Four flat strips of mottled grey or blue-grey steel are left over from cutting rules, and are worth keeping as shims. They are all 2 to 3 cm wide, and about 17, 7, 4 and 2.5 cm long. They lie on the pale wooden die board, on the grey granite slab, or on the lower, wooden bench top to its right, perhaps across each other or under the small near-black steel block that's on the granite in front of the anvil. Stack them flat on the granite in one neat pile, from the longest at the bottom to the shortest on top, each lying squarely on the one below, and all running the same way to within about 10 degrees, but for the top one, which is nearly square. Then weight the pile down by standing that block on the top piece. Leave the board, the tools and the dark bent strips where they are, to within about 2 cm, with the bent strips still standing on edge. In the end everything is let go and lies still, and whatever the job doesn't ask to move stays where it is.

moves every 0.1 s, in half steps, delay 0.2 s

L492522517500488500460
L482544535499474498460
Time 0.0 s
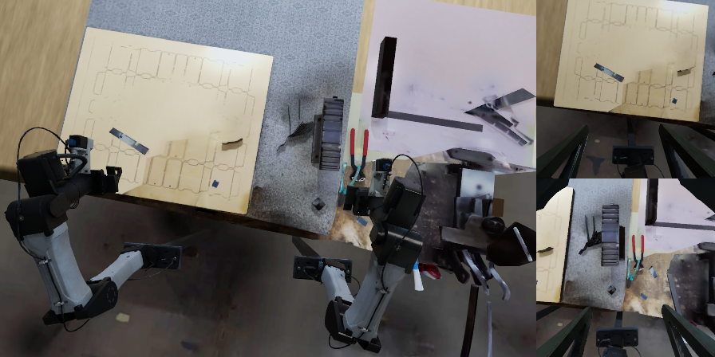C584 R571700264503588548600500494093 L393701276502589545600499497093

L473560545497462495474
L473564547495458495492
L477552536497462497500
L477552536497462497500
L474552541499458498500
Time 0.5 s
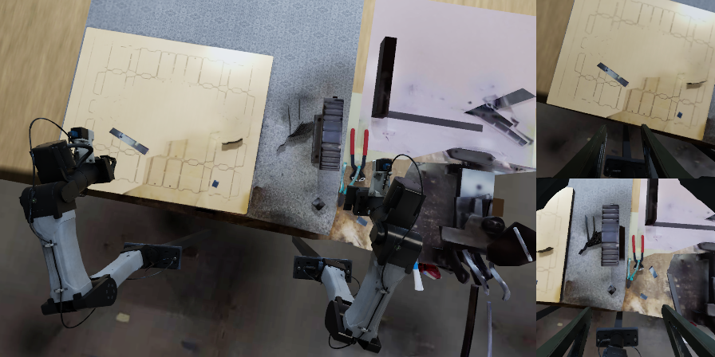C584 R571700264503588548600500494093 L389713285496590543599497515046

L477548538499462498500
L475554537497460497500
L474556541499458498500
L477548536499464498500
L477554536497462497500
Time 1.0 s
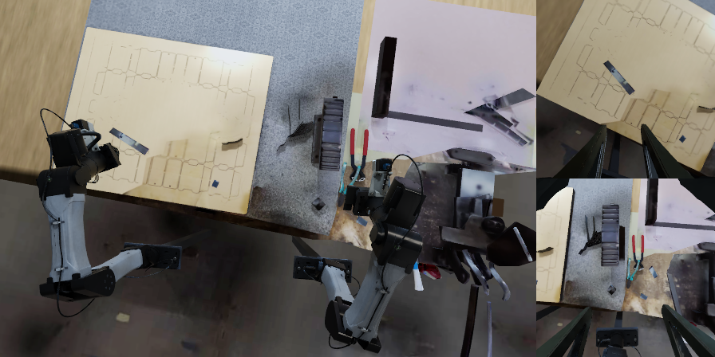C584 R571700264503588548600500494093 L384723294488590541593496537046

L474554543499460498500
L477548538498464500500
L475556537496462499500
L474554543500458500500
L476546540500462500500
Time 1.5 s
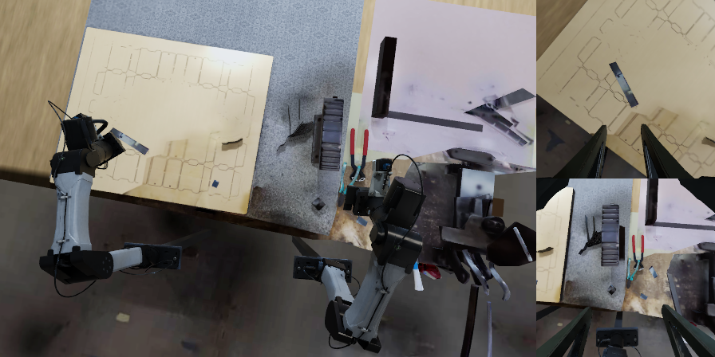C584 R571700264503588548600500494093 L380735301482592534583496556046

L476546542502460500500
L474542551506458501500
L476530550508464502500
L477534546506464501500
L479528545508464502500
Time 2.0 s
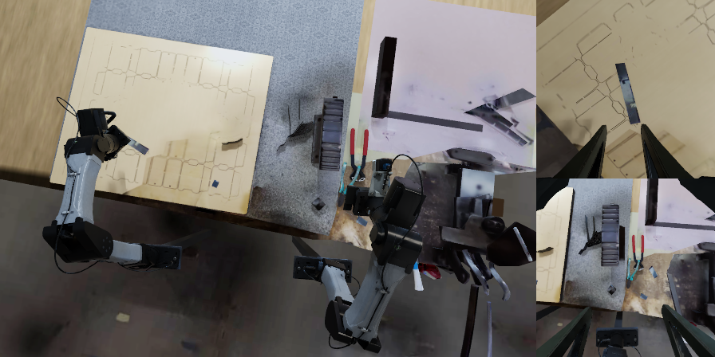C584 R571700264503588548600500494093 L376750307476594524568498574046

L479526545510466502500
L483518537507472504500
L486510534509482504500
L488504534511488505500
L489504528509492504500
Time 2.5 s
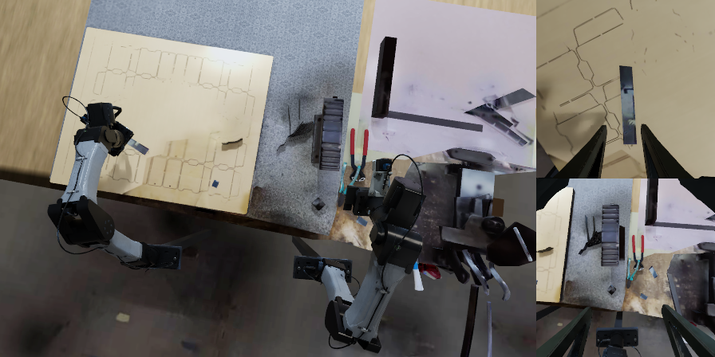C584 R571700264503588548600500494092 L374760311473594519554499584046

L491508522505494505500
L490510518503496505500
L490510518503498505500
L490510518503498505500
L490512516
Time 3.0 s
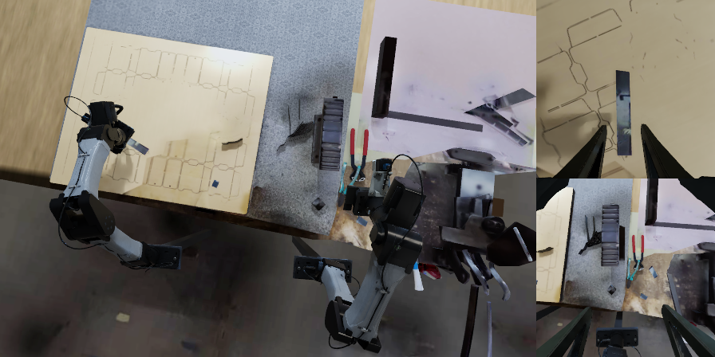C584 R571700264503588548600500494092 L373762313472594521553497585046

L491510512
L491504510
L492500508
L492500508
L492500508
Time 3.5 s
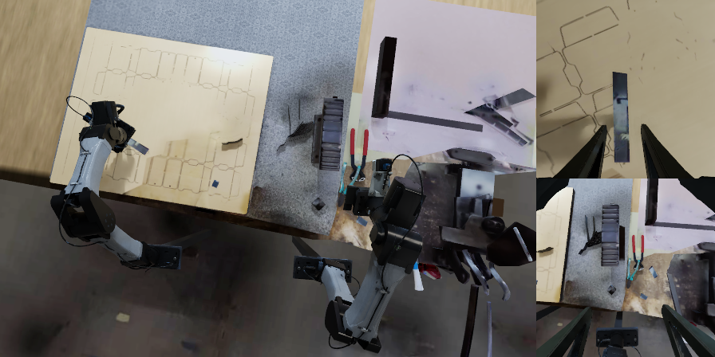C584 R571700264503588548600500494092 L373764314472594521553496585046

L492500508
L492498506
L494496507
L496494507
L498492508
L499494506
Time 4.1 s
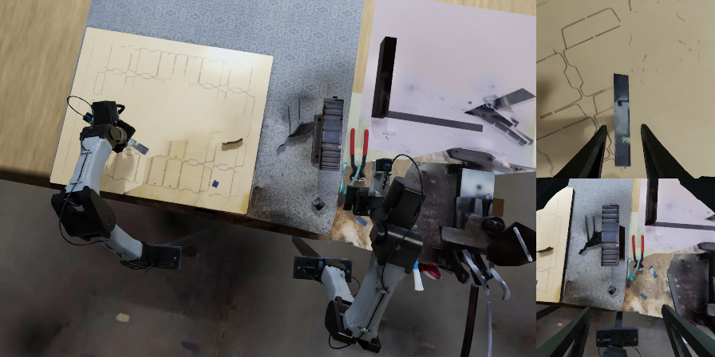C584 R571700264503588548600500494092 L372765315470593521552498585046

L499494506
L501496504
L501496502
hold
hold
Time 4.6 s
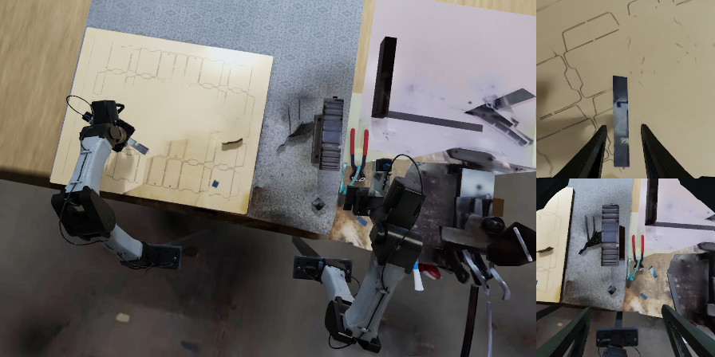C584 R571700264503588548600500494092 L372764315470593521552497585046

hold
R516526504498494500494 L508524494496502499500
R529552509497490497494 L515548487492502498500
R527550506496488499488 L517554481488502497500
R525548506496482499488 L517552473486502497500
R528552513498478500488 L513542472486502497500
R534568514496476499488 L510536476488502497500
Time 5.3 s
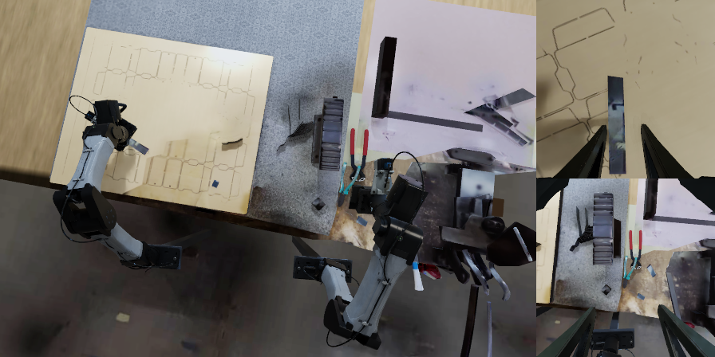C584 R576709265503590544600498496077 L373768316470593521552497585046

R522556511496478501488 L510532476490502498500
R522556511496476499488 L510532476490502498500
R527556515498476500488 L510530476490502498500
R534570514496476499488 L509530478490502498500
R524556512498480501491 L509530478490502498500
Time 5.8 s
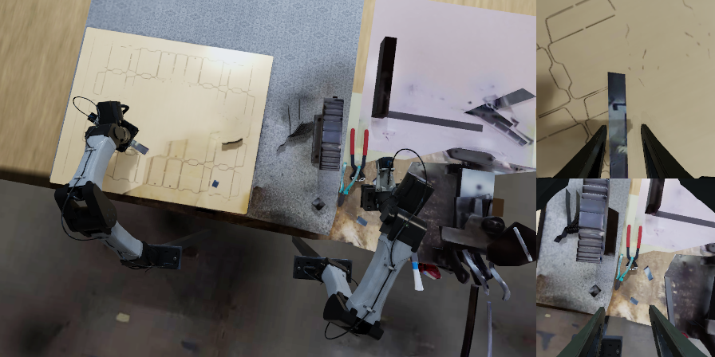C584 R584721267501591541600496506055 L373769316471593520552498585046

R522556511498478501500 L510532476488502497500
R527556515500478500500 L510530476488502497500
R534570514496476501500 L509530478490502498500
R524558510496480501500 L509528478490502498500
R524556510498478501500 L509526478490502498500
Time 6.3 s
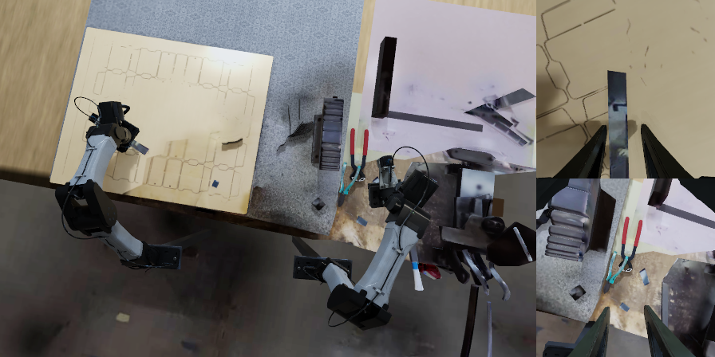C584 R592735269499593537599495515046 L373771315471594518552499585046

R530558513500478500500 L509528478490502498500
R536570514498478501500 L509528478490502498500
R522560509495480503500 L509526478490502498500
R522558509498480501500 L509524478490502498500
R530560513500478500500 L509524478492502498500
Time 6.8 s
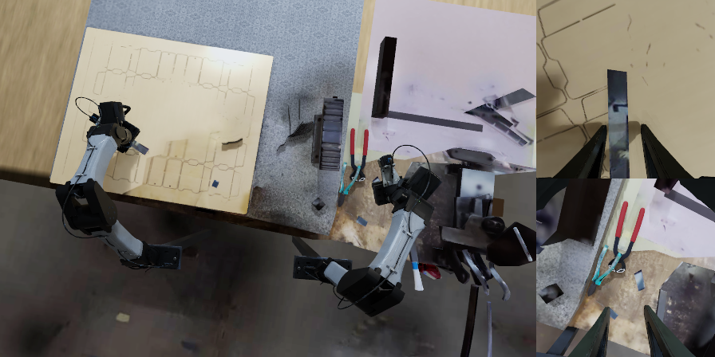C584 R599749271496595532597496525046 L373772315471594518552500585046

R536572512498478501500 L509522478492502498500
R523560507495482503500 L509522478490502498500
R521558509498480501500 L509520479492502498500
R524558512500480500500 L509520479493502496500
R528564511498482500500 L509520479493502496500
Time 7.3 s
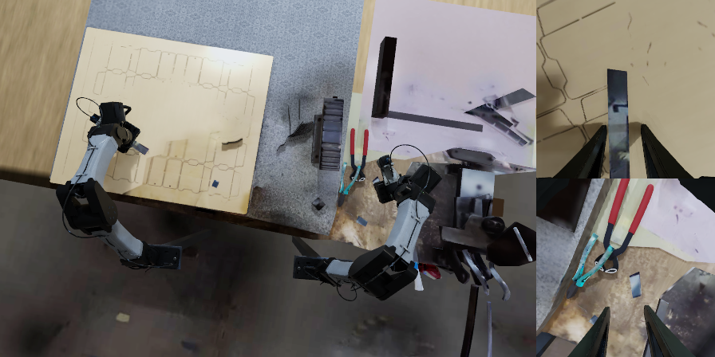C584 R605761272494596528593496535046 L373772315470594518552500585046

R523560507498484501500 L509520479491502496500
R517534508500488500500 L509520479491502496500
R516524510502492499500 L508518481493502496494
R518520512505494497500 L508518481493502496494
R516524510 L506520481493502496488
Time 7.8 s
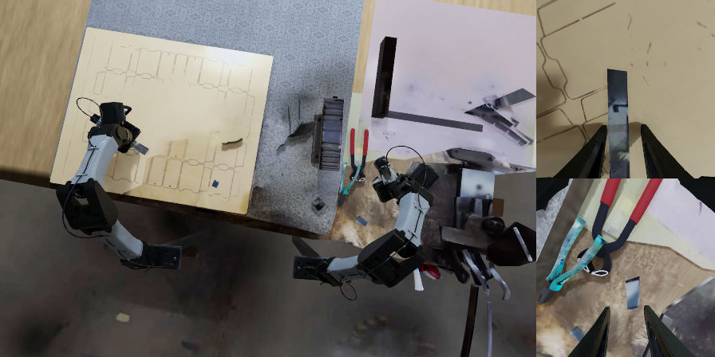C584 R608772273492597524590497543046 L373772315470594518552500585043

R513526505 L506518481491502496488
R512524503 L506518483493500496488
R510524500 L506518485493500496488
R508522500 L504518484493500496488
R508522500 L504518484493500496488
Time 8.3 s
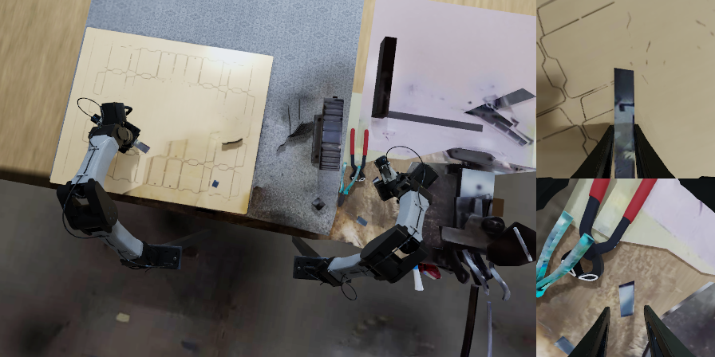C584 R611776275493596526590495544046 L373772315470594518553501585026

R506520499 L504518484493500496494
R504516499 L504518484493500496494
R502512499 L504518484493500496494
R502510499 L504518484493500496504
R500508498 L504518484493500496500
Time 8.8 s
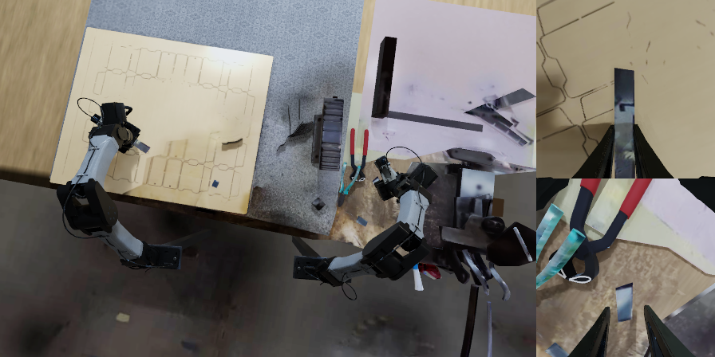C584 R612778275493596526590495544046 L373772315470594518553501585025

R500508498 L504518484493500496500
R500508498 L504518484493500496500
R500508498 L504518484493500496500
R498506500 L504518484493500496500
L504518484493500496500
L504518484493500496500
L504518484493500496500
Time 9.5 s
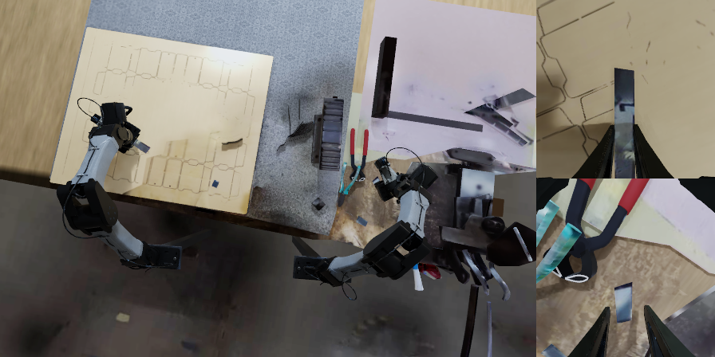C584 R612779274493596525590495544046 L373772315470594518553501585025

L504518484493500496500
L504518484493500496500
L504518484493500496500
L504518484493500496500
R504512491497500503500 L505498489499500496500
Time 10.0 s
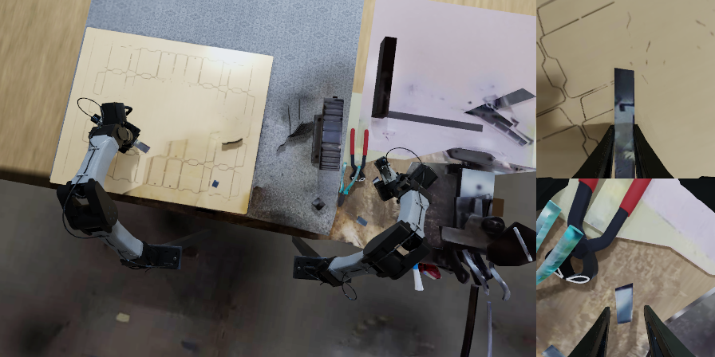C584 R612779275492596526590496544046 L373772315470594518553501585025

R510522484494502507500 L503478495505500497500
R508526483494502507500 L502454499511502498500
R502520490495500505500 L501430504516502500500
R499508498 L529424500516508500500
R498504500 L554420498518516500500
R498502500498498501500 L577422497516522500500
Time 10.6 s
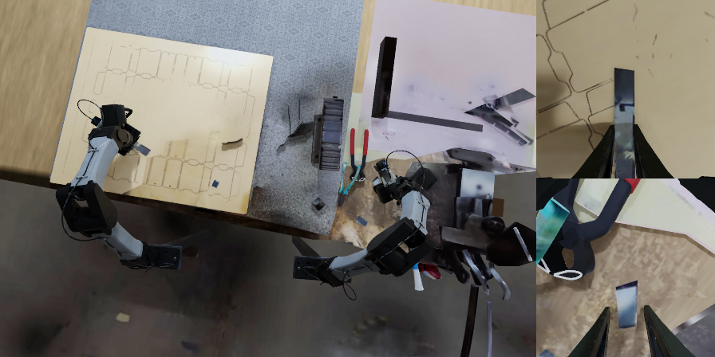C584 R612784272488597523590501543046 L375771312471594517553501585025

R500502500 L556432505516516500500
R500504500 L555442502515516499500
R500504502 L563450494515518499500
R498506500497500503500 L575450488515520499500
R498506500 L562448500516518500500
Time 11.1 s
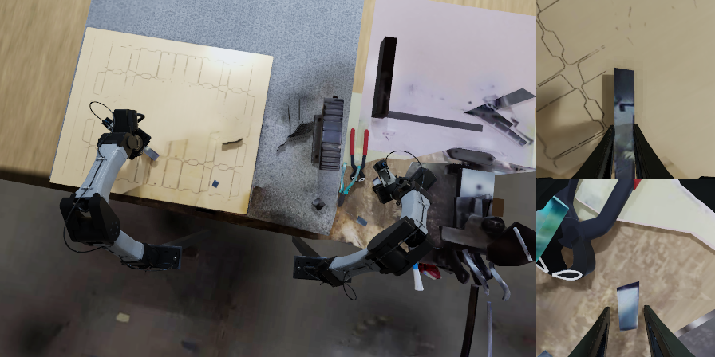C584 R612785272488597522590501544046 L388767307474594520563501578025

R498508500 L559448503516516500500
R498510500 L564452500517516498500
R496512499 L575452495517520498500
R497512497 L561450502517514498500
R497512497 L561450504519514498500
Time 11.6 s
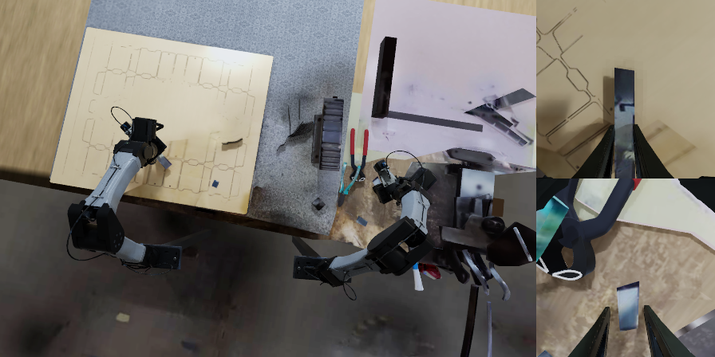C584 R612785272488597523590501544046 L403767302477595522574502567025

R497512497 L566454501517514498500
R497512497 L578454493517518498500
R497512497 L559454501517512498500
R497512497 L557454501517512498500
R497512497 L562454498517514498500
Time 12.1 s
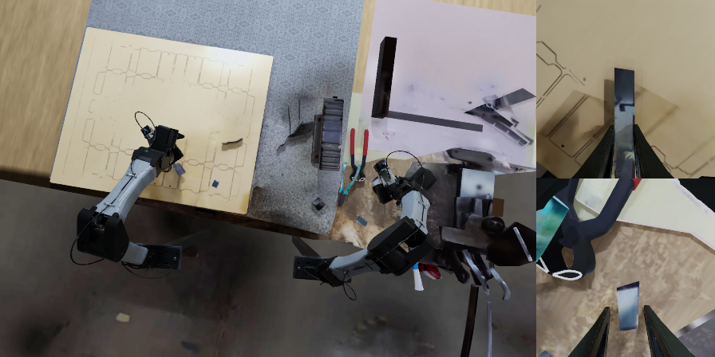C584 R612785272488597523590501544046 L418766298481595526583502556025

R497512497 L574454490515516497500
R497512497 L558454497515512497500
R497512497 L558454499515512495500
R497512497 L564452498517512496500
R497512497 L578454493515516495500
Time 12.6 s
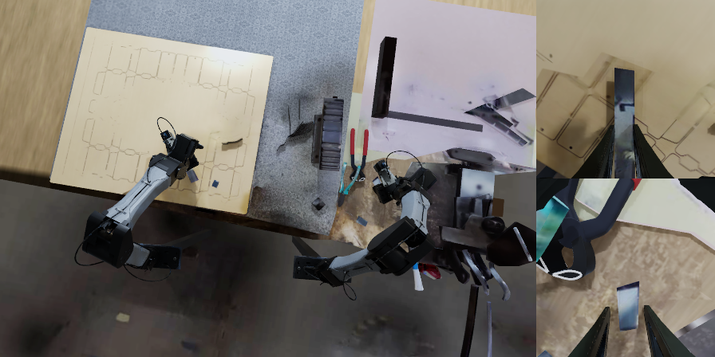C584 R612785272488597523590501544046 L430766293484595527589502546025

R497512497 L562452500515512495500
R497512497495500503494 L562452506516512493500
R497512497495500503494 L572452506518514494500
R495512497495500503488 L587452504516516493500
R495512497495500503488 L573452513516512493500
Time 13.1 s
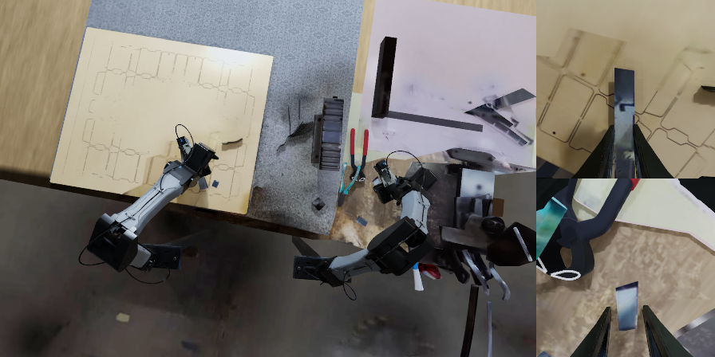C584 R613785272488597523590501543041 L442766287487595528594503535025

R493512496495500503488 L574456515516512493500
R493512494495500503488 L578462510514514493500
R495512495495500503488 L591462505514516493500
R495512495495500503488 L576462509514512493500
R495510495495500503494 L576462509512512493500
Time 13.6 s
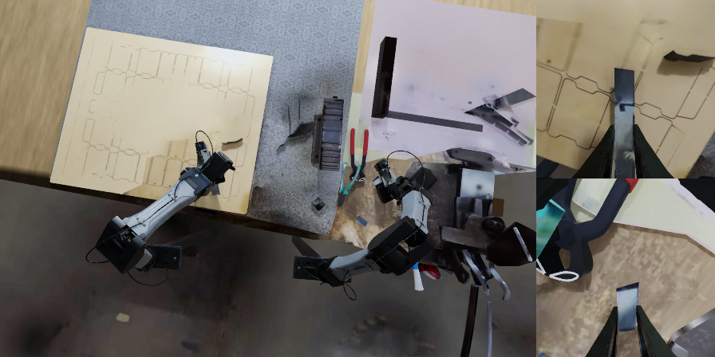C584 R613785272488596524590501543026 L457765282491595530598502522025

R495512495495500503494 L583462507512514493500
R495512495495500503494 L598462502512518493500
R495510495495500503504 L579462506512514491500
R493510494 L579462506512512491500
R495510495 L585462503510514490500
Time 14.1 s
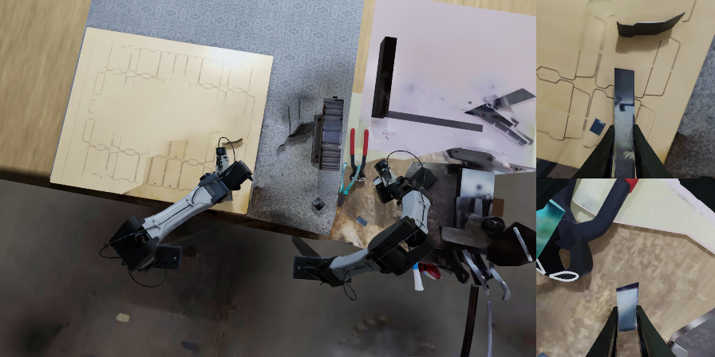C584 R613785272488596524590501543026 L471765278495595531600502509025

R495512495 L600462501510518490500
R493512494 L582464502510514490500
R493512494 L582462500510516490500
R493512494 L588462500509518490500
R493512494 L602462495509520490500
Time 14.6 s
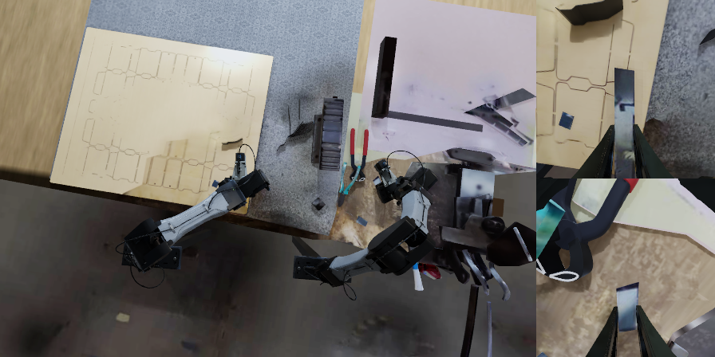C584 R613785272488596524590501543026 L483765274498595531600502499025

R495512495 L585464497509518490500
R495510495 L583476497509514490500
R495510495 L587484496507512489500
R493510494 L596490493507510489500
R493512494 L578486493507508489500
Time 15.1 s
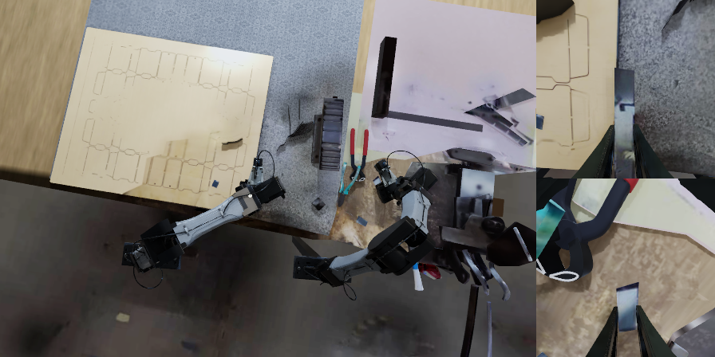C584 R613785272488596524590501543026 L497766271502595532599502489025

R493512494 L566492499507504489500
R495510495 L558494505507500487500
R495512495 L555498509507498487500
R495512495 L552498506507498487500
R493512494 L547482509509498486500
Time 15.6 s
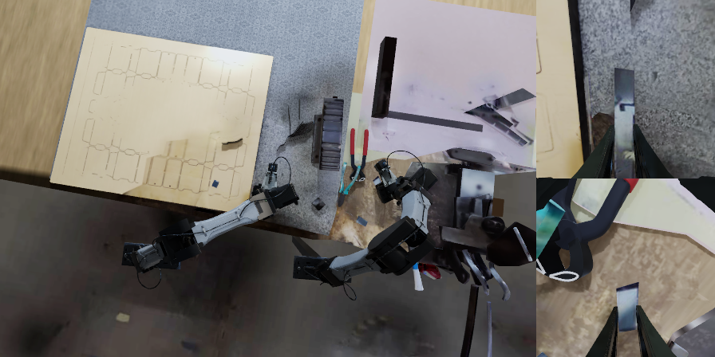C584 R613785272488596524590501543026 L506773267501595530599504484025

R493510494 L540474513509498486500
R495512495 L533472516507498487500
R495512495 L531478517507498489500
R493510494 L529482517506498491500
R493510494 L527482515506498491500
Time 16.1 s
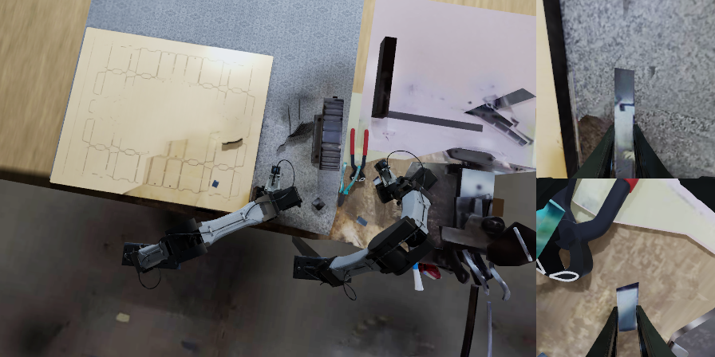C584 R613785272488596524590501543026 L508776266501595531599504484025

R495510495 L524488514506498493500
R495512495 L520494513505500495500
R495510495 L520492511503500495500
R493510494 L518498510
R495510495 L518502510
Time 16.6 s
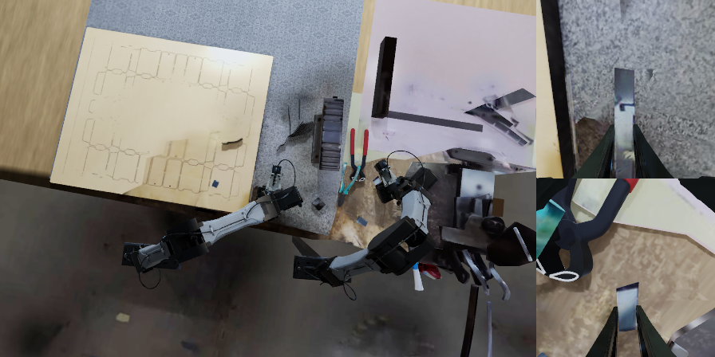C584 R613785272488596524590501543026 L508776266501595532599504485025

R495512495 L516502510
R495512495 L517500508
R495510495 L515500508
R493510494 L515500508
R495510495 L515500508
R495512495 L515500508
R495512495 L513500505
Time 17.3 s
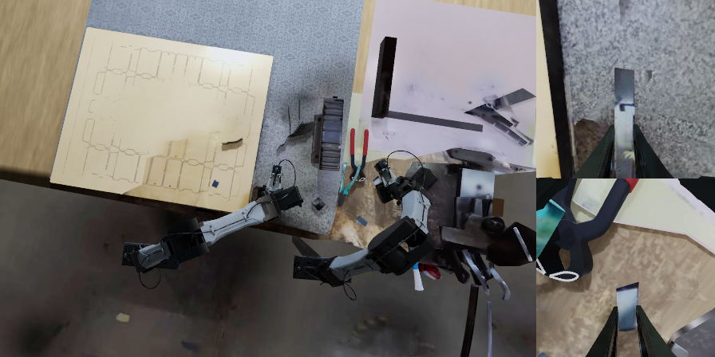C584 R613785272488596524590501543026 L509777267502595532599503485025

R493510494 L512498503
R493510494 L510498502
R495512495 L508498502
R495510495 L504496499
R495512495 L502496499
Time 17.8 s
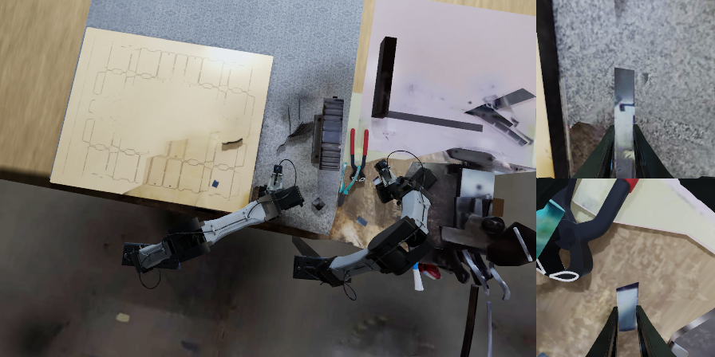C584 R613785272488596524590501543026 L510777267503594533599502485025

R493512494
R495510495 L502496500500500500514
R495510495 L502496500500500500506
R495512495
R495512495
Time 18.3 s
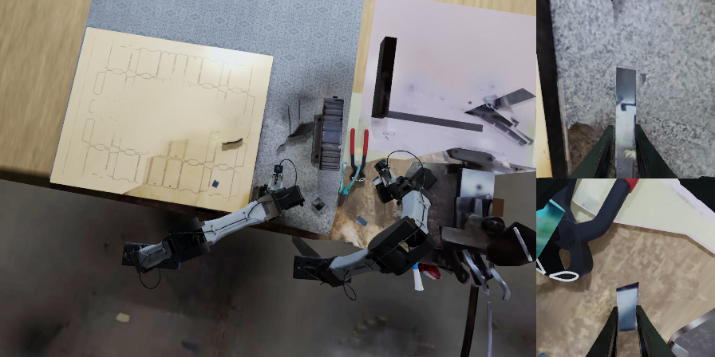C584 R613785272488596524590501543026 L511777267504595532599501485035

R493512494 L495498503
R495510495 L495498503
R495510495 L496498501
R500490502499500498500 L501478502503500497500
R504470507504500493500 L505458505506498493500
R511446513509500488500 L509432506507498487500
R519422517514500483500 L512408509510498482500
R505398515514506485500 L487400513510502484508
R487380511513510487500 L461394518508506485508
R475380509510514490500 L439404517507510489505
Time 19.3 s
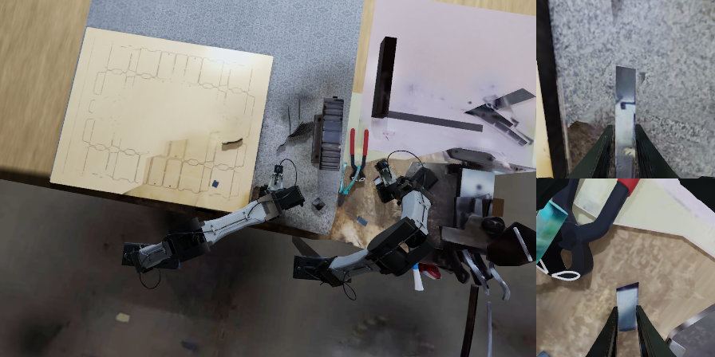C584 R613781273489596525590499543026 L511774267505595532599500484035

R456396502508518494500 L423430523504512493500
R442410493505520495500 L413450523501512496500
R436418485505522497500 L412460517500514498500
R433432480505524495500 L414462515501516496500
R432446476505524495500 L417462514501518496500
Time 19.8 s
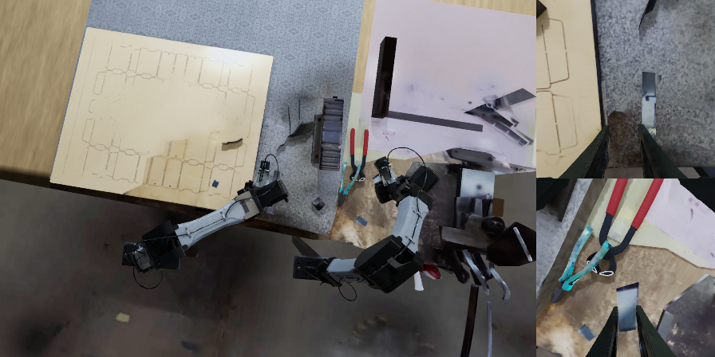C584 R603766271490596527593499537026 L496766270508595532598499479039

R426456473503524497500 L415464513501518496500
R428460473505526497500 L415468513501518496500
R429462471505526495500 L415470511501518496500
R429464469505526495500 L415472511501518496500
R428466473505528495500 L418478510503518497500
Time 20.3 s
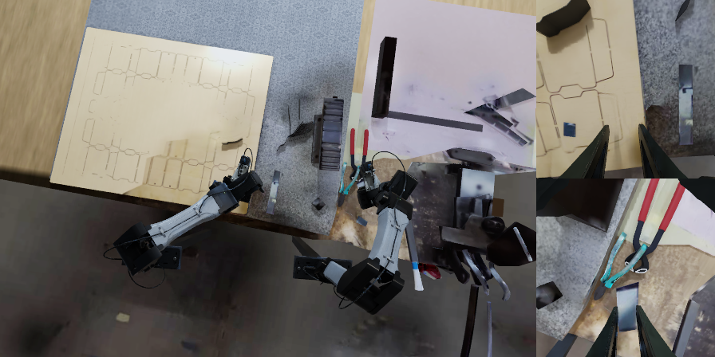C584 R585761265491596527596501528026 L478764273509595529596500472039

R428468473505528497500 L420486510503518497500
R428470473504530499500 L420492508500518498500
R429474479504530499500 L431500507501516496500
R427478489507530497500 L446506504503512495500
R426482493506532499500 L454510502503510495500
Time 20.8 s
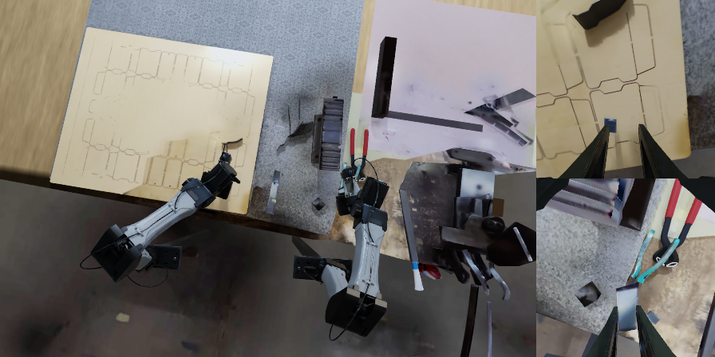C584 R568759260493596528598502519026 L461766275509596526594500465039

R430484502506534499500 L472502498503508495500
R431486513507536497500 L484490498505506495500
R432486519509536498500 L496480499506504493500
R433488524508536500500 L498476500506502493500
R434490528508536500500 L498476500506502491500
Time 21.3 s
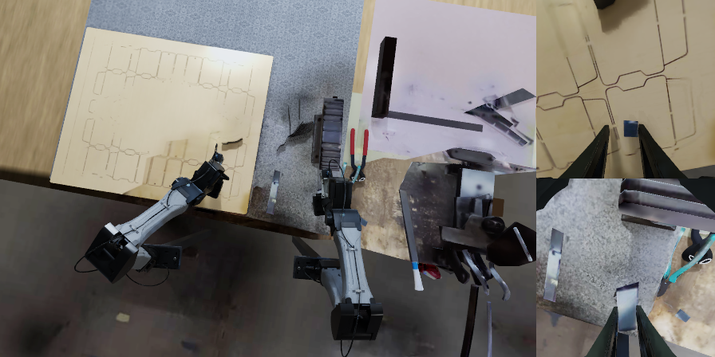C584 R548759260493596527599504511026 L455770276509596525592501462039

R432484536510536500500 L498476501506500491500
R428474545514536501500 L498482501506500493500
R424470552518534502500 L498492501
R422470552518534502500 L497500497
R426482546518532502500
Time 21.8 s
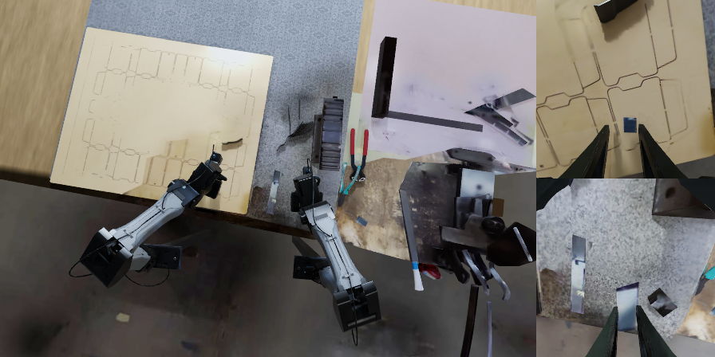C584 R532763261497597523600504498026 L456767276513595528592499461039

R432488544518528502500
R442490540518524502500
R450486538518522502500
R467476536518518502500
R476478533518514502500
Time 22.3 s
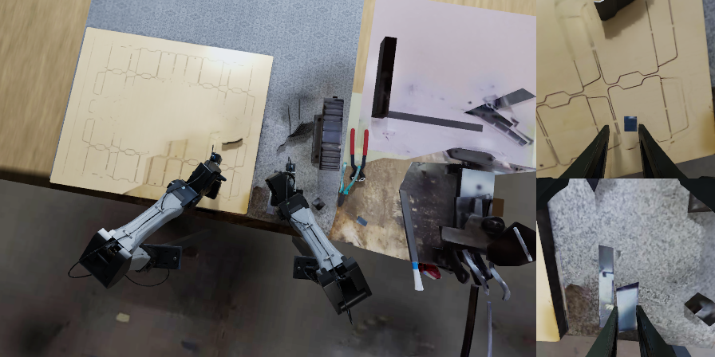C584 R518768264499597523599504488026 L455767276513595528592499461039

R478480532518510502500
R477484530516508502500
R480484526516506502500
R480482526516506502500
R482482525516506502500
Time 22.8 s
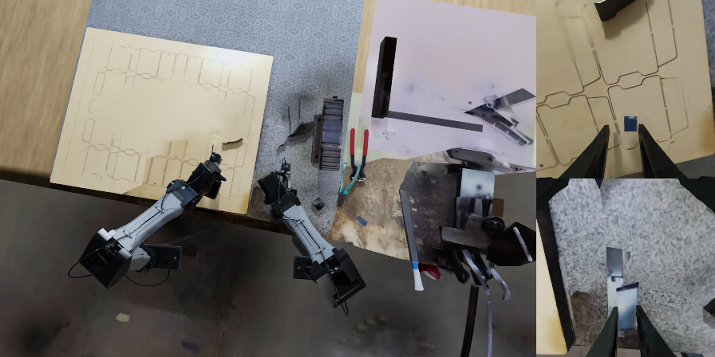C584 R515771265500597524599504484026 L455767276513595528592499461039

R484486523515506499500
R485488521515506499500
R489484520513504499500
R493478521513504499500
R495476521515506499500
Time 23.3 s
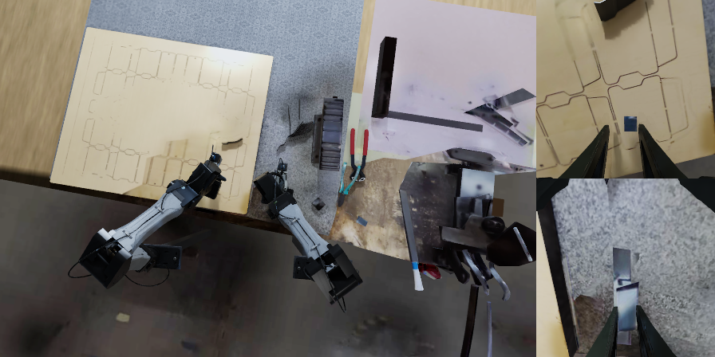C584 R512773266499597525599505484026 L455767276513595528592499461039

R495474521515504499500
R495474521514504501500
R495474519512504501500
R494474517512504501500
R494476517510504500500
R492476515510502502500
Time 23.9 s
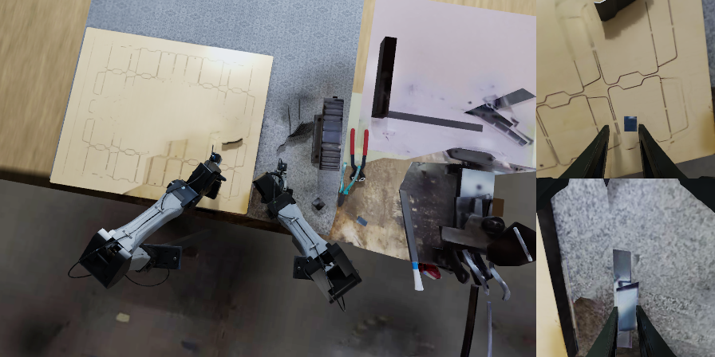C584 R513773267501596527599504483026 L455767276513595528592499461039

R495480511507502504500
R497486505
R497492503
R498498501
hold
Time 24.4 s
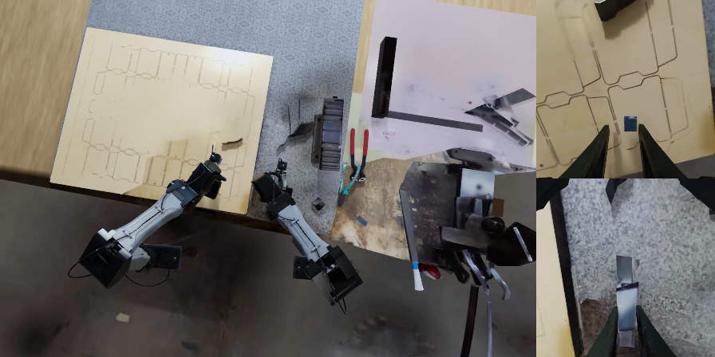C584 R512770268501595531598505482026 L455767276513595528592499461039

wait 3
R496510493496500499500
R492518490493500496500
R491524486493500496500
R493530486491500494500
R498538481488502491500
R500540484488502491500
R506538485488502491500
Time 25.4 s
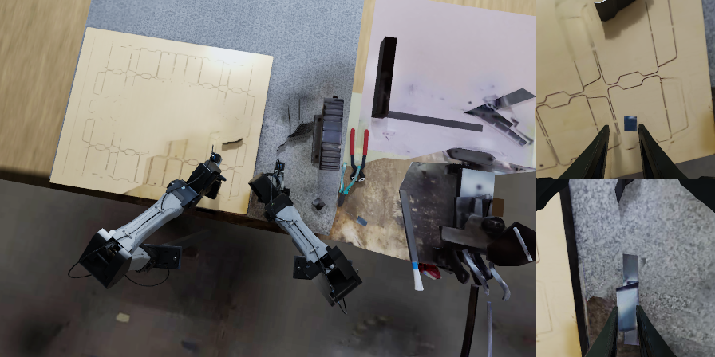C584 R509771268500595531598506483026 L455767276513595528592499461039

R509536486488502491500
R511536486488500491500
R511532488490500491500
R509528490492500492500
R509524490492500492500
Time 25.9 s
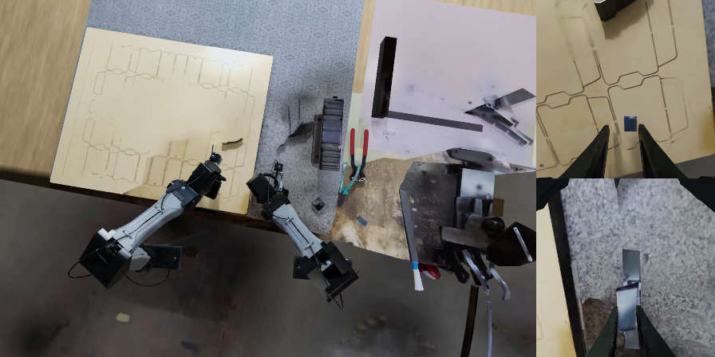C584 R509774267502596528598504482026 L455767276513595528592499461039

R509524490492500492500
R509524490492500492500
R509524490492500492500
R509520490493500494500
R505510495
R503504497
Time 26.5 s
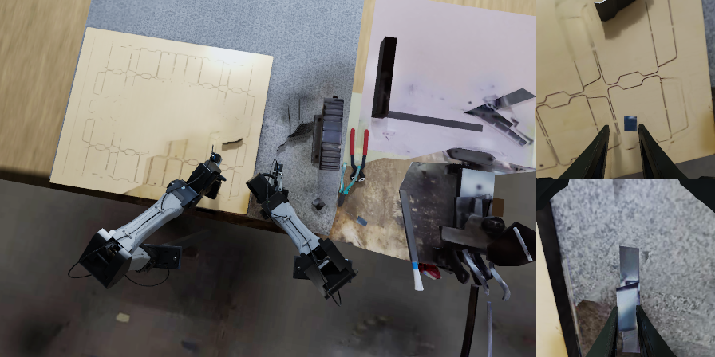C584 R510776266504597525598501482026 L455767276513595528592499461039

R503504497
R502504499
R502504499
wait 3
R500502498500500500514
R502500499500500500506
hold
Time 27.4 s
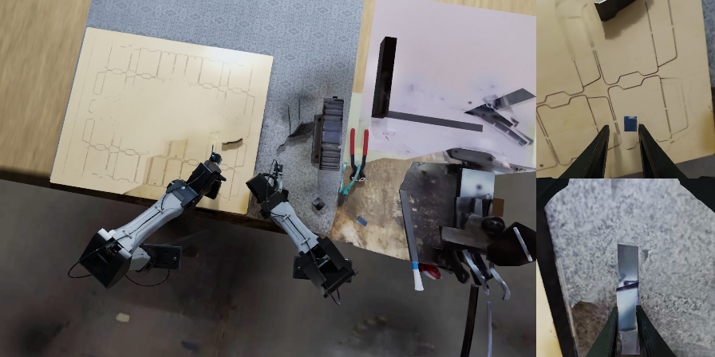C584 R510776266504597525598500482030 L455767276513595528592499461040

hold
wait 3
R497482503505500503500
R493462511510500509500
R488436516517500514500
R485414519524500520500
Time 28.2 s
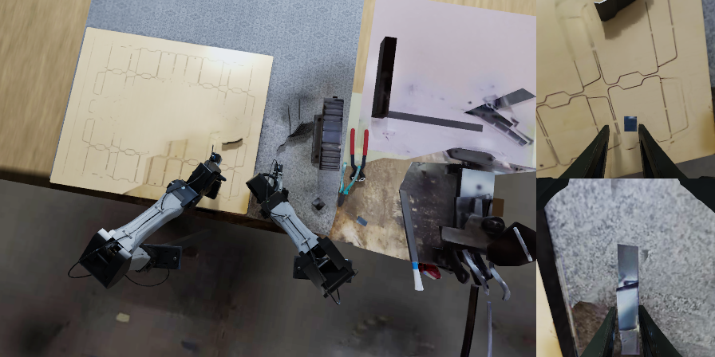C584 R510776266504597525598501482032 L455767276513595528592499461040

R515418508518488512512
R547436492509478504512
R567454478501468496506
R574470474499462496500
R570478471499456496500
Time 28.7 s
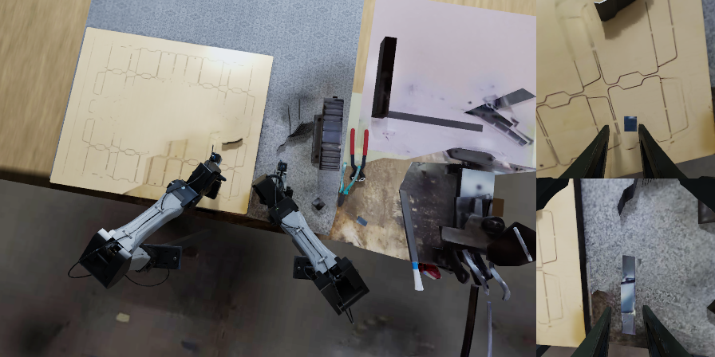C584 R515763267498594534599507487043 L455767276513595528592499461040

R571486469499454496500
R569490469497452495500
R571494469497450495500
R567496468499448498500
R565496468499446498500
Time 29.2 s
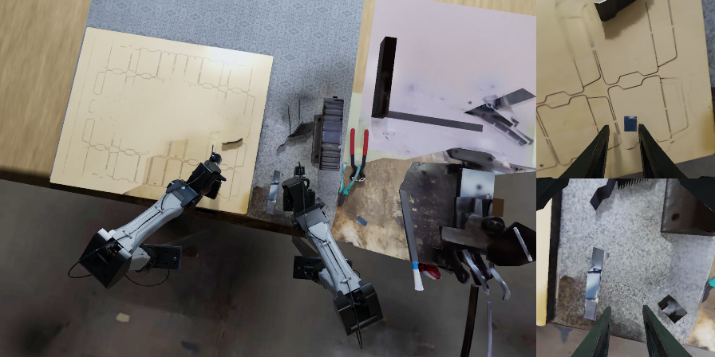C584 R533760262496594533600502506043 L455767276513595528592499461040

R563496467499446498500
R561496469500446498500
R561496469500444498500
R561496469502444499500
R558496472502444499500
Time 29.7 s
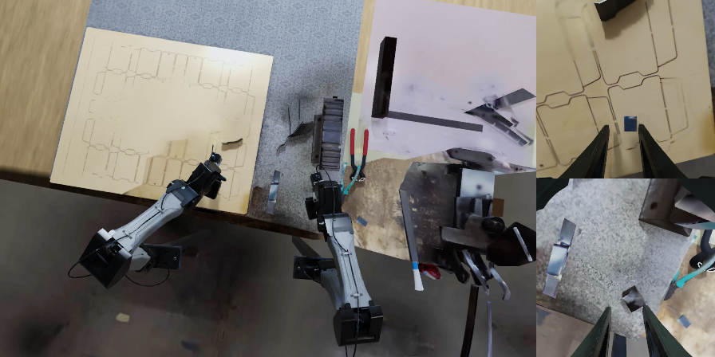C584 R551760257494596528596498527043 L455767276513595528592499461040

R557496474504442499500
R559494477504442499500
R558492481506442499500
R561492485506442499500
R565486493511442498500
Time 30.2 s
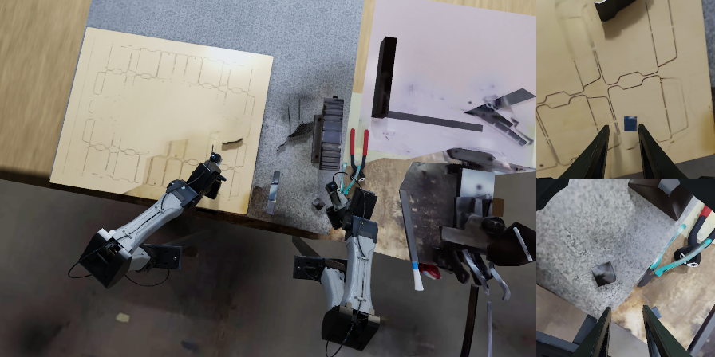C584 R567761249491597521587498549043 L455767276513595528592499461040

R566480499513444497500
R568488499513442497500
R570498498513444497500
R569504495511446496500
R558522497511448496500
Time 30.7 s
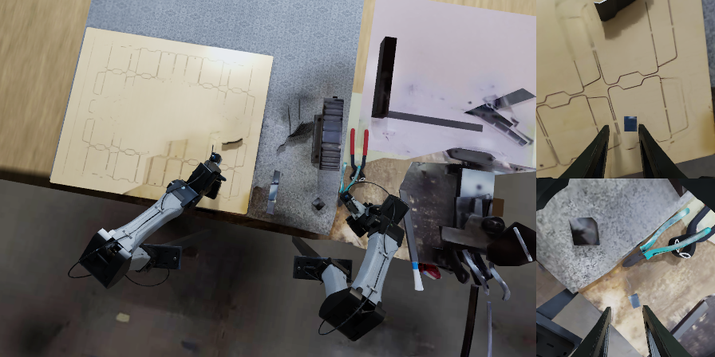C584 R583763244488598517572497569043 L455767276513595528592499461040

R549532503511452496500
R538538505511460496500
R528532504511468498500
R518530502508478500500
R508530502507484504500
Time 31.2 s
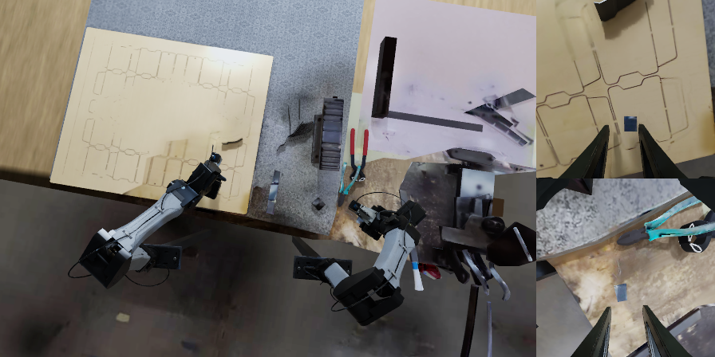C584 R594770242487598515554494584043 L455767276513595528592499461040

R502528500505490505500
R497526497505494505500
R495524497505496505500
R495522497504496507500
R493522496503496507500
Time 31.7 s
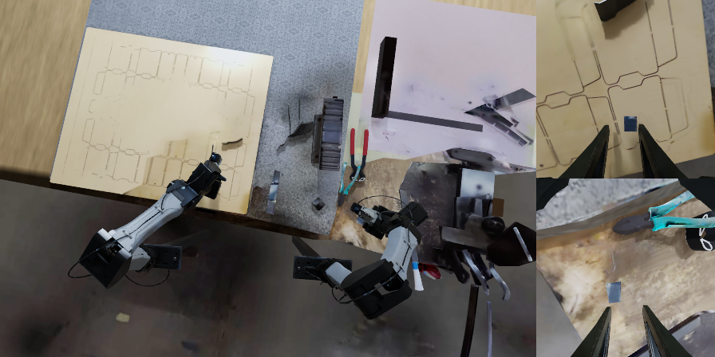C584 R597775242488598516549492587043 L455767276513595528592499461040

R494520499504496507500
R494516499504498507500
R492512500504498507500
R490508500505498505500
R489506502505498505500
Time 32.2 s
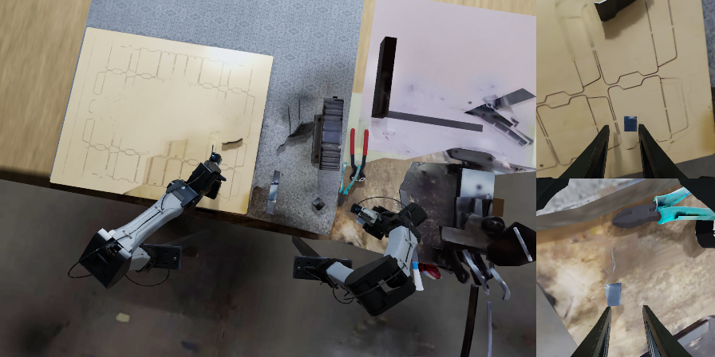C584 R598778241487598515549493587043 L455767276513595528592499461040

R489504502505498505500
R489502502505498505500
R489502502505498505500
R491502502505498505500
R495500503503498505500
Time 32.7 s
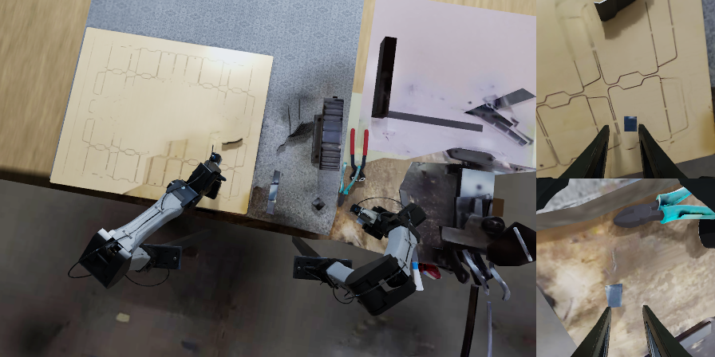C584 R597779241486598516549493587043 L455767276513595528592499461040

R497500503
hold
hold
hold
hold
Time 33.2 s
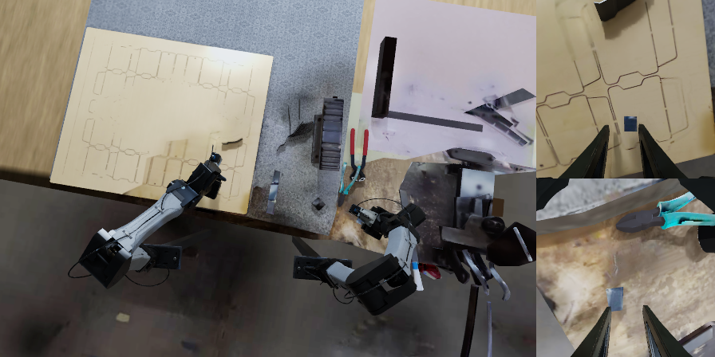C584 R596779241484597517548492587043 L455767276513595528592499461040

R500508492497500503500
R499516485495500505500
R498518483494500507500
R493518486494500507500
R493516488494500507500
R492514492495500505500
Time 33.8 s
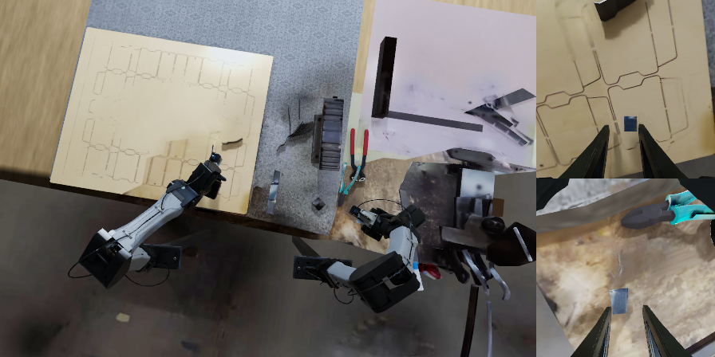C584 R596782239481597515549496587043 L455767276513595528592499461040

R492512492497500505500
R492512492497500505500
R492512492495500505500
R492512492495500505500
R491510494
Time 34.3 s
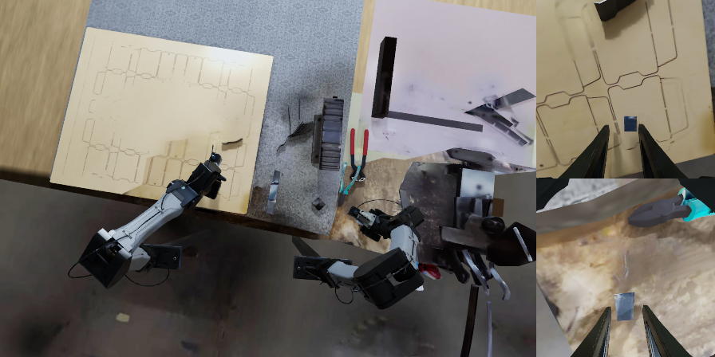C584 R595784238477597512549501587043 L455767276513595528592499461040

R491508494497498503500
R491508494
R491508494
R493508494
R491508494
R493508494497500503494
R491508494495500503494
R493508494495500503488
R493508494495500503488
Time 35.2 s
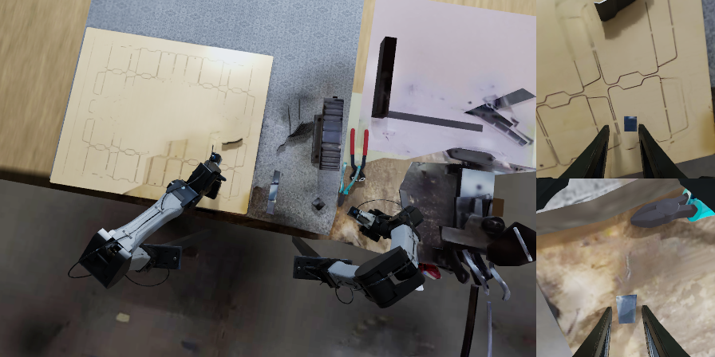C584 R595785238476596512549501587038 L455767276513595528592499461040

R494508492496500501488
R496508493496500501488
R494508490496500501488
R494508490496500501488
R494508490496500501494
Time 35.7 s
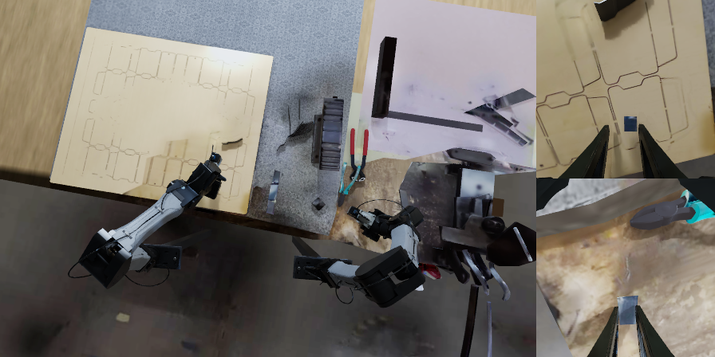C584 R594785238475596512549501587024 L455767276513595528592499461040

R494508490494500501494
R494508490494500501494
R494508490496500501504
R494508490
R494508490
R494508490
R494508490
R494508490
R494508490
R504488499501500494500
R515468508508500485500
R527444517514500475500
R539420525523500464500
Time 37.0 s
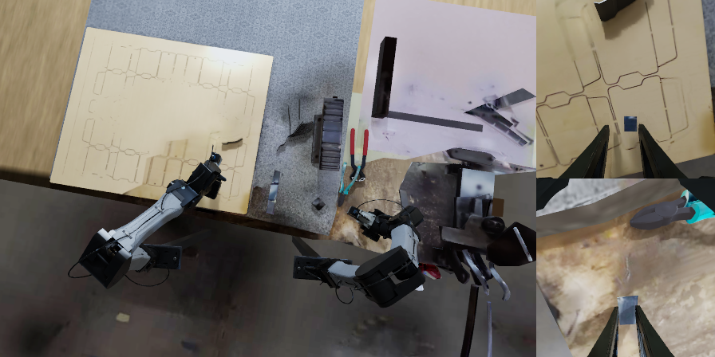C584 R594785238475596513549501587024 L455767276513595528592499461040

R512398527517516473500
R476388523509532488500
R451402524505542497500
R451416534505548497500
R451430534504548499500
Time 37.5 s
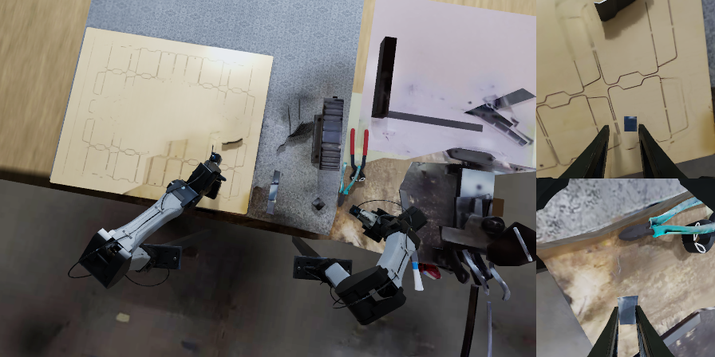C584 R592769241487597521555490583024 L455767276513595528592499461040

R443450532504550501500
R437462531504550501500
R431474525503550503500
R426484520501552504500
R425486522501554504500
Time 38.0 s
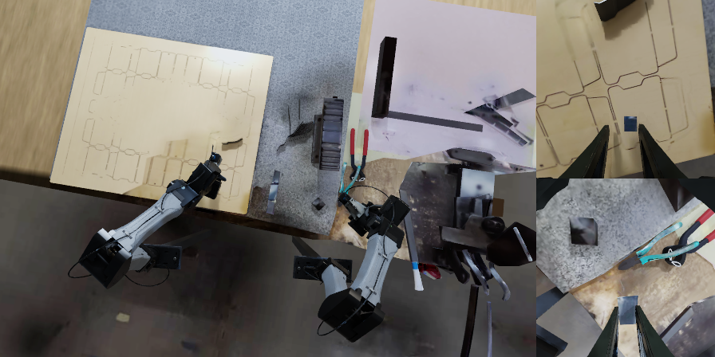C584 R577761248489597523571491570024 L455767276513595528592499461040

R429486523503556505500
R429488523505558505500
R431488523505558505500
R431488523505558505500
R433486525505558505500
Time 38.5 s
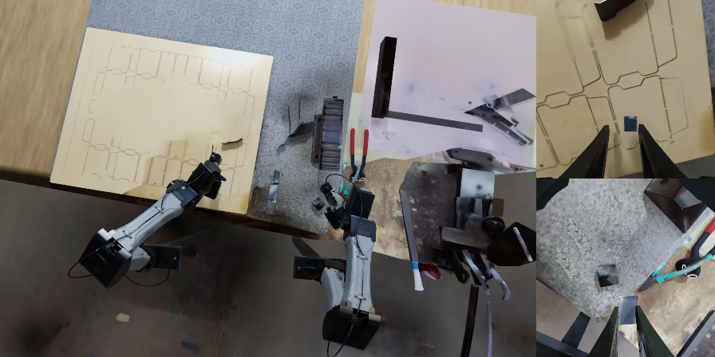C584 R559761253491597524585495553024 L455767276513595528592499461040

R433486525505558505500
R434488530505558505500
R432482538507558504500
R430472547511558505500
R428466553515556506500
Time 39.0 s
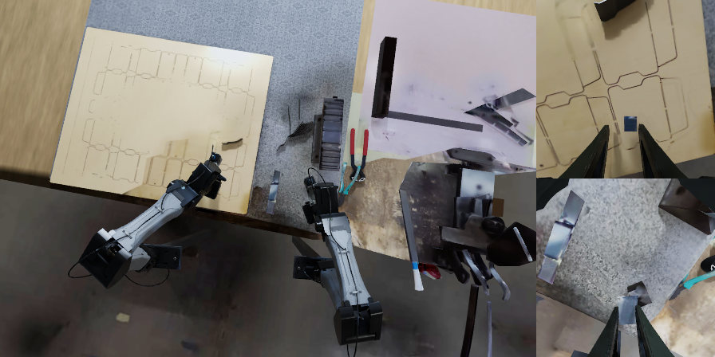C584 R542764254494598521595499531024 L455767276513595528592499461040

R426468553517556506500
R425470550517556508500
R425472550517554508500
R425482550517552508500
R429492549517548508500
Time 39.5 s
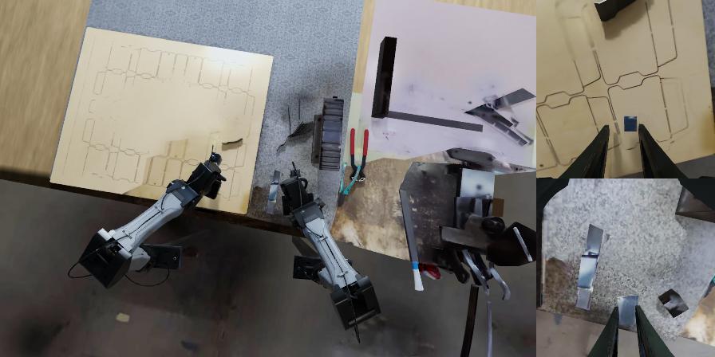C584 R526764259498598522600500506024 L455767276513595528592499461040

R439498543515542508500
R450492540515536508500
R460492538517526506500
R467492536518518504500
R474492531516512504500
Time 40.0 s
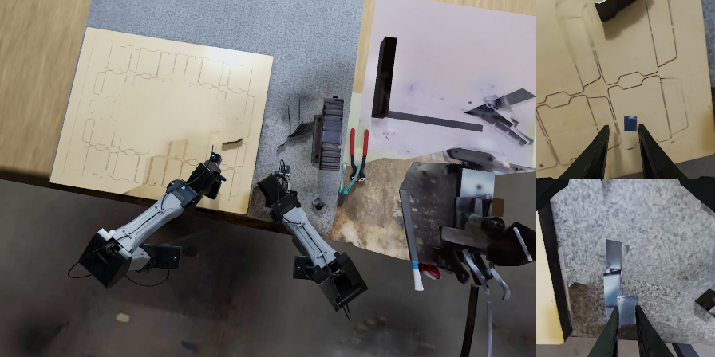C584 R515769263501597523599502486024 L455767276513595528592499461040

R477490528514508503500
R479486528514506503500
R480488526514506501500
R480488526514506501500
R480488526512506501500
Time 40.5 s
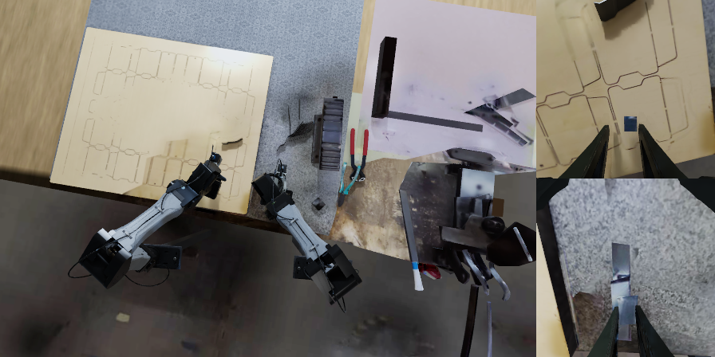C584 R512773265501597524599503483024 L455767276513595528592499461040

R482484525512504501500
R483478527514504503500
R483472529516504504500
R485472527516504504500
R488472526514504503500
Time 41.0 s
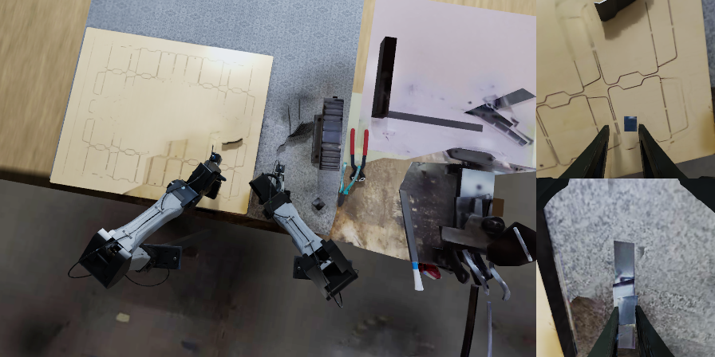C584 R511775265502597523598502483024 L455767276513595528592499461040

R488472524514504501500
R489474520512504503500
R492480515510502502500
R496484509506502501500
R497486505
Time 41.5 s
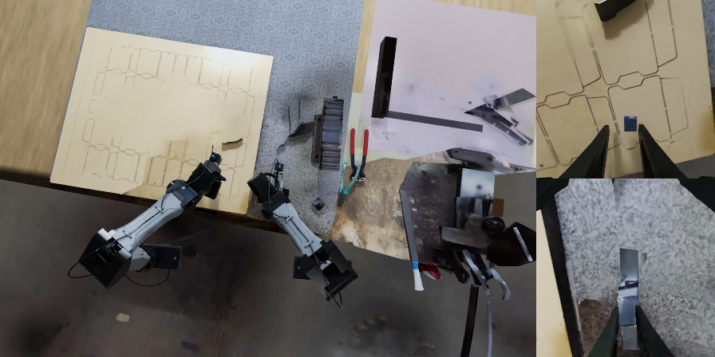C584 R510774267502596527598503481024 L455767276513595528592499461040

R497488503
R500492500
R500494500
hold
hold
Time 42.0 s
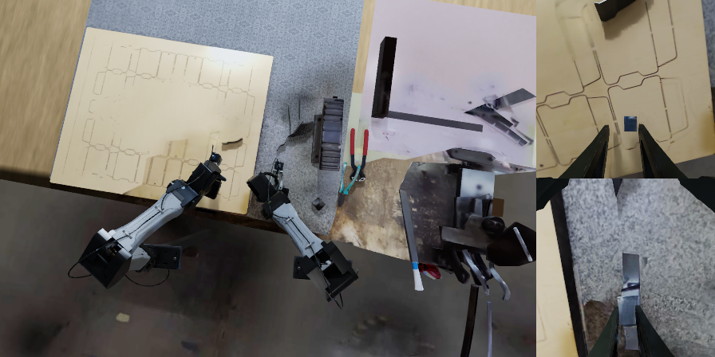C584 R509772268502595530598504481024 L455767276513595528592499461040

hold
hold
hold
R501506494496502499500 L508510492497500503500
R502512490495504497500 L514518485495500505500
R500514490495504497500 L519522480493500504500
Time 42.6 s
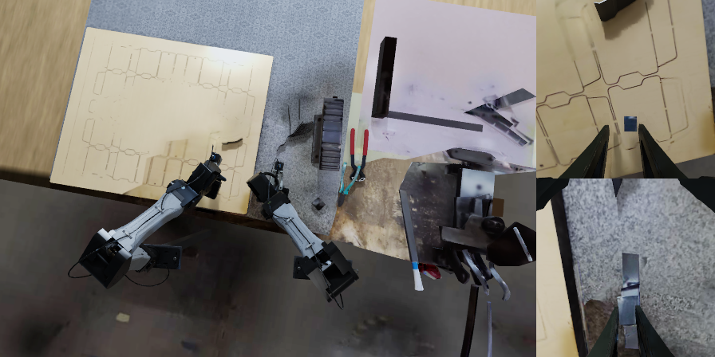C584 R509772268502596529598504481024 L455767276513595528592499461040

R500516492495504497500 L517524479493500504500
R502522492493504496500 L510528484492500506500
R506530491491504494500 L505530489492500508500
R507532489491502494500 L502528490492500508500
R507532489491502494500 L502526490492500506500
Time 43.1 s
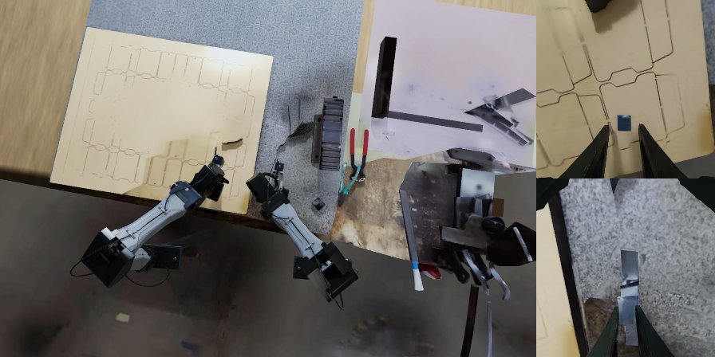C584 R509772267503596528598504479024 L457769273512596525592499461040

R506528491491500494500 L504522493494500507500
R506526491493500494500 L504522493494500507500
R506526491493500494500 L504522493494500507500
R504526491493500494500 L503520495495500505500
R504522493495500495500 L503518495495500505500
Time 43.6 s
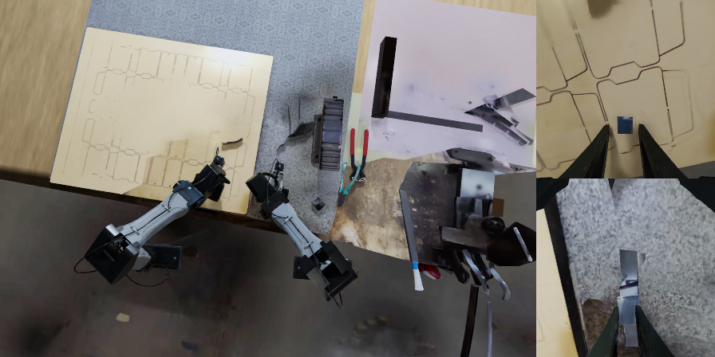C584 R510773267504596527598502479024 L456772273510597523592500461040

R503512495 L503516495497500505500
R502504499 L505516495
L505514495
R502504499 L505514495
L505514495497500505494
L505514497497500503494
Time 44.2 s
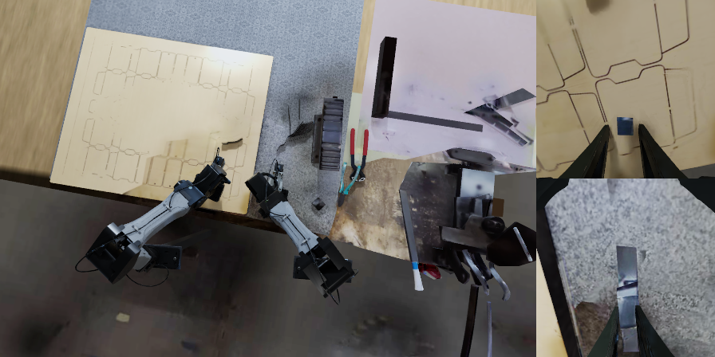C584 R510775266505597525598500479024 L456773272509597523592500462040

L503514497497500503488
L499514498497500503488
L499512498497500503488
R503502497 L499514498497500503488
R503502497 L499512498497500503489
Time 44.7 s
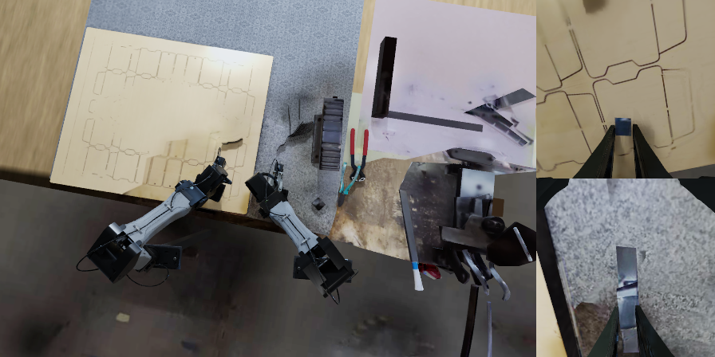C584 R510776266506597525598500479023 L457773272509597522592500462021

L497512497497500503489
L497512497497500503494
L497512497497500503494
L497512497497500503494
L497512497497500503504
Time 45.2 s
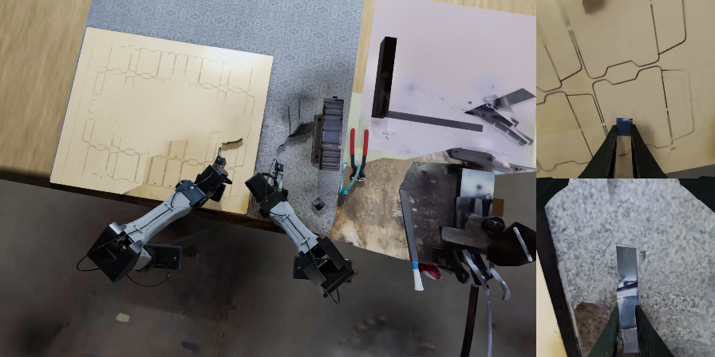C584 R510776266506597525598500479023 L457773272509597522592500462019

L497512497
L497512497
L497512497
L497512497
L497512497
L497512497
R500500500500500500514 L497512497
R500500500500500500506 L497512497
L497512497
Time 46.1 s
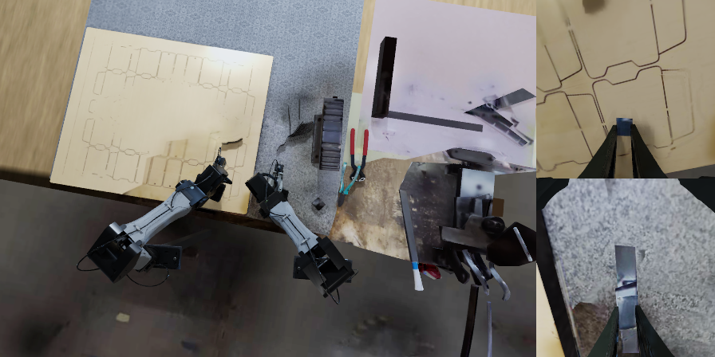C584 R510776266506597525598499479028 L457773272509597522592500462019

L497512497
L497512497
L497512497
L497512497
R494478507505500505500 L497512497
R489458512510500510500 L497512497
R486434517517500516500 L497512497
R483414521524500520500 L497512497
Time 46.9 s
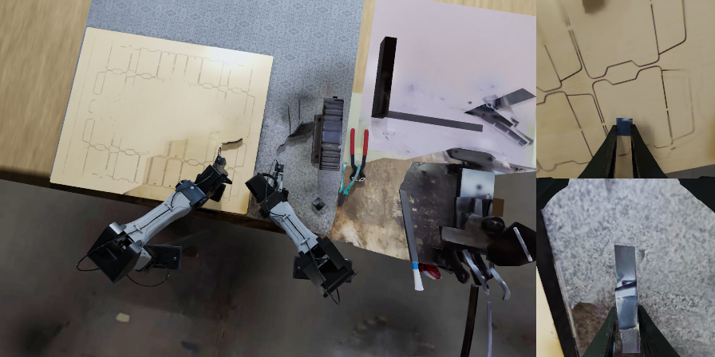C584 R510776266506597525598500479030 L457773272509597522592500462019

R509412512517500514530 L497512497
R539422501506500508530 L497512497
R550434495500500502515 L497512497
R562446498 L500498500500500500500
R566452497500494502500 L503484503505500497500
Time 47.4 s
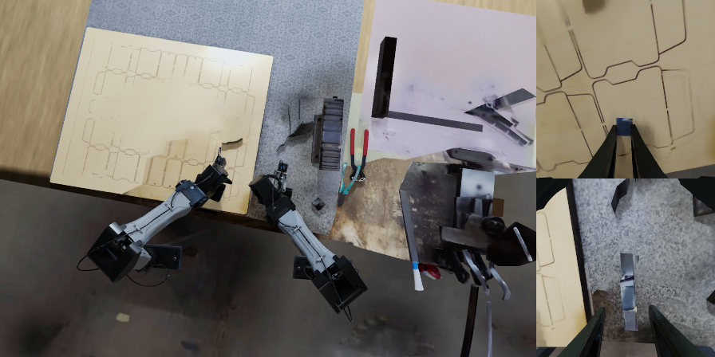C584 R514762266501595532597507477059 L457773272509597522592500462019

R570458491498494501500 L505472505508500494500
R575468487496492499500 L508456508510500490500
R578476483496490501500 L512438511516500485500
R576480483496490501500 L513426513519500482500
R572482484496490501500 L539430507514496485500
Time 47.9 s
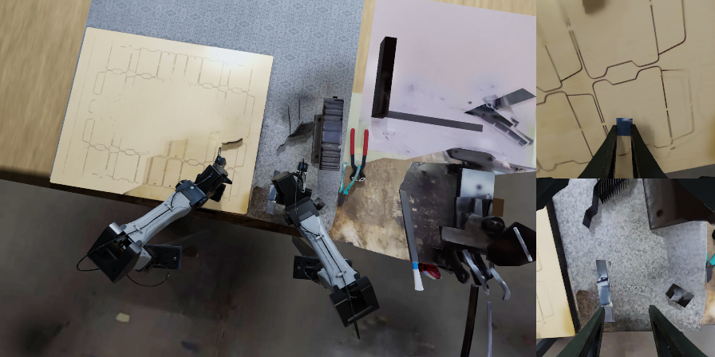C584 R530755265503595531596505474059 L457771273510597523592500462019

R570484483496488501500 L564444498508492492500
R570484481496488499500 L585450497505488495500
R546486486498488501500 L564462507505488495500
R546486488498488501500 L560474508505484497500
R553486485498488501500 L565478505502482499500
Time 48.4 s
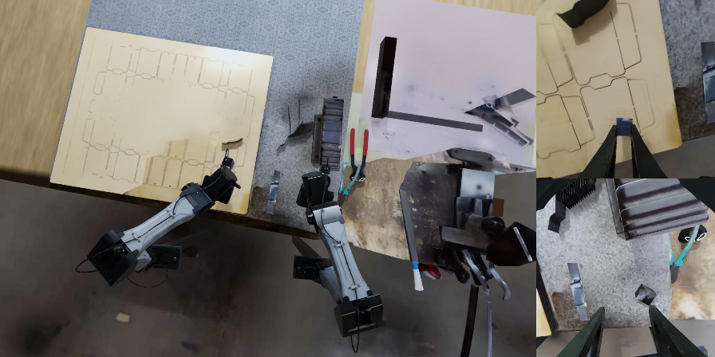C584 R545753263506596528596502474059 L470763271514595526593497462019

R566484482498490501500 L583478503504482499500
R548484487500488502500 L565480503505484497500
R546486486498488501500 L565480505505484497500
R553486485498488501500 L569480506502482499500
R565482486498490501500 L585480505505482497500
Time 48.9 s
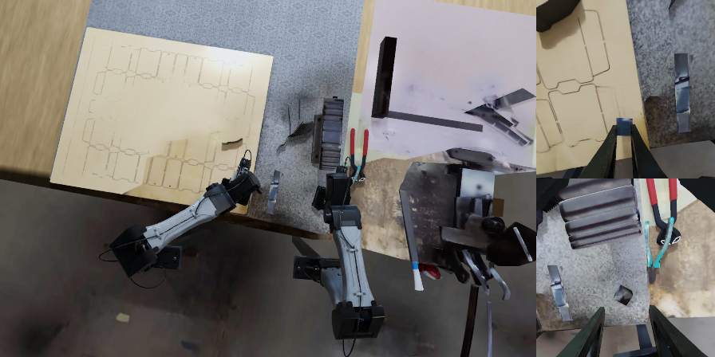C584 R558752261507597525597500474059 L482763269510596525595498469019

R546480494501488502500 L567482503505486495500
R539476499503486503500 L565490503505484497500
R536472502507488504500 L563496504502484499500
R540470505507490504500 L569502506505484497500
R533468510509490504500 L559502501503486497500
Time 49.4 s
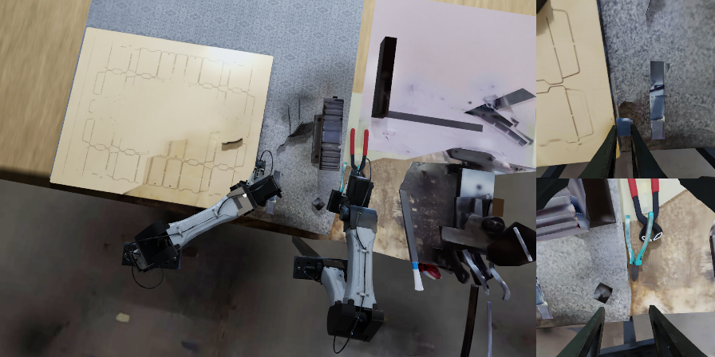C584 R570752256507598520597498474059 L497764268507597524597499476019

R520470513510490502500 L538492505505490497500
R507474514509490504500 L529494509505492497500
R501476515507492504500 L522498511507494497500
R499476514507494504500 L522504509507494497500
R499476514507496504500 L519506506506496499500
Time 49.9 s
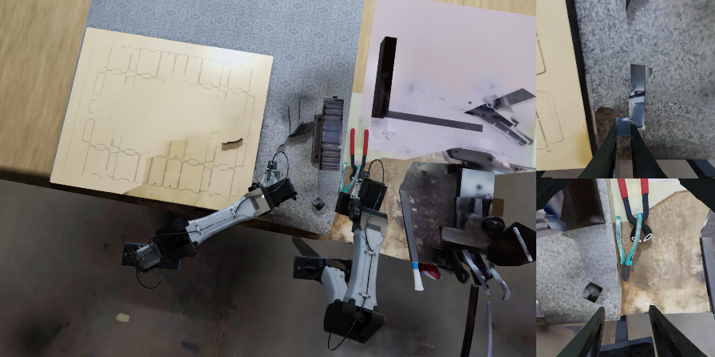C584 R574751256507598521597498476059 L505768267505597523598499481019

R499476514507496504500 L521500509507496497500
R499482512507496504500 L521496509507498496500
R499490506 L518494510507498496500
R500494502 L520494511505498495500
R500494502 L518494510505498497500
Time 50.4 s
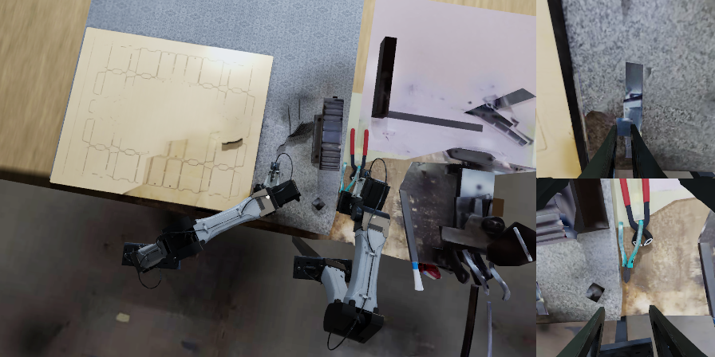C584 R574749257505597523598500478059 L507772266504597523599500483019

R500496502 L516490510507498497500
L510486509507500497500
L508484508507500497500
L506484508505500497500
L506484510505498497500
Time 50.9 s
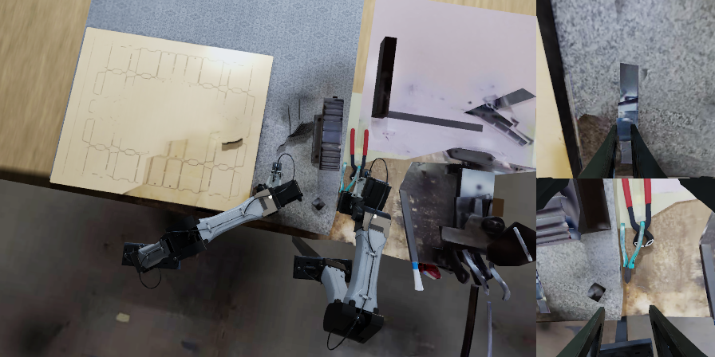C584 R574748258504597524598501479059 L509773266504597523599500483019

L506484508505500497500
L504488507
L501492502
L501492502
L502492500
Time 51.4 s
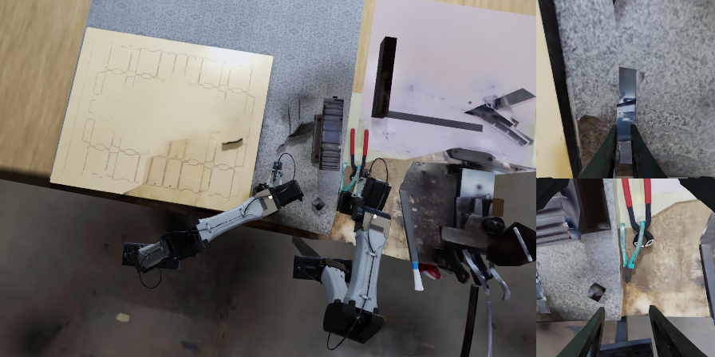C584 R574748258504597524598501479059 L510772267505597525599499484019

L502494500
L500494500
L500494500
L500496500
L500494500
L500496500
L500496500
L500496500
L500496500
L500496500
L500496500
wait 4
L501502494
L504506491500502502500
L503512486499504506500
L503514486497504505500
L500518490497502505500
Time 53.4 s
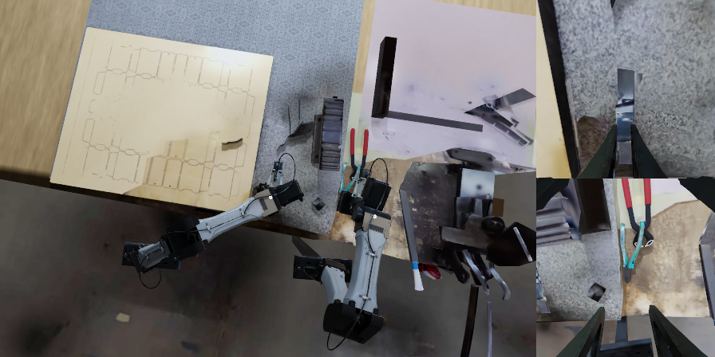C584 R574748258504597524598501479060 L510772267505597525599499483019

L499524496497502505500
L499526496496500507500
L499526496496500507500
L501526496497500505500
L499530496497500505500
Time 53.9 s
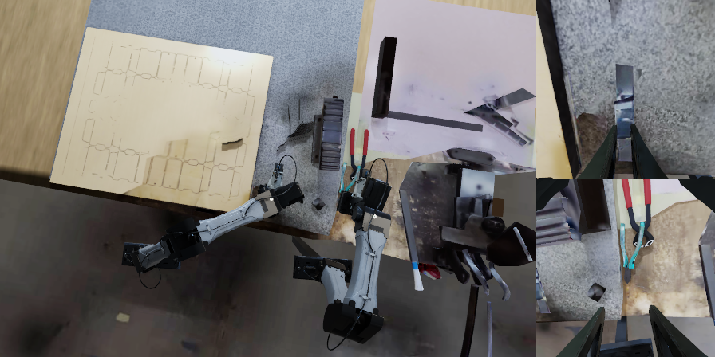C584 R574748258504597524598501479060 L510772266505597525598500482019

L499530496496500507500
L499530496497500505500
L497526495
L497516495
L499508498
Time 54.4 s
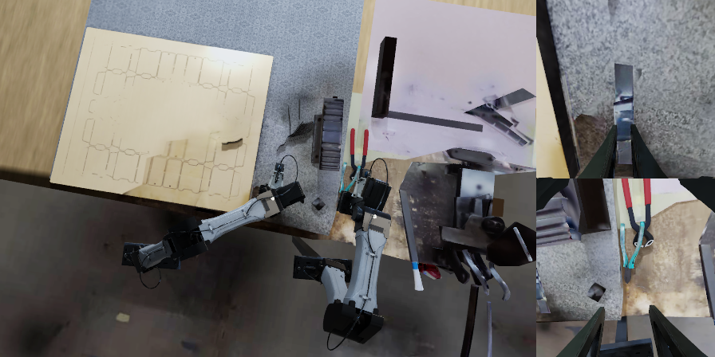C584 R574748258504597524598501479060 L510774266503597524598501482019

L499506498
L498506500
L498504500
L499504498
L499504498
L496504499
L496504499
L497504497
L497504497
L496502499
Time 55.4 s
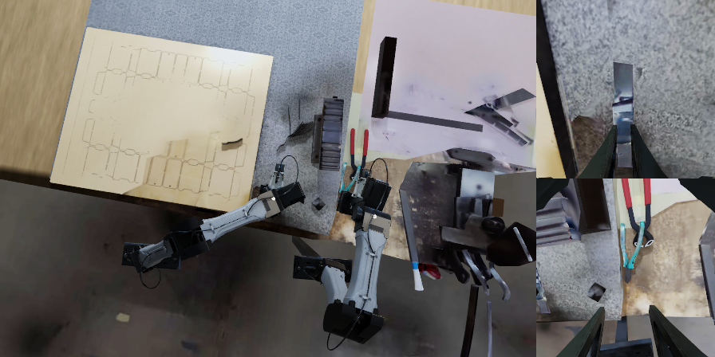C584 R574748258504597524598501479060 L511775266503597524598501482019

L498502500
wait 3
L500500500500500500514
L500500500500500502506
hold
hold
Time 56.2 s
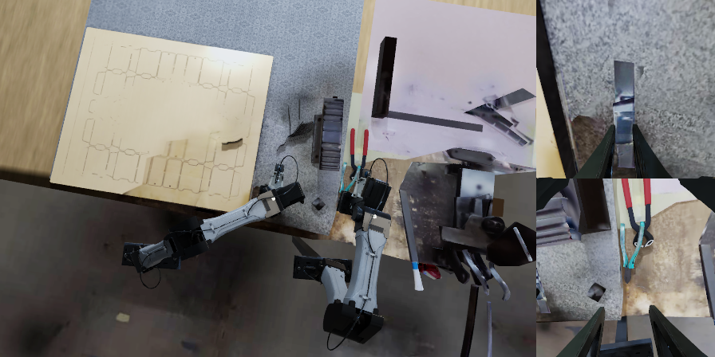C584 R574748258504597524598501479060 L510775265503597524598502482029

L504494501
L503492503
L505492503
L509470504504500493500
L513450505507500489500
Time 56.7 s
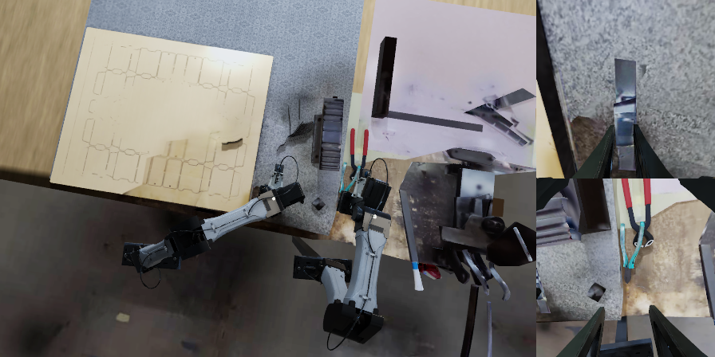C584 R574748258504597524598501479060 L510776265502597523598503482026

R479504501504514501500 L515428508508500483500
R458510503507526504500 L519404508511500480500
R453520499509534504500 L495390497508500481534
R460532495505538505500 L469386483508500485534
R466536494503538507500 L445394471504500491517
R479528493501530504500 L454428475503500495500
R481528492501528504500 L447452471
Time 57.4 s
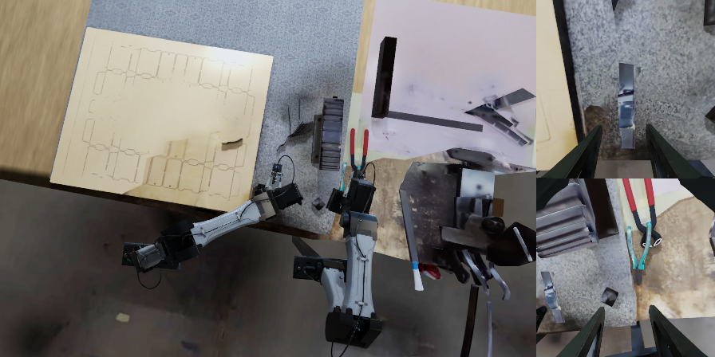C584 R565751259506595530593505465060 L507763264507596526598498481059

R481530495503530503500 L434466464500500500500
R475538494503530503500 L421460459500500500500
R481532492501526502500 L445454471
R484532490501528502500 L445454471503498495500
R482532496506530501500 L436464465
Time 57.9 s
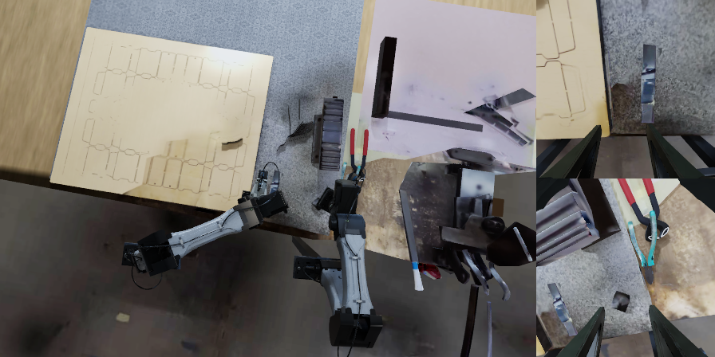C584 R560756259508594532587509451060 L495758257504597524598501481059

R477536495506530501500 L423468460502498499500
R486530491502526500500 L443468470
R488530491500524500500 L443468472503498497500
R485534494500520500500 L432474468
R483538492498518500500 L424476464502496500500
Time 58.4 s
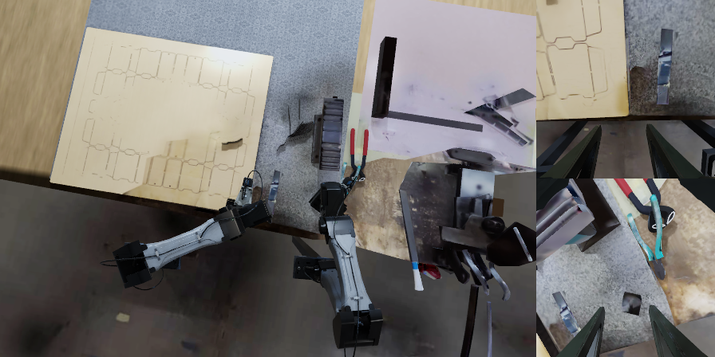C584 R555759260511593536579514440060 L484754251504597524598501480059

R486540489494516499500 L435474469
R494532488495512497500 L446478475
R502524490495508497500 L452484479
R507520489495504497500 L457486482
R506518491495502495500 L462486485
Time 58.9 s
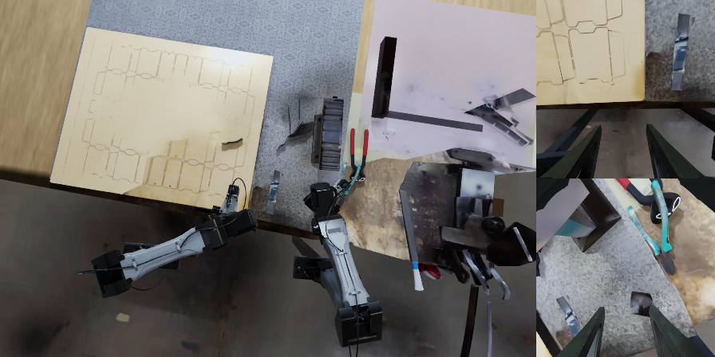C584 R552763260512592537574517434060 L473751245503597523598502481059

R506518491493502494500 L466488488502498499500
R506518491495502495500 L467490490
R504514491495500497500 L470490489
R501508494 L470490489
R500504498 L470490489
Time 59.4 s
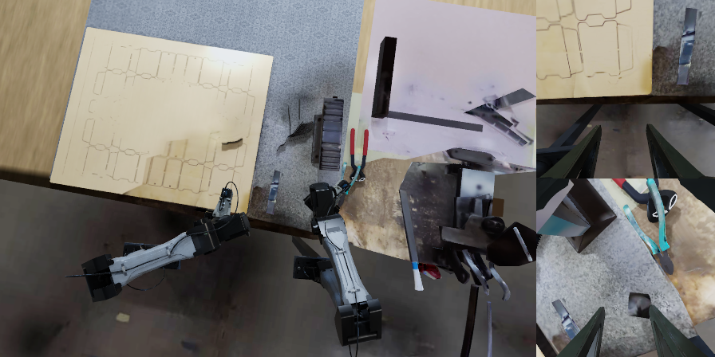C584 R552764259514592536573515433060 L469750243503597523598502481059

L475492492
L481494494
L482494496
L484496496
L484496496
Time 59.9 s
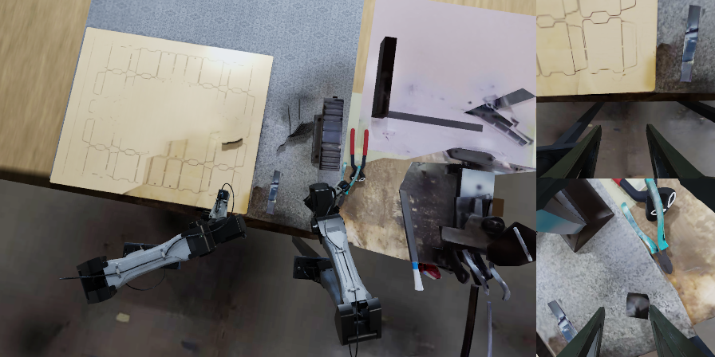C584 R552765259514593535573514433060 L467749242503597523598502481059

L484496496
L488494497
L494496501
L496500501
L498500501
L498500501
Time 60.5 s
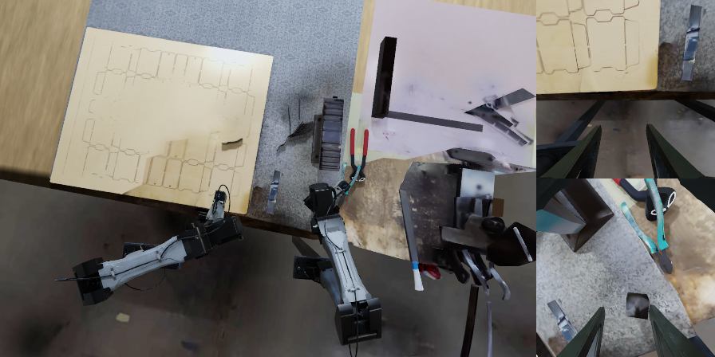C584 R552765259514593535573514433060 L465749241503597524598501481059

hold
hold
R497514493494508501500
R494526488487516501500
R497534485484516500500
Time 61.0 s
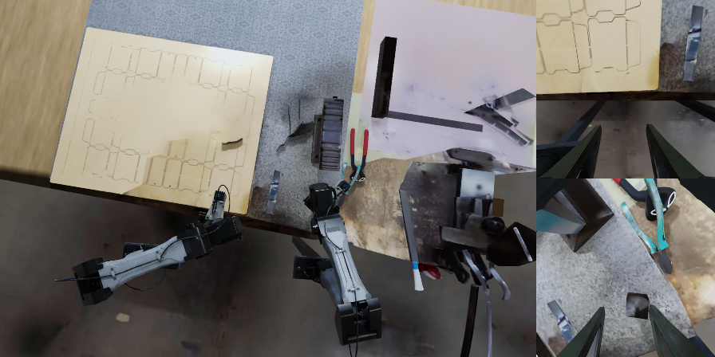C584 R552765259514593534573513433060 L465749241503597524598502482059

R503528488486514499500
R504520493490510498500
R503514495493506496500
R503508497495504497500
R503506497497504497500
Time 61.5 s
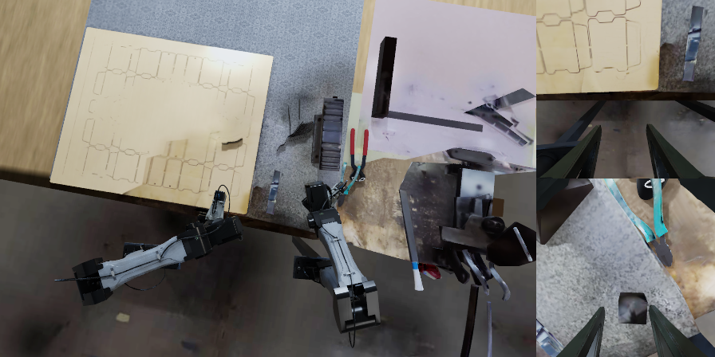C584 R552773256516596522570505429060 L464749241503597524598502482059

R505508497494504499500
R505512495492504498500
R505512495492504498500
R504504499
R503498503
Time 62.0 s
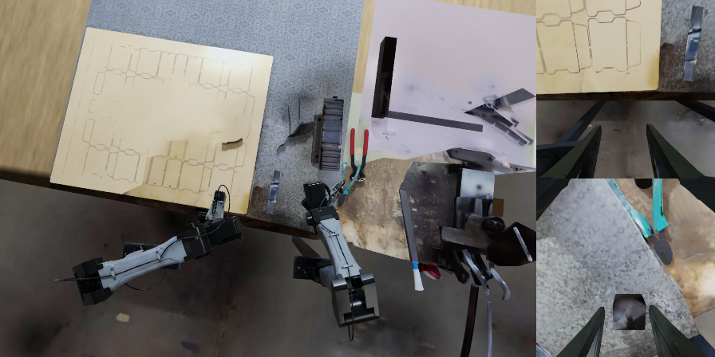C584 R552776254518597517570500429060 L464749241503597524598502482059

R503496503502504500494
R503494505502504500494
R503494503502504500488
R501496504502504500488
R501496504502504500488
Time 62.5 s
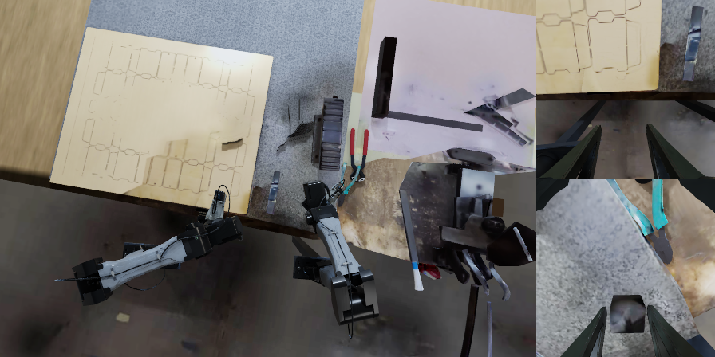C584 R552776254518597517570499429050 L464749241503597524598501482059

R499494504502504500488
R499496504502502500488
R499494506502502499488
R501496506502500499494
R501496506502500499494
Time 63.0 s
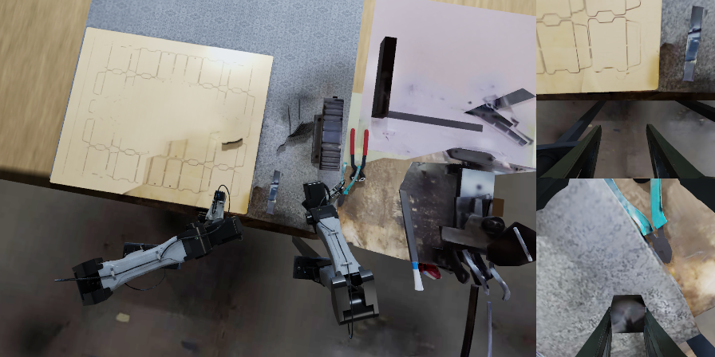C584 R552776254518597517569500427037 L464749241503597524598502482059

R501496506502500499494
R501496504502500499504
R501496506
R501496504
R501496504
R499496504
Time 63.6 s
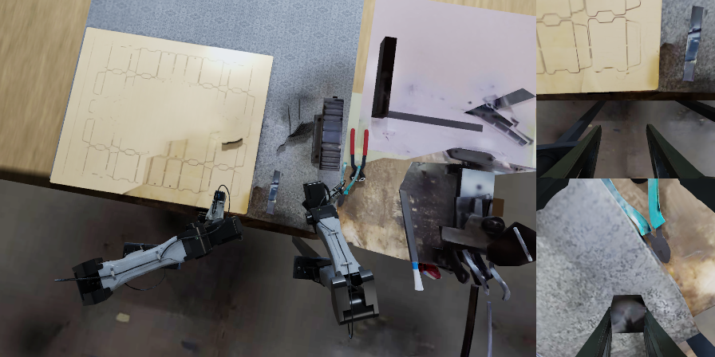C584 R552776254519597516568499427037 L464749241503597524598502482059

R499496504
R499496504
R499496504
R499498504
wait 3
R497478512510500502500
R495458521521500505500
R493436529531500507500
R493426531537500509500
R467438525521486505500
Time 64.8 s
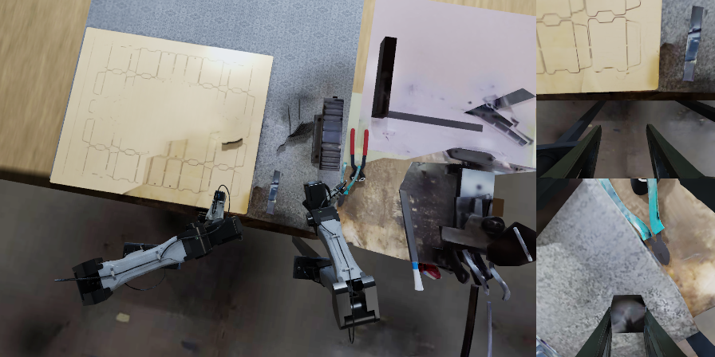C584 R552770257517595526568507427037 L464749241503597524598502482060

R442454519508474502500
R437472516498470500500
R430484517497468497500
R425496515493464496500
R430500510493466496500
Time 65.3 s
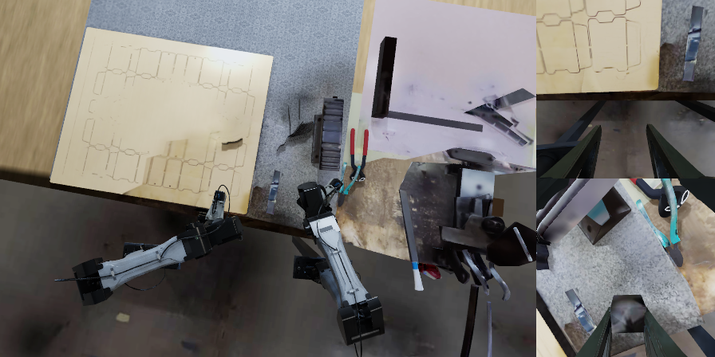C584 R543760261511592537577516438037 L464749241503597524598502482060

R429502512491464494500
R421506513491462494500
R427508514493464496500
R430514510493464496500
R432516511493464496500
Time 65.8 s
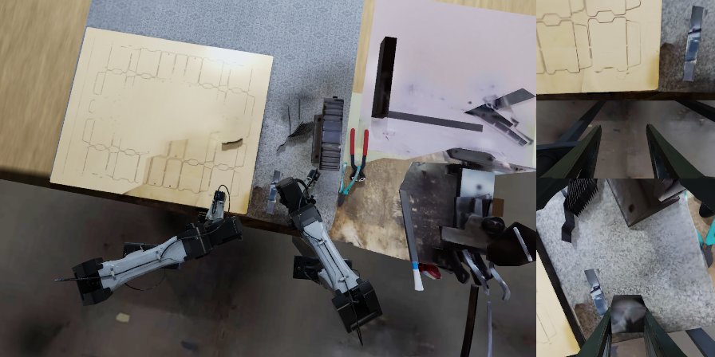C584 R527759265506593535589511456037 L464749241503597524598502482060

R432520509493466496500
R445518506494472499500
R455520506496478501500
R462522506496484501500
R464522504496486501500
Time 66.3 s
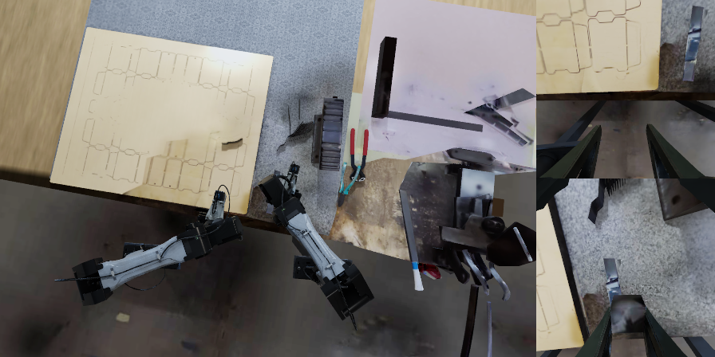C584 R517761267503594534595507471037 L464749241503597524598502482060

R467522501496488501500
R471520501495490503500
R473518502495490503500
R473518502496490501500
R471518501496490501500
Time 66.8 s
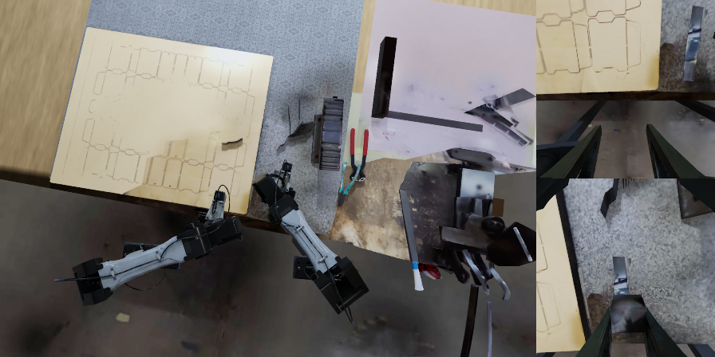C584 R514764268502594533597506475037 L464749241503597524598502482060

R475518500498490501500
R482514500497492503500
R486512497498494501500
R489512495496494501500
R489512495496494501500
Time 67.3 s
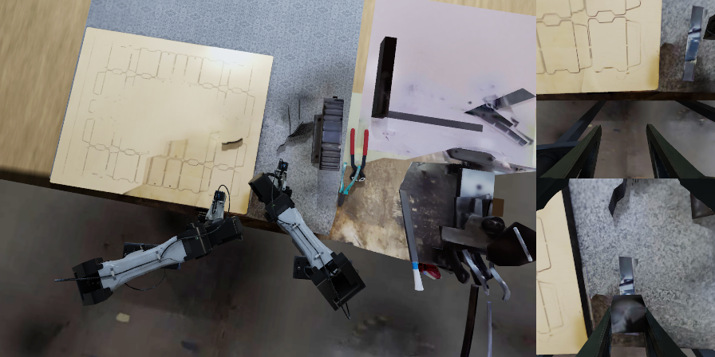C584 R511765268502594533597507476037 L464749241503597524598502482060

R491512496496494501500
R491510496496494501500
R493506496
R494502499
hold
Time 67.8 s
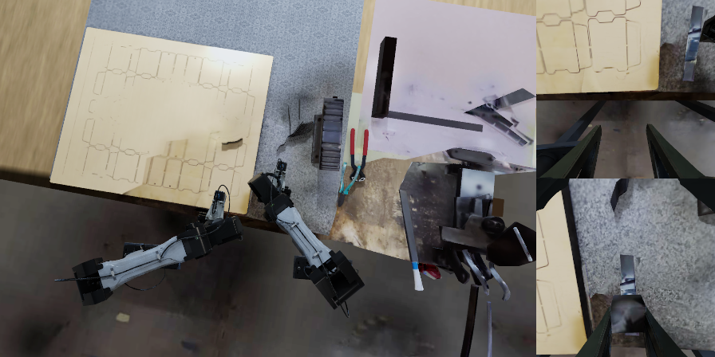C584 R510766268501595531597506479037 L464749241503597524598502482060

hold
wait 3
R501512496499498498500
R500522492495496495500
R503526488493494494500
R505528487493496494500
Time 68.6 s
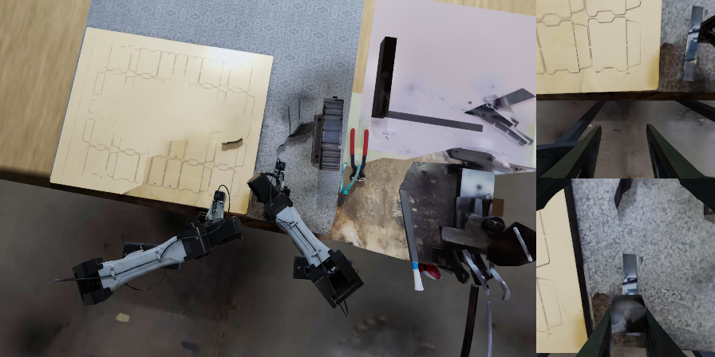C584 R509767268500595531598506480037 L464749241503597524598502482060

R507524489493498494500
R509524486493498494500
R511524486493500494500
R511522486493500494500
R511524486491500494500
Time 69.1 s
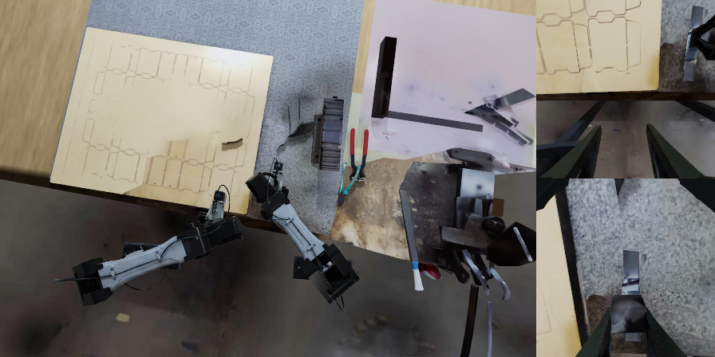C584 R509771267502596528598503482037 L464749241503597524598502482060

R511520486493500494500
R511514488
R509508490
R509508490
R509508490
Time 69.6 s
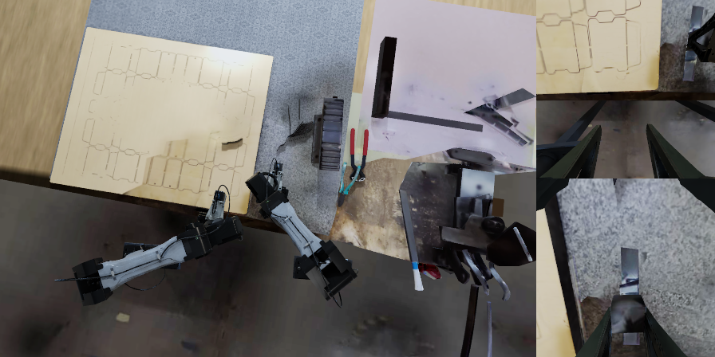C584 R509773266504597526598501482037 L464749241503597524598502482060

R509508490
R509508490
R508506492
R510508492
R508508492
R508506492
R505504495
R504502499
R502500499
hold
R502500500500500500524
R502500500500500500524
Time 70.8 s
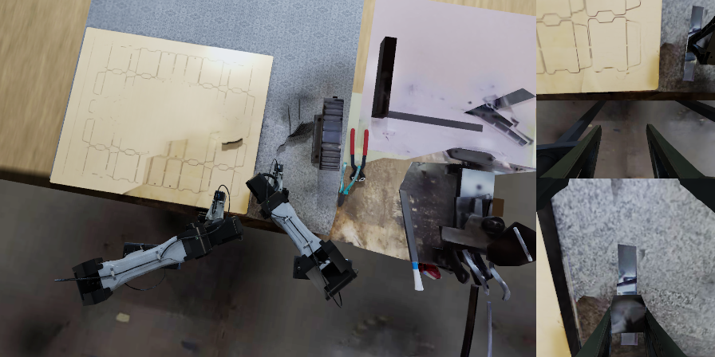C584 R510774265505597524598500482037 L464749241503597524598502482060

R502500500500500500513
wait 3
R497480505507500506500
R491460510512500509500
R489434514519500515500
R485416519524500520500
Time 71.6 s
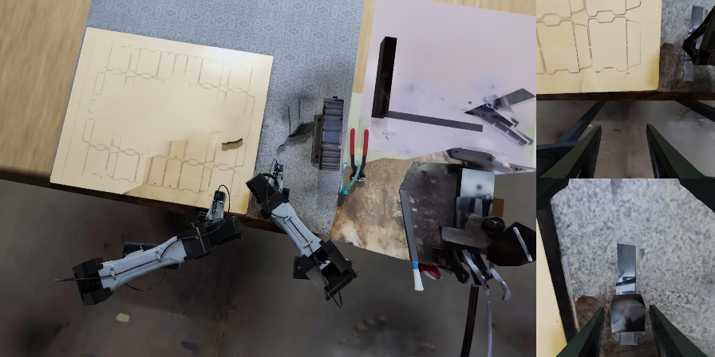C584 R510773265504597525598501482060 L464749241503597524598502482060

R507402489510500509500
R529398455493500494500
R535400445490500491500
R522400460500500500500
R506428481507500506500
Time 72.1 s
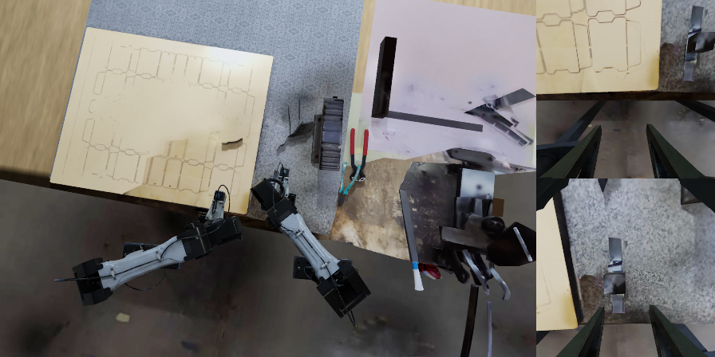C584 R516757257507597522598497482060 L464749241503597524598502482060

R494456501509502506500
R485472511509502506500
R488478509507502506500
R487478511507502506500
R489478512507504506500
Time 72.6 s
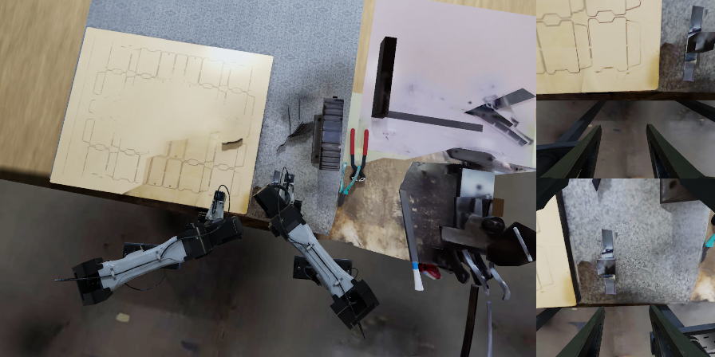C584 R518751253506597522599497484060 L464749241503597524598502482060

R490480510505504505500
R495488505
R498492501
R500496500
hold
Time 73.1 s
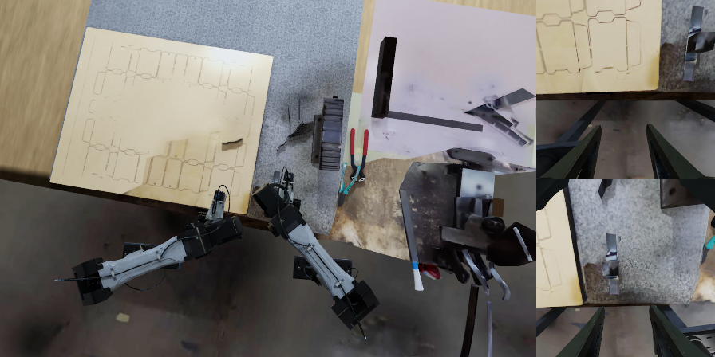C584 R517749255505597524598499482060 L464749241503597524598502482060

hold
hold
hold
hold
hold
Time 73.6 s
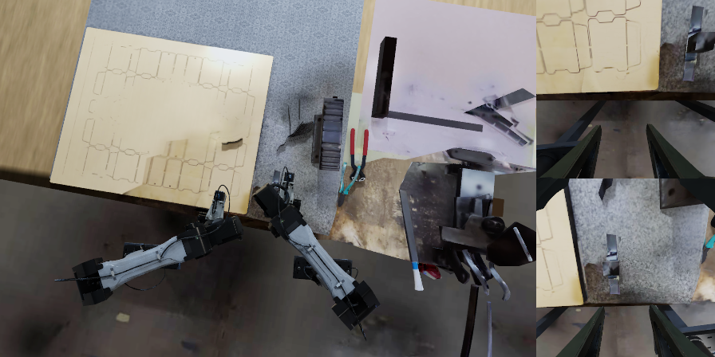C584 R517748255505597524598500482060 L464749241503597524598502482060

hold
hold
hold
hold
hold
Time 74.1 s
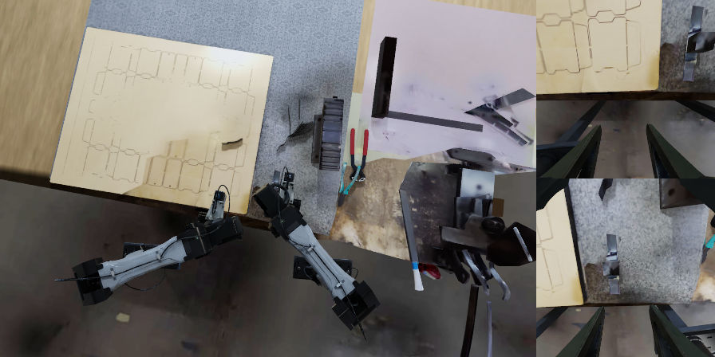C584 R517748255505597524598500482060 L464749241503597524598502482060

hold
hold
hold
hold
hold
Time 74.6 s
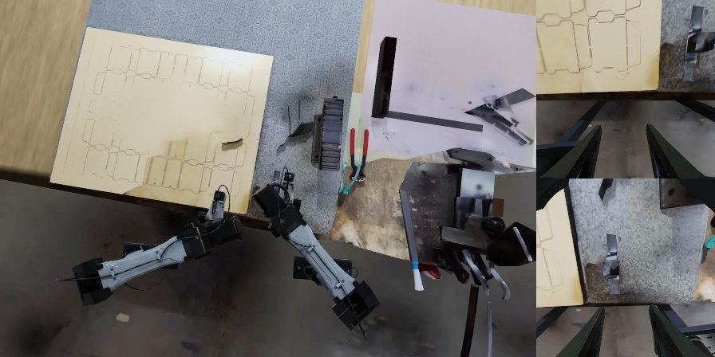C584 R517748255505597524598500482060 L464749241503597524598502482060

done
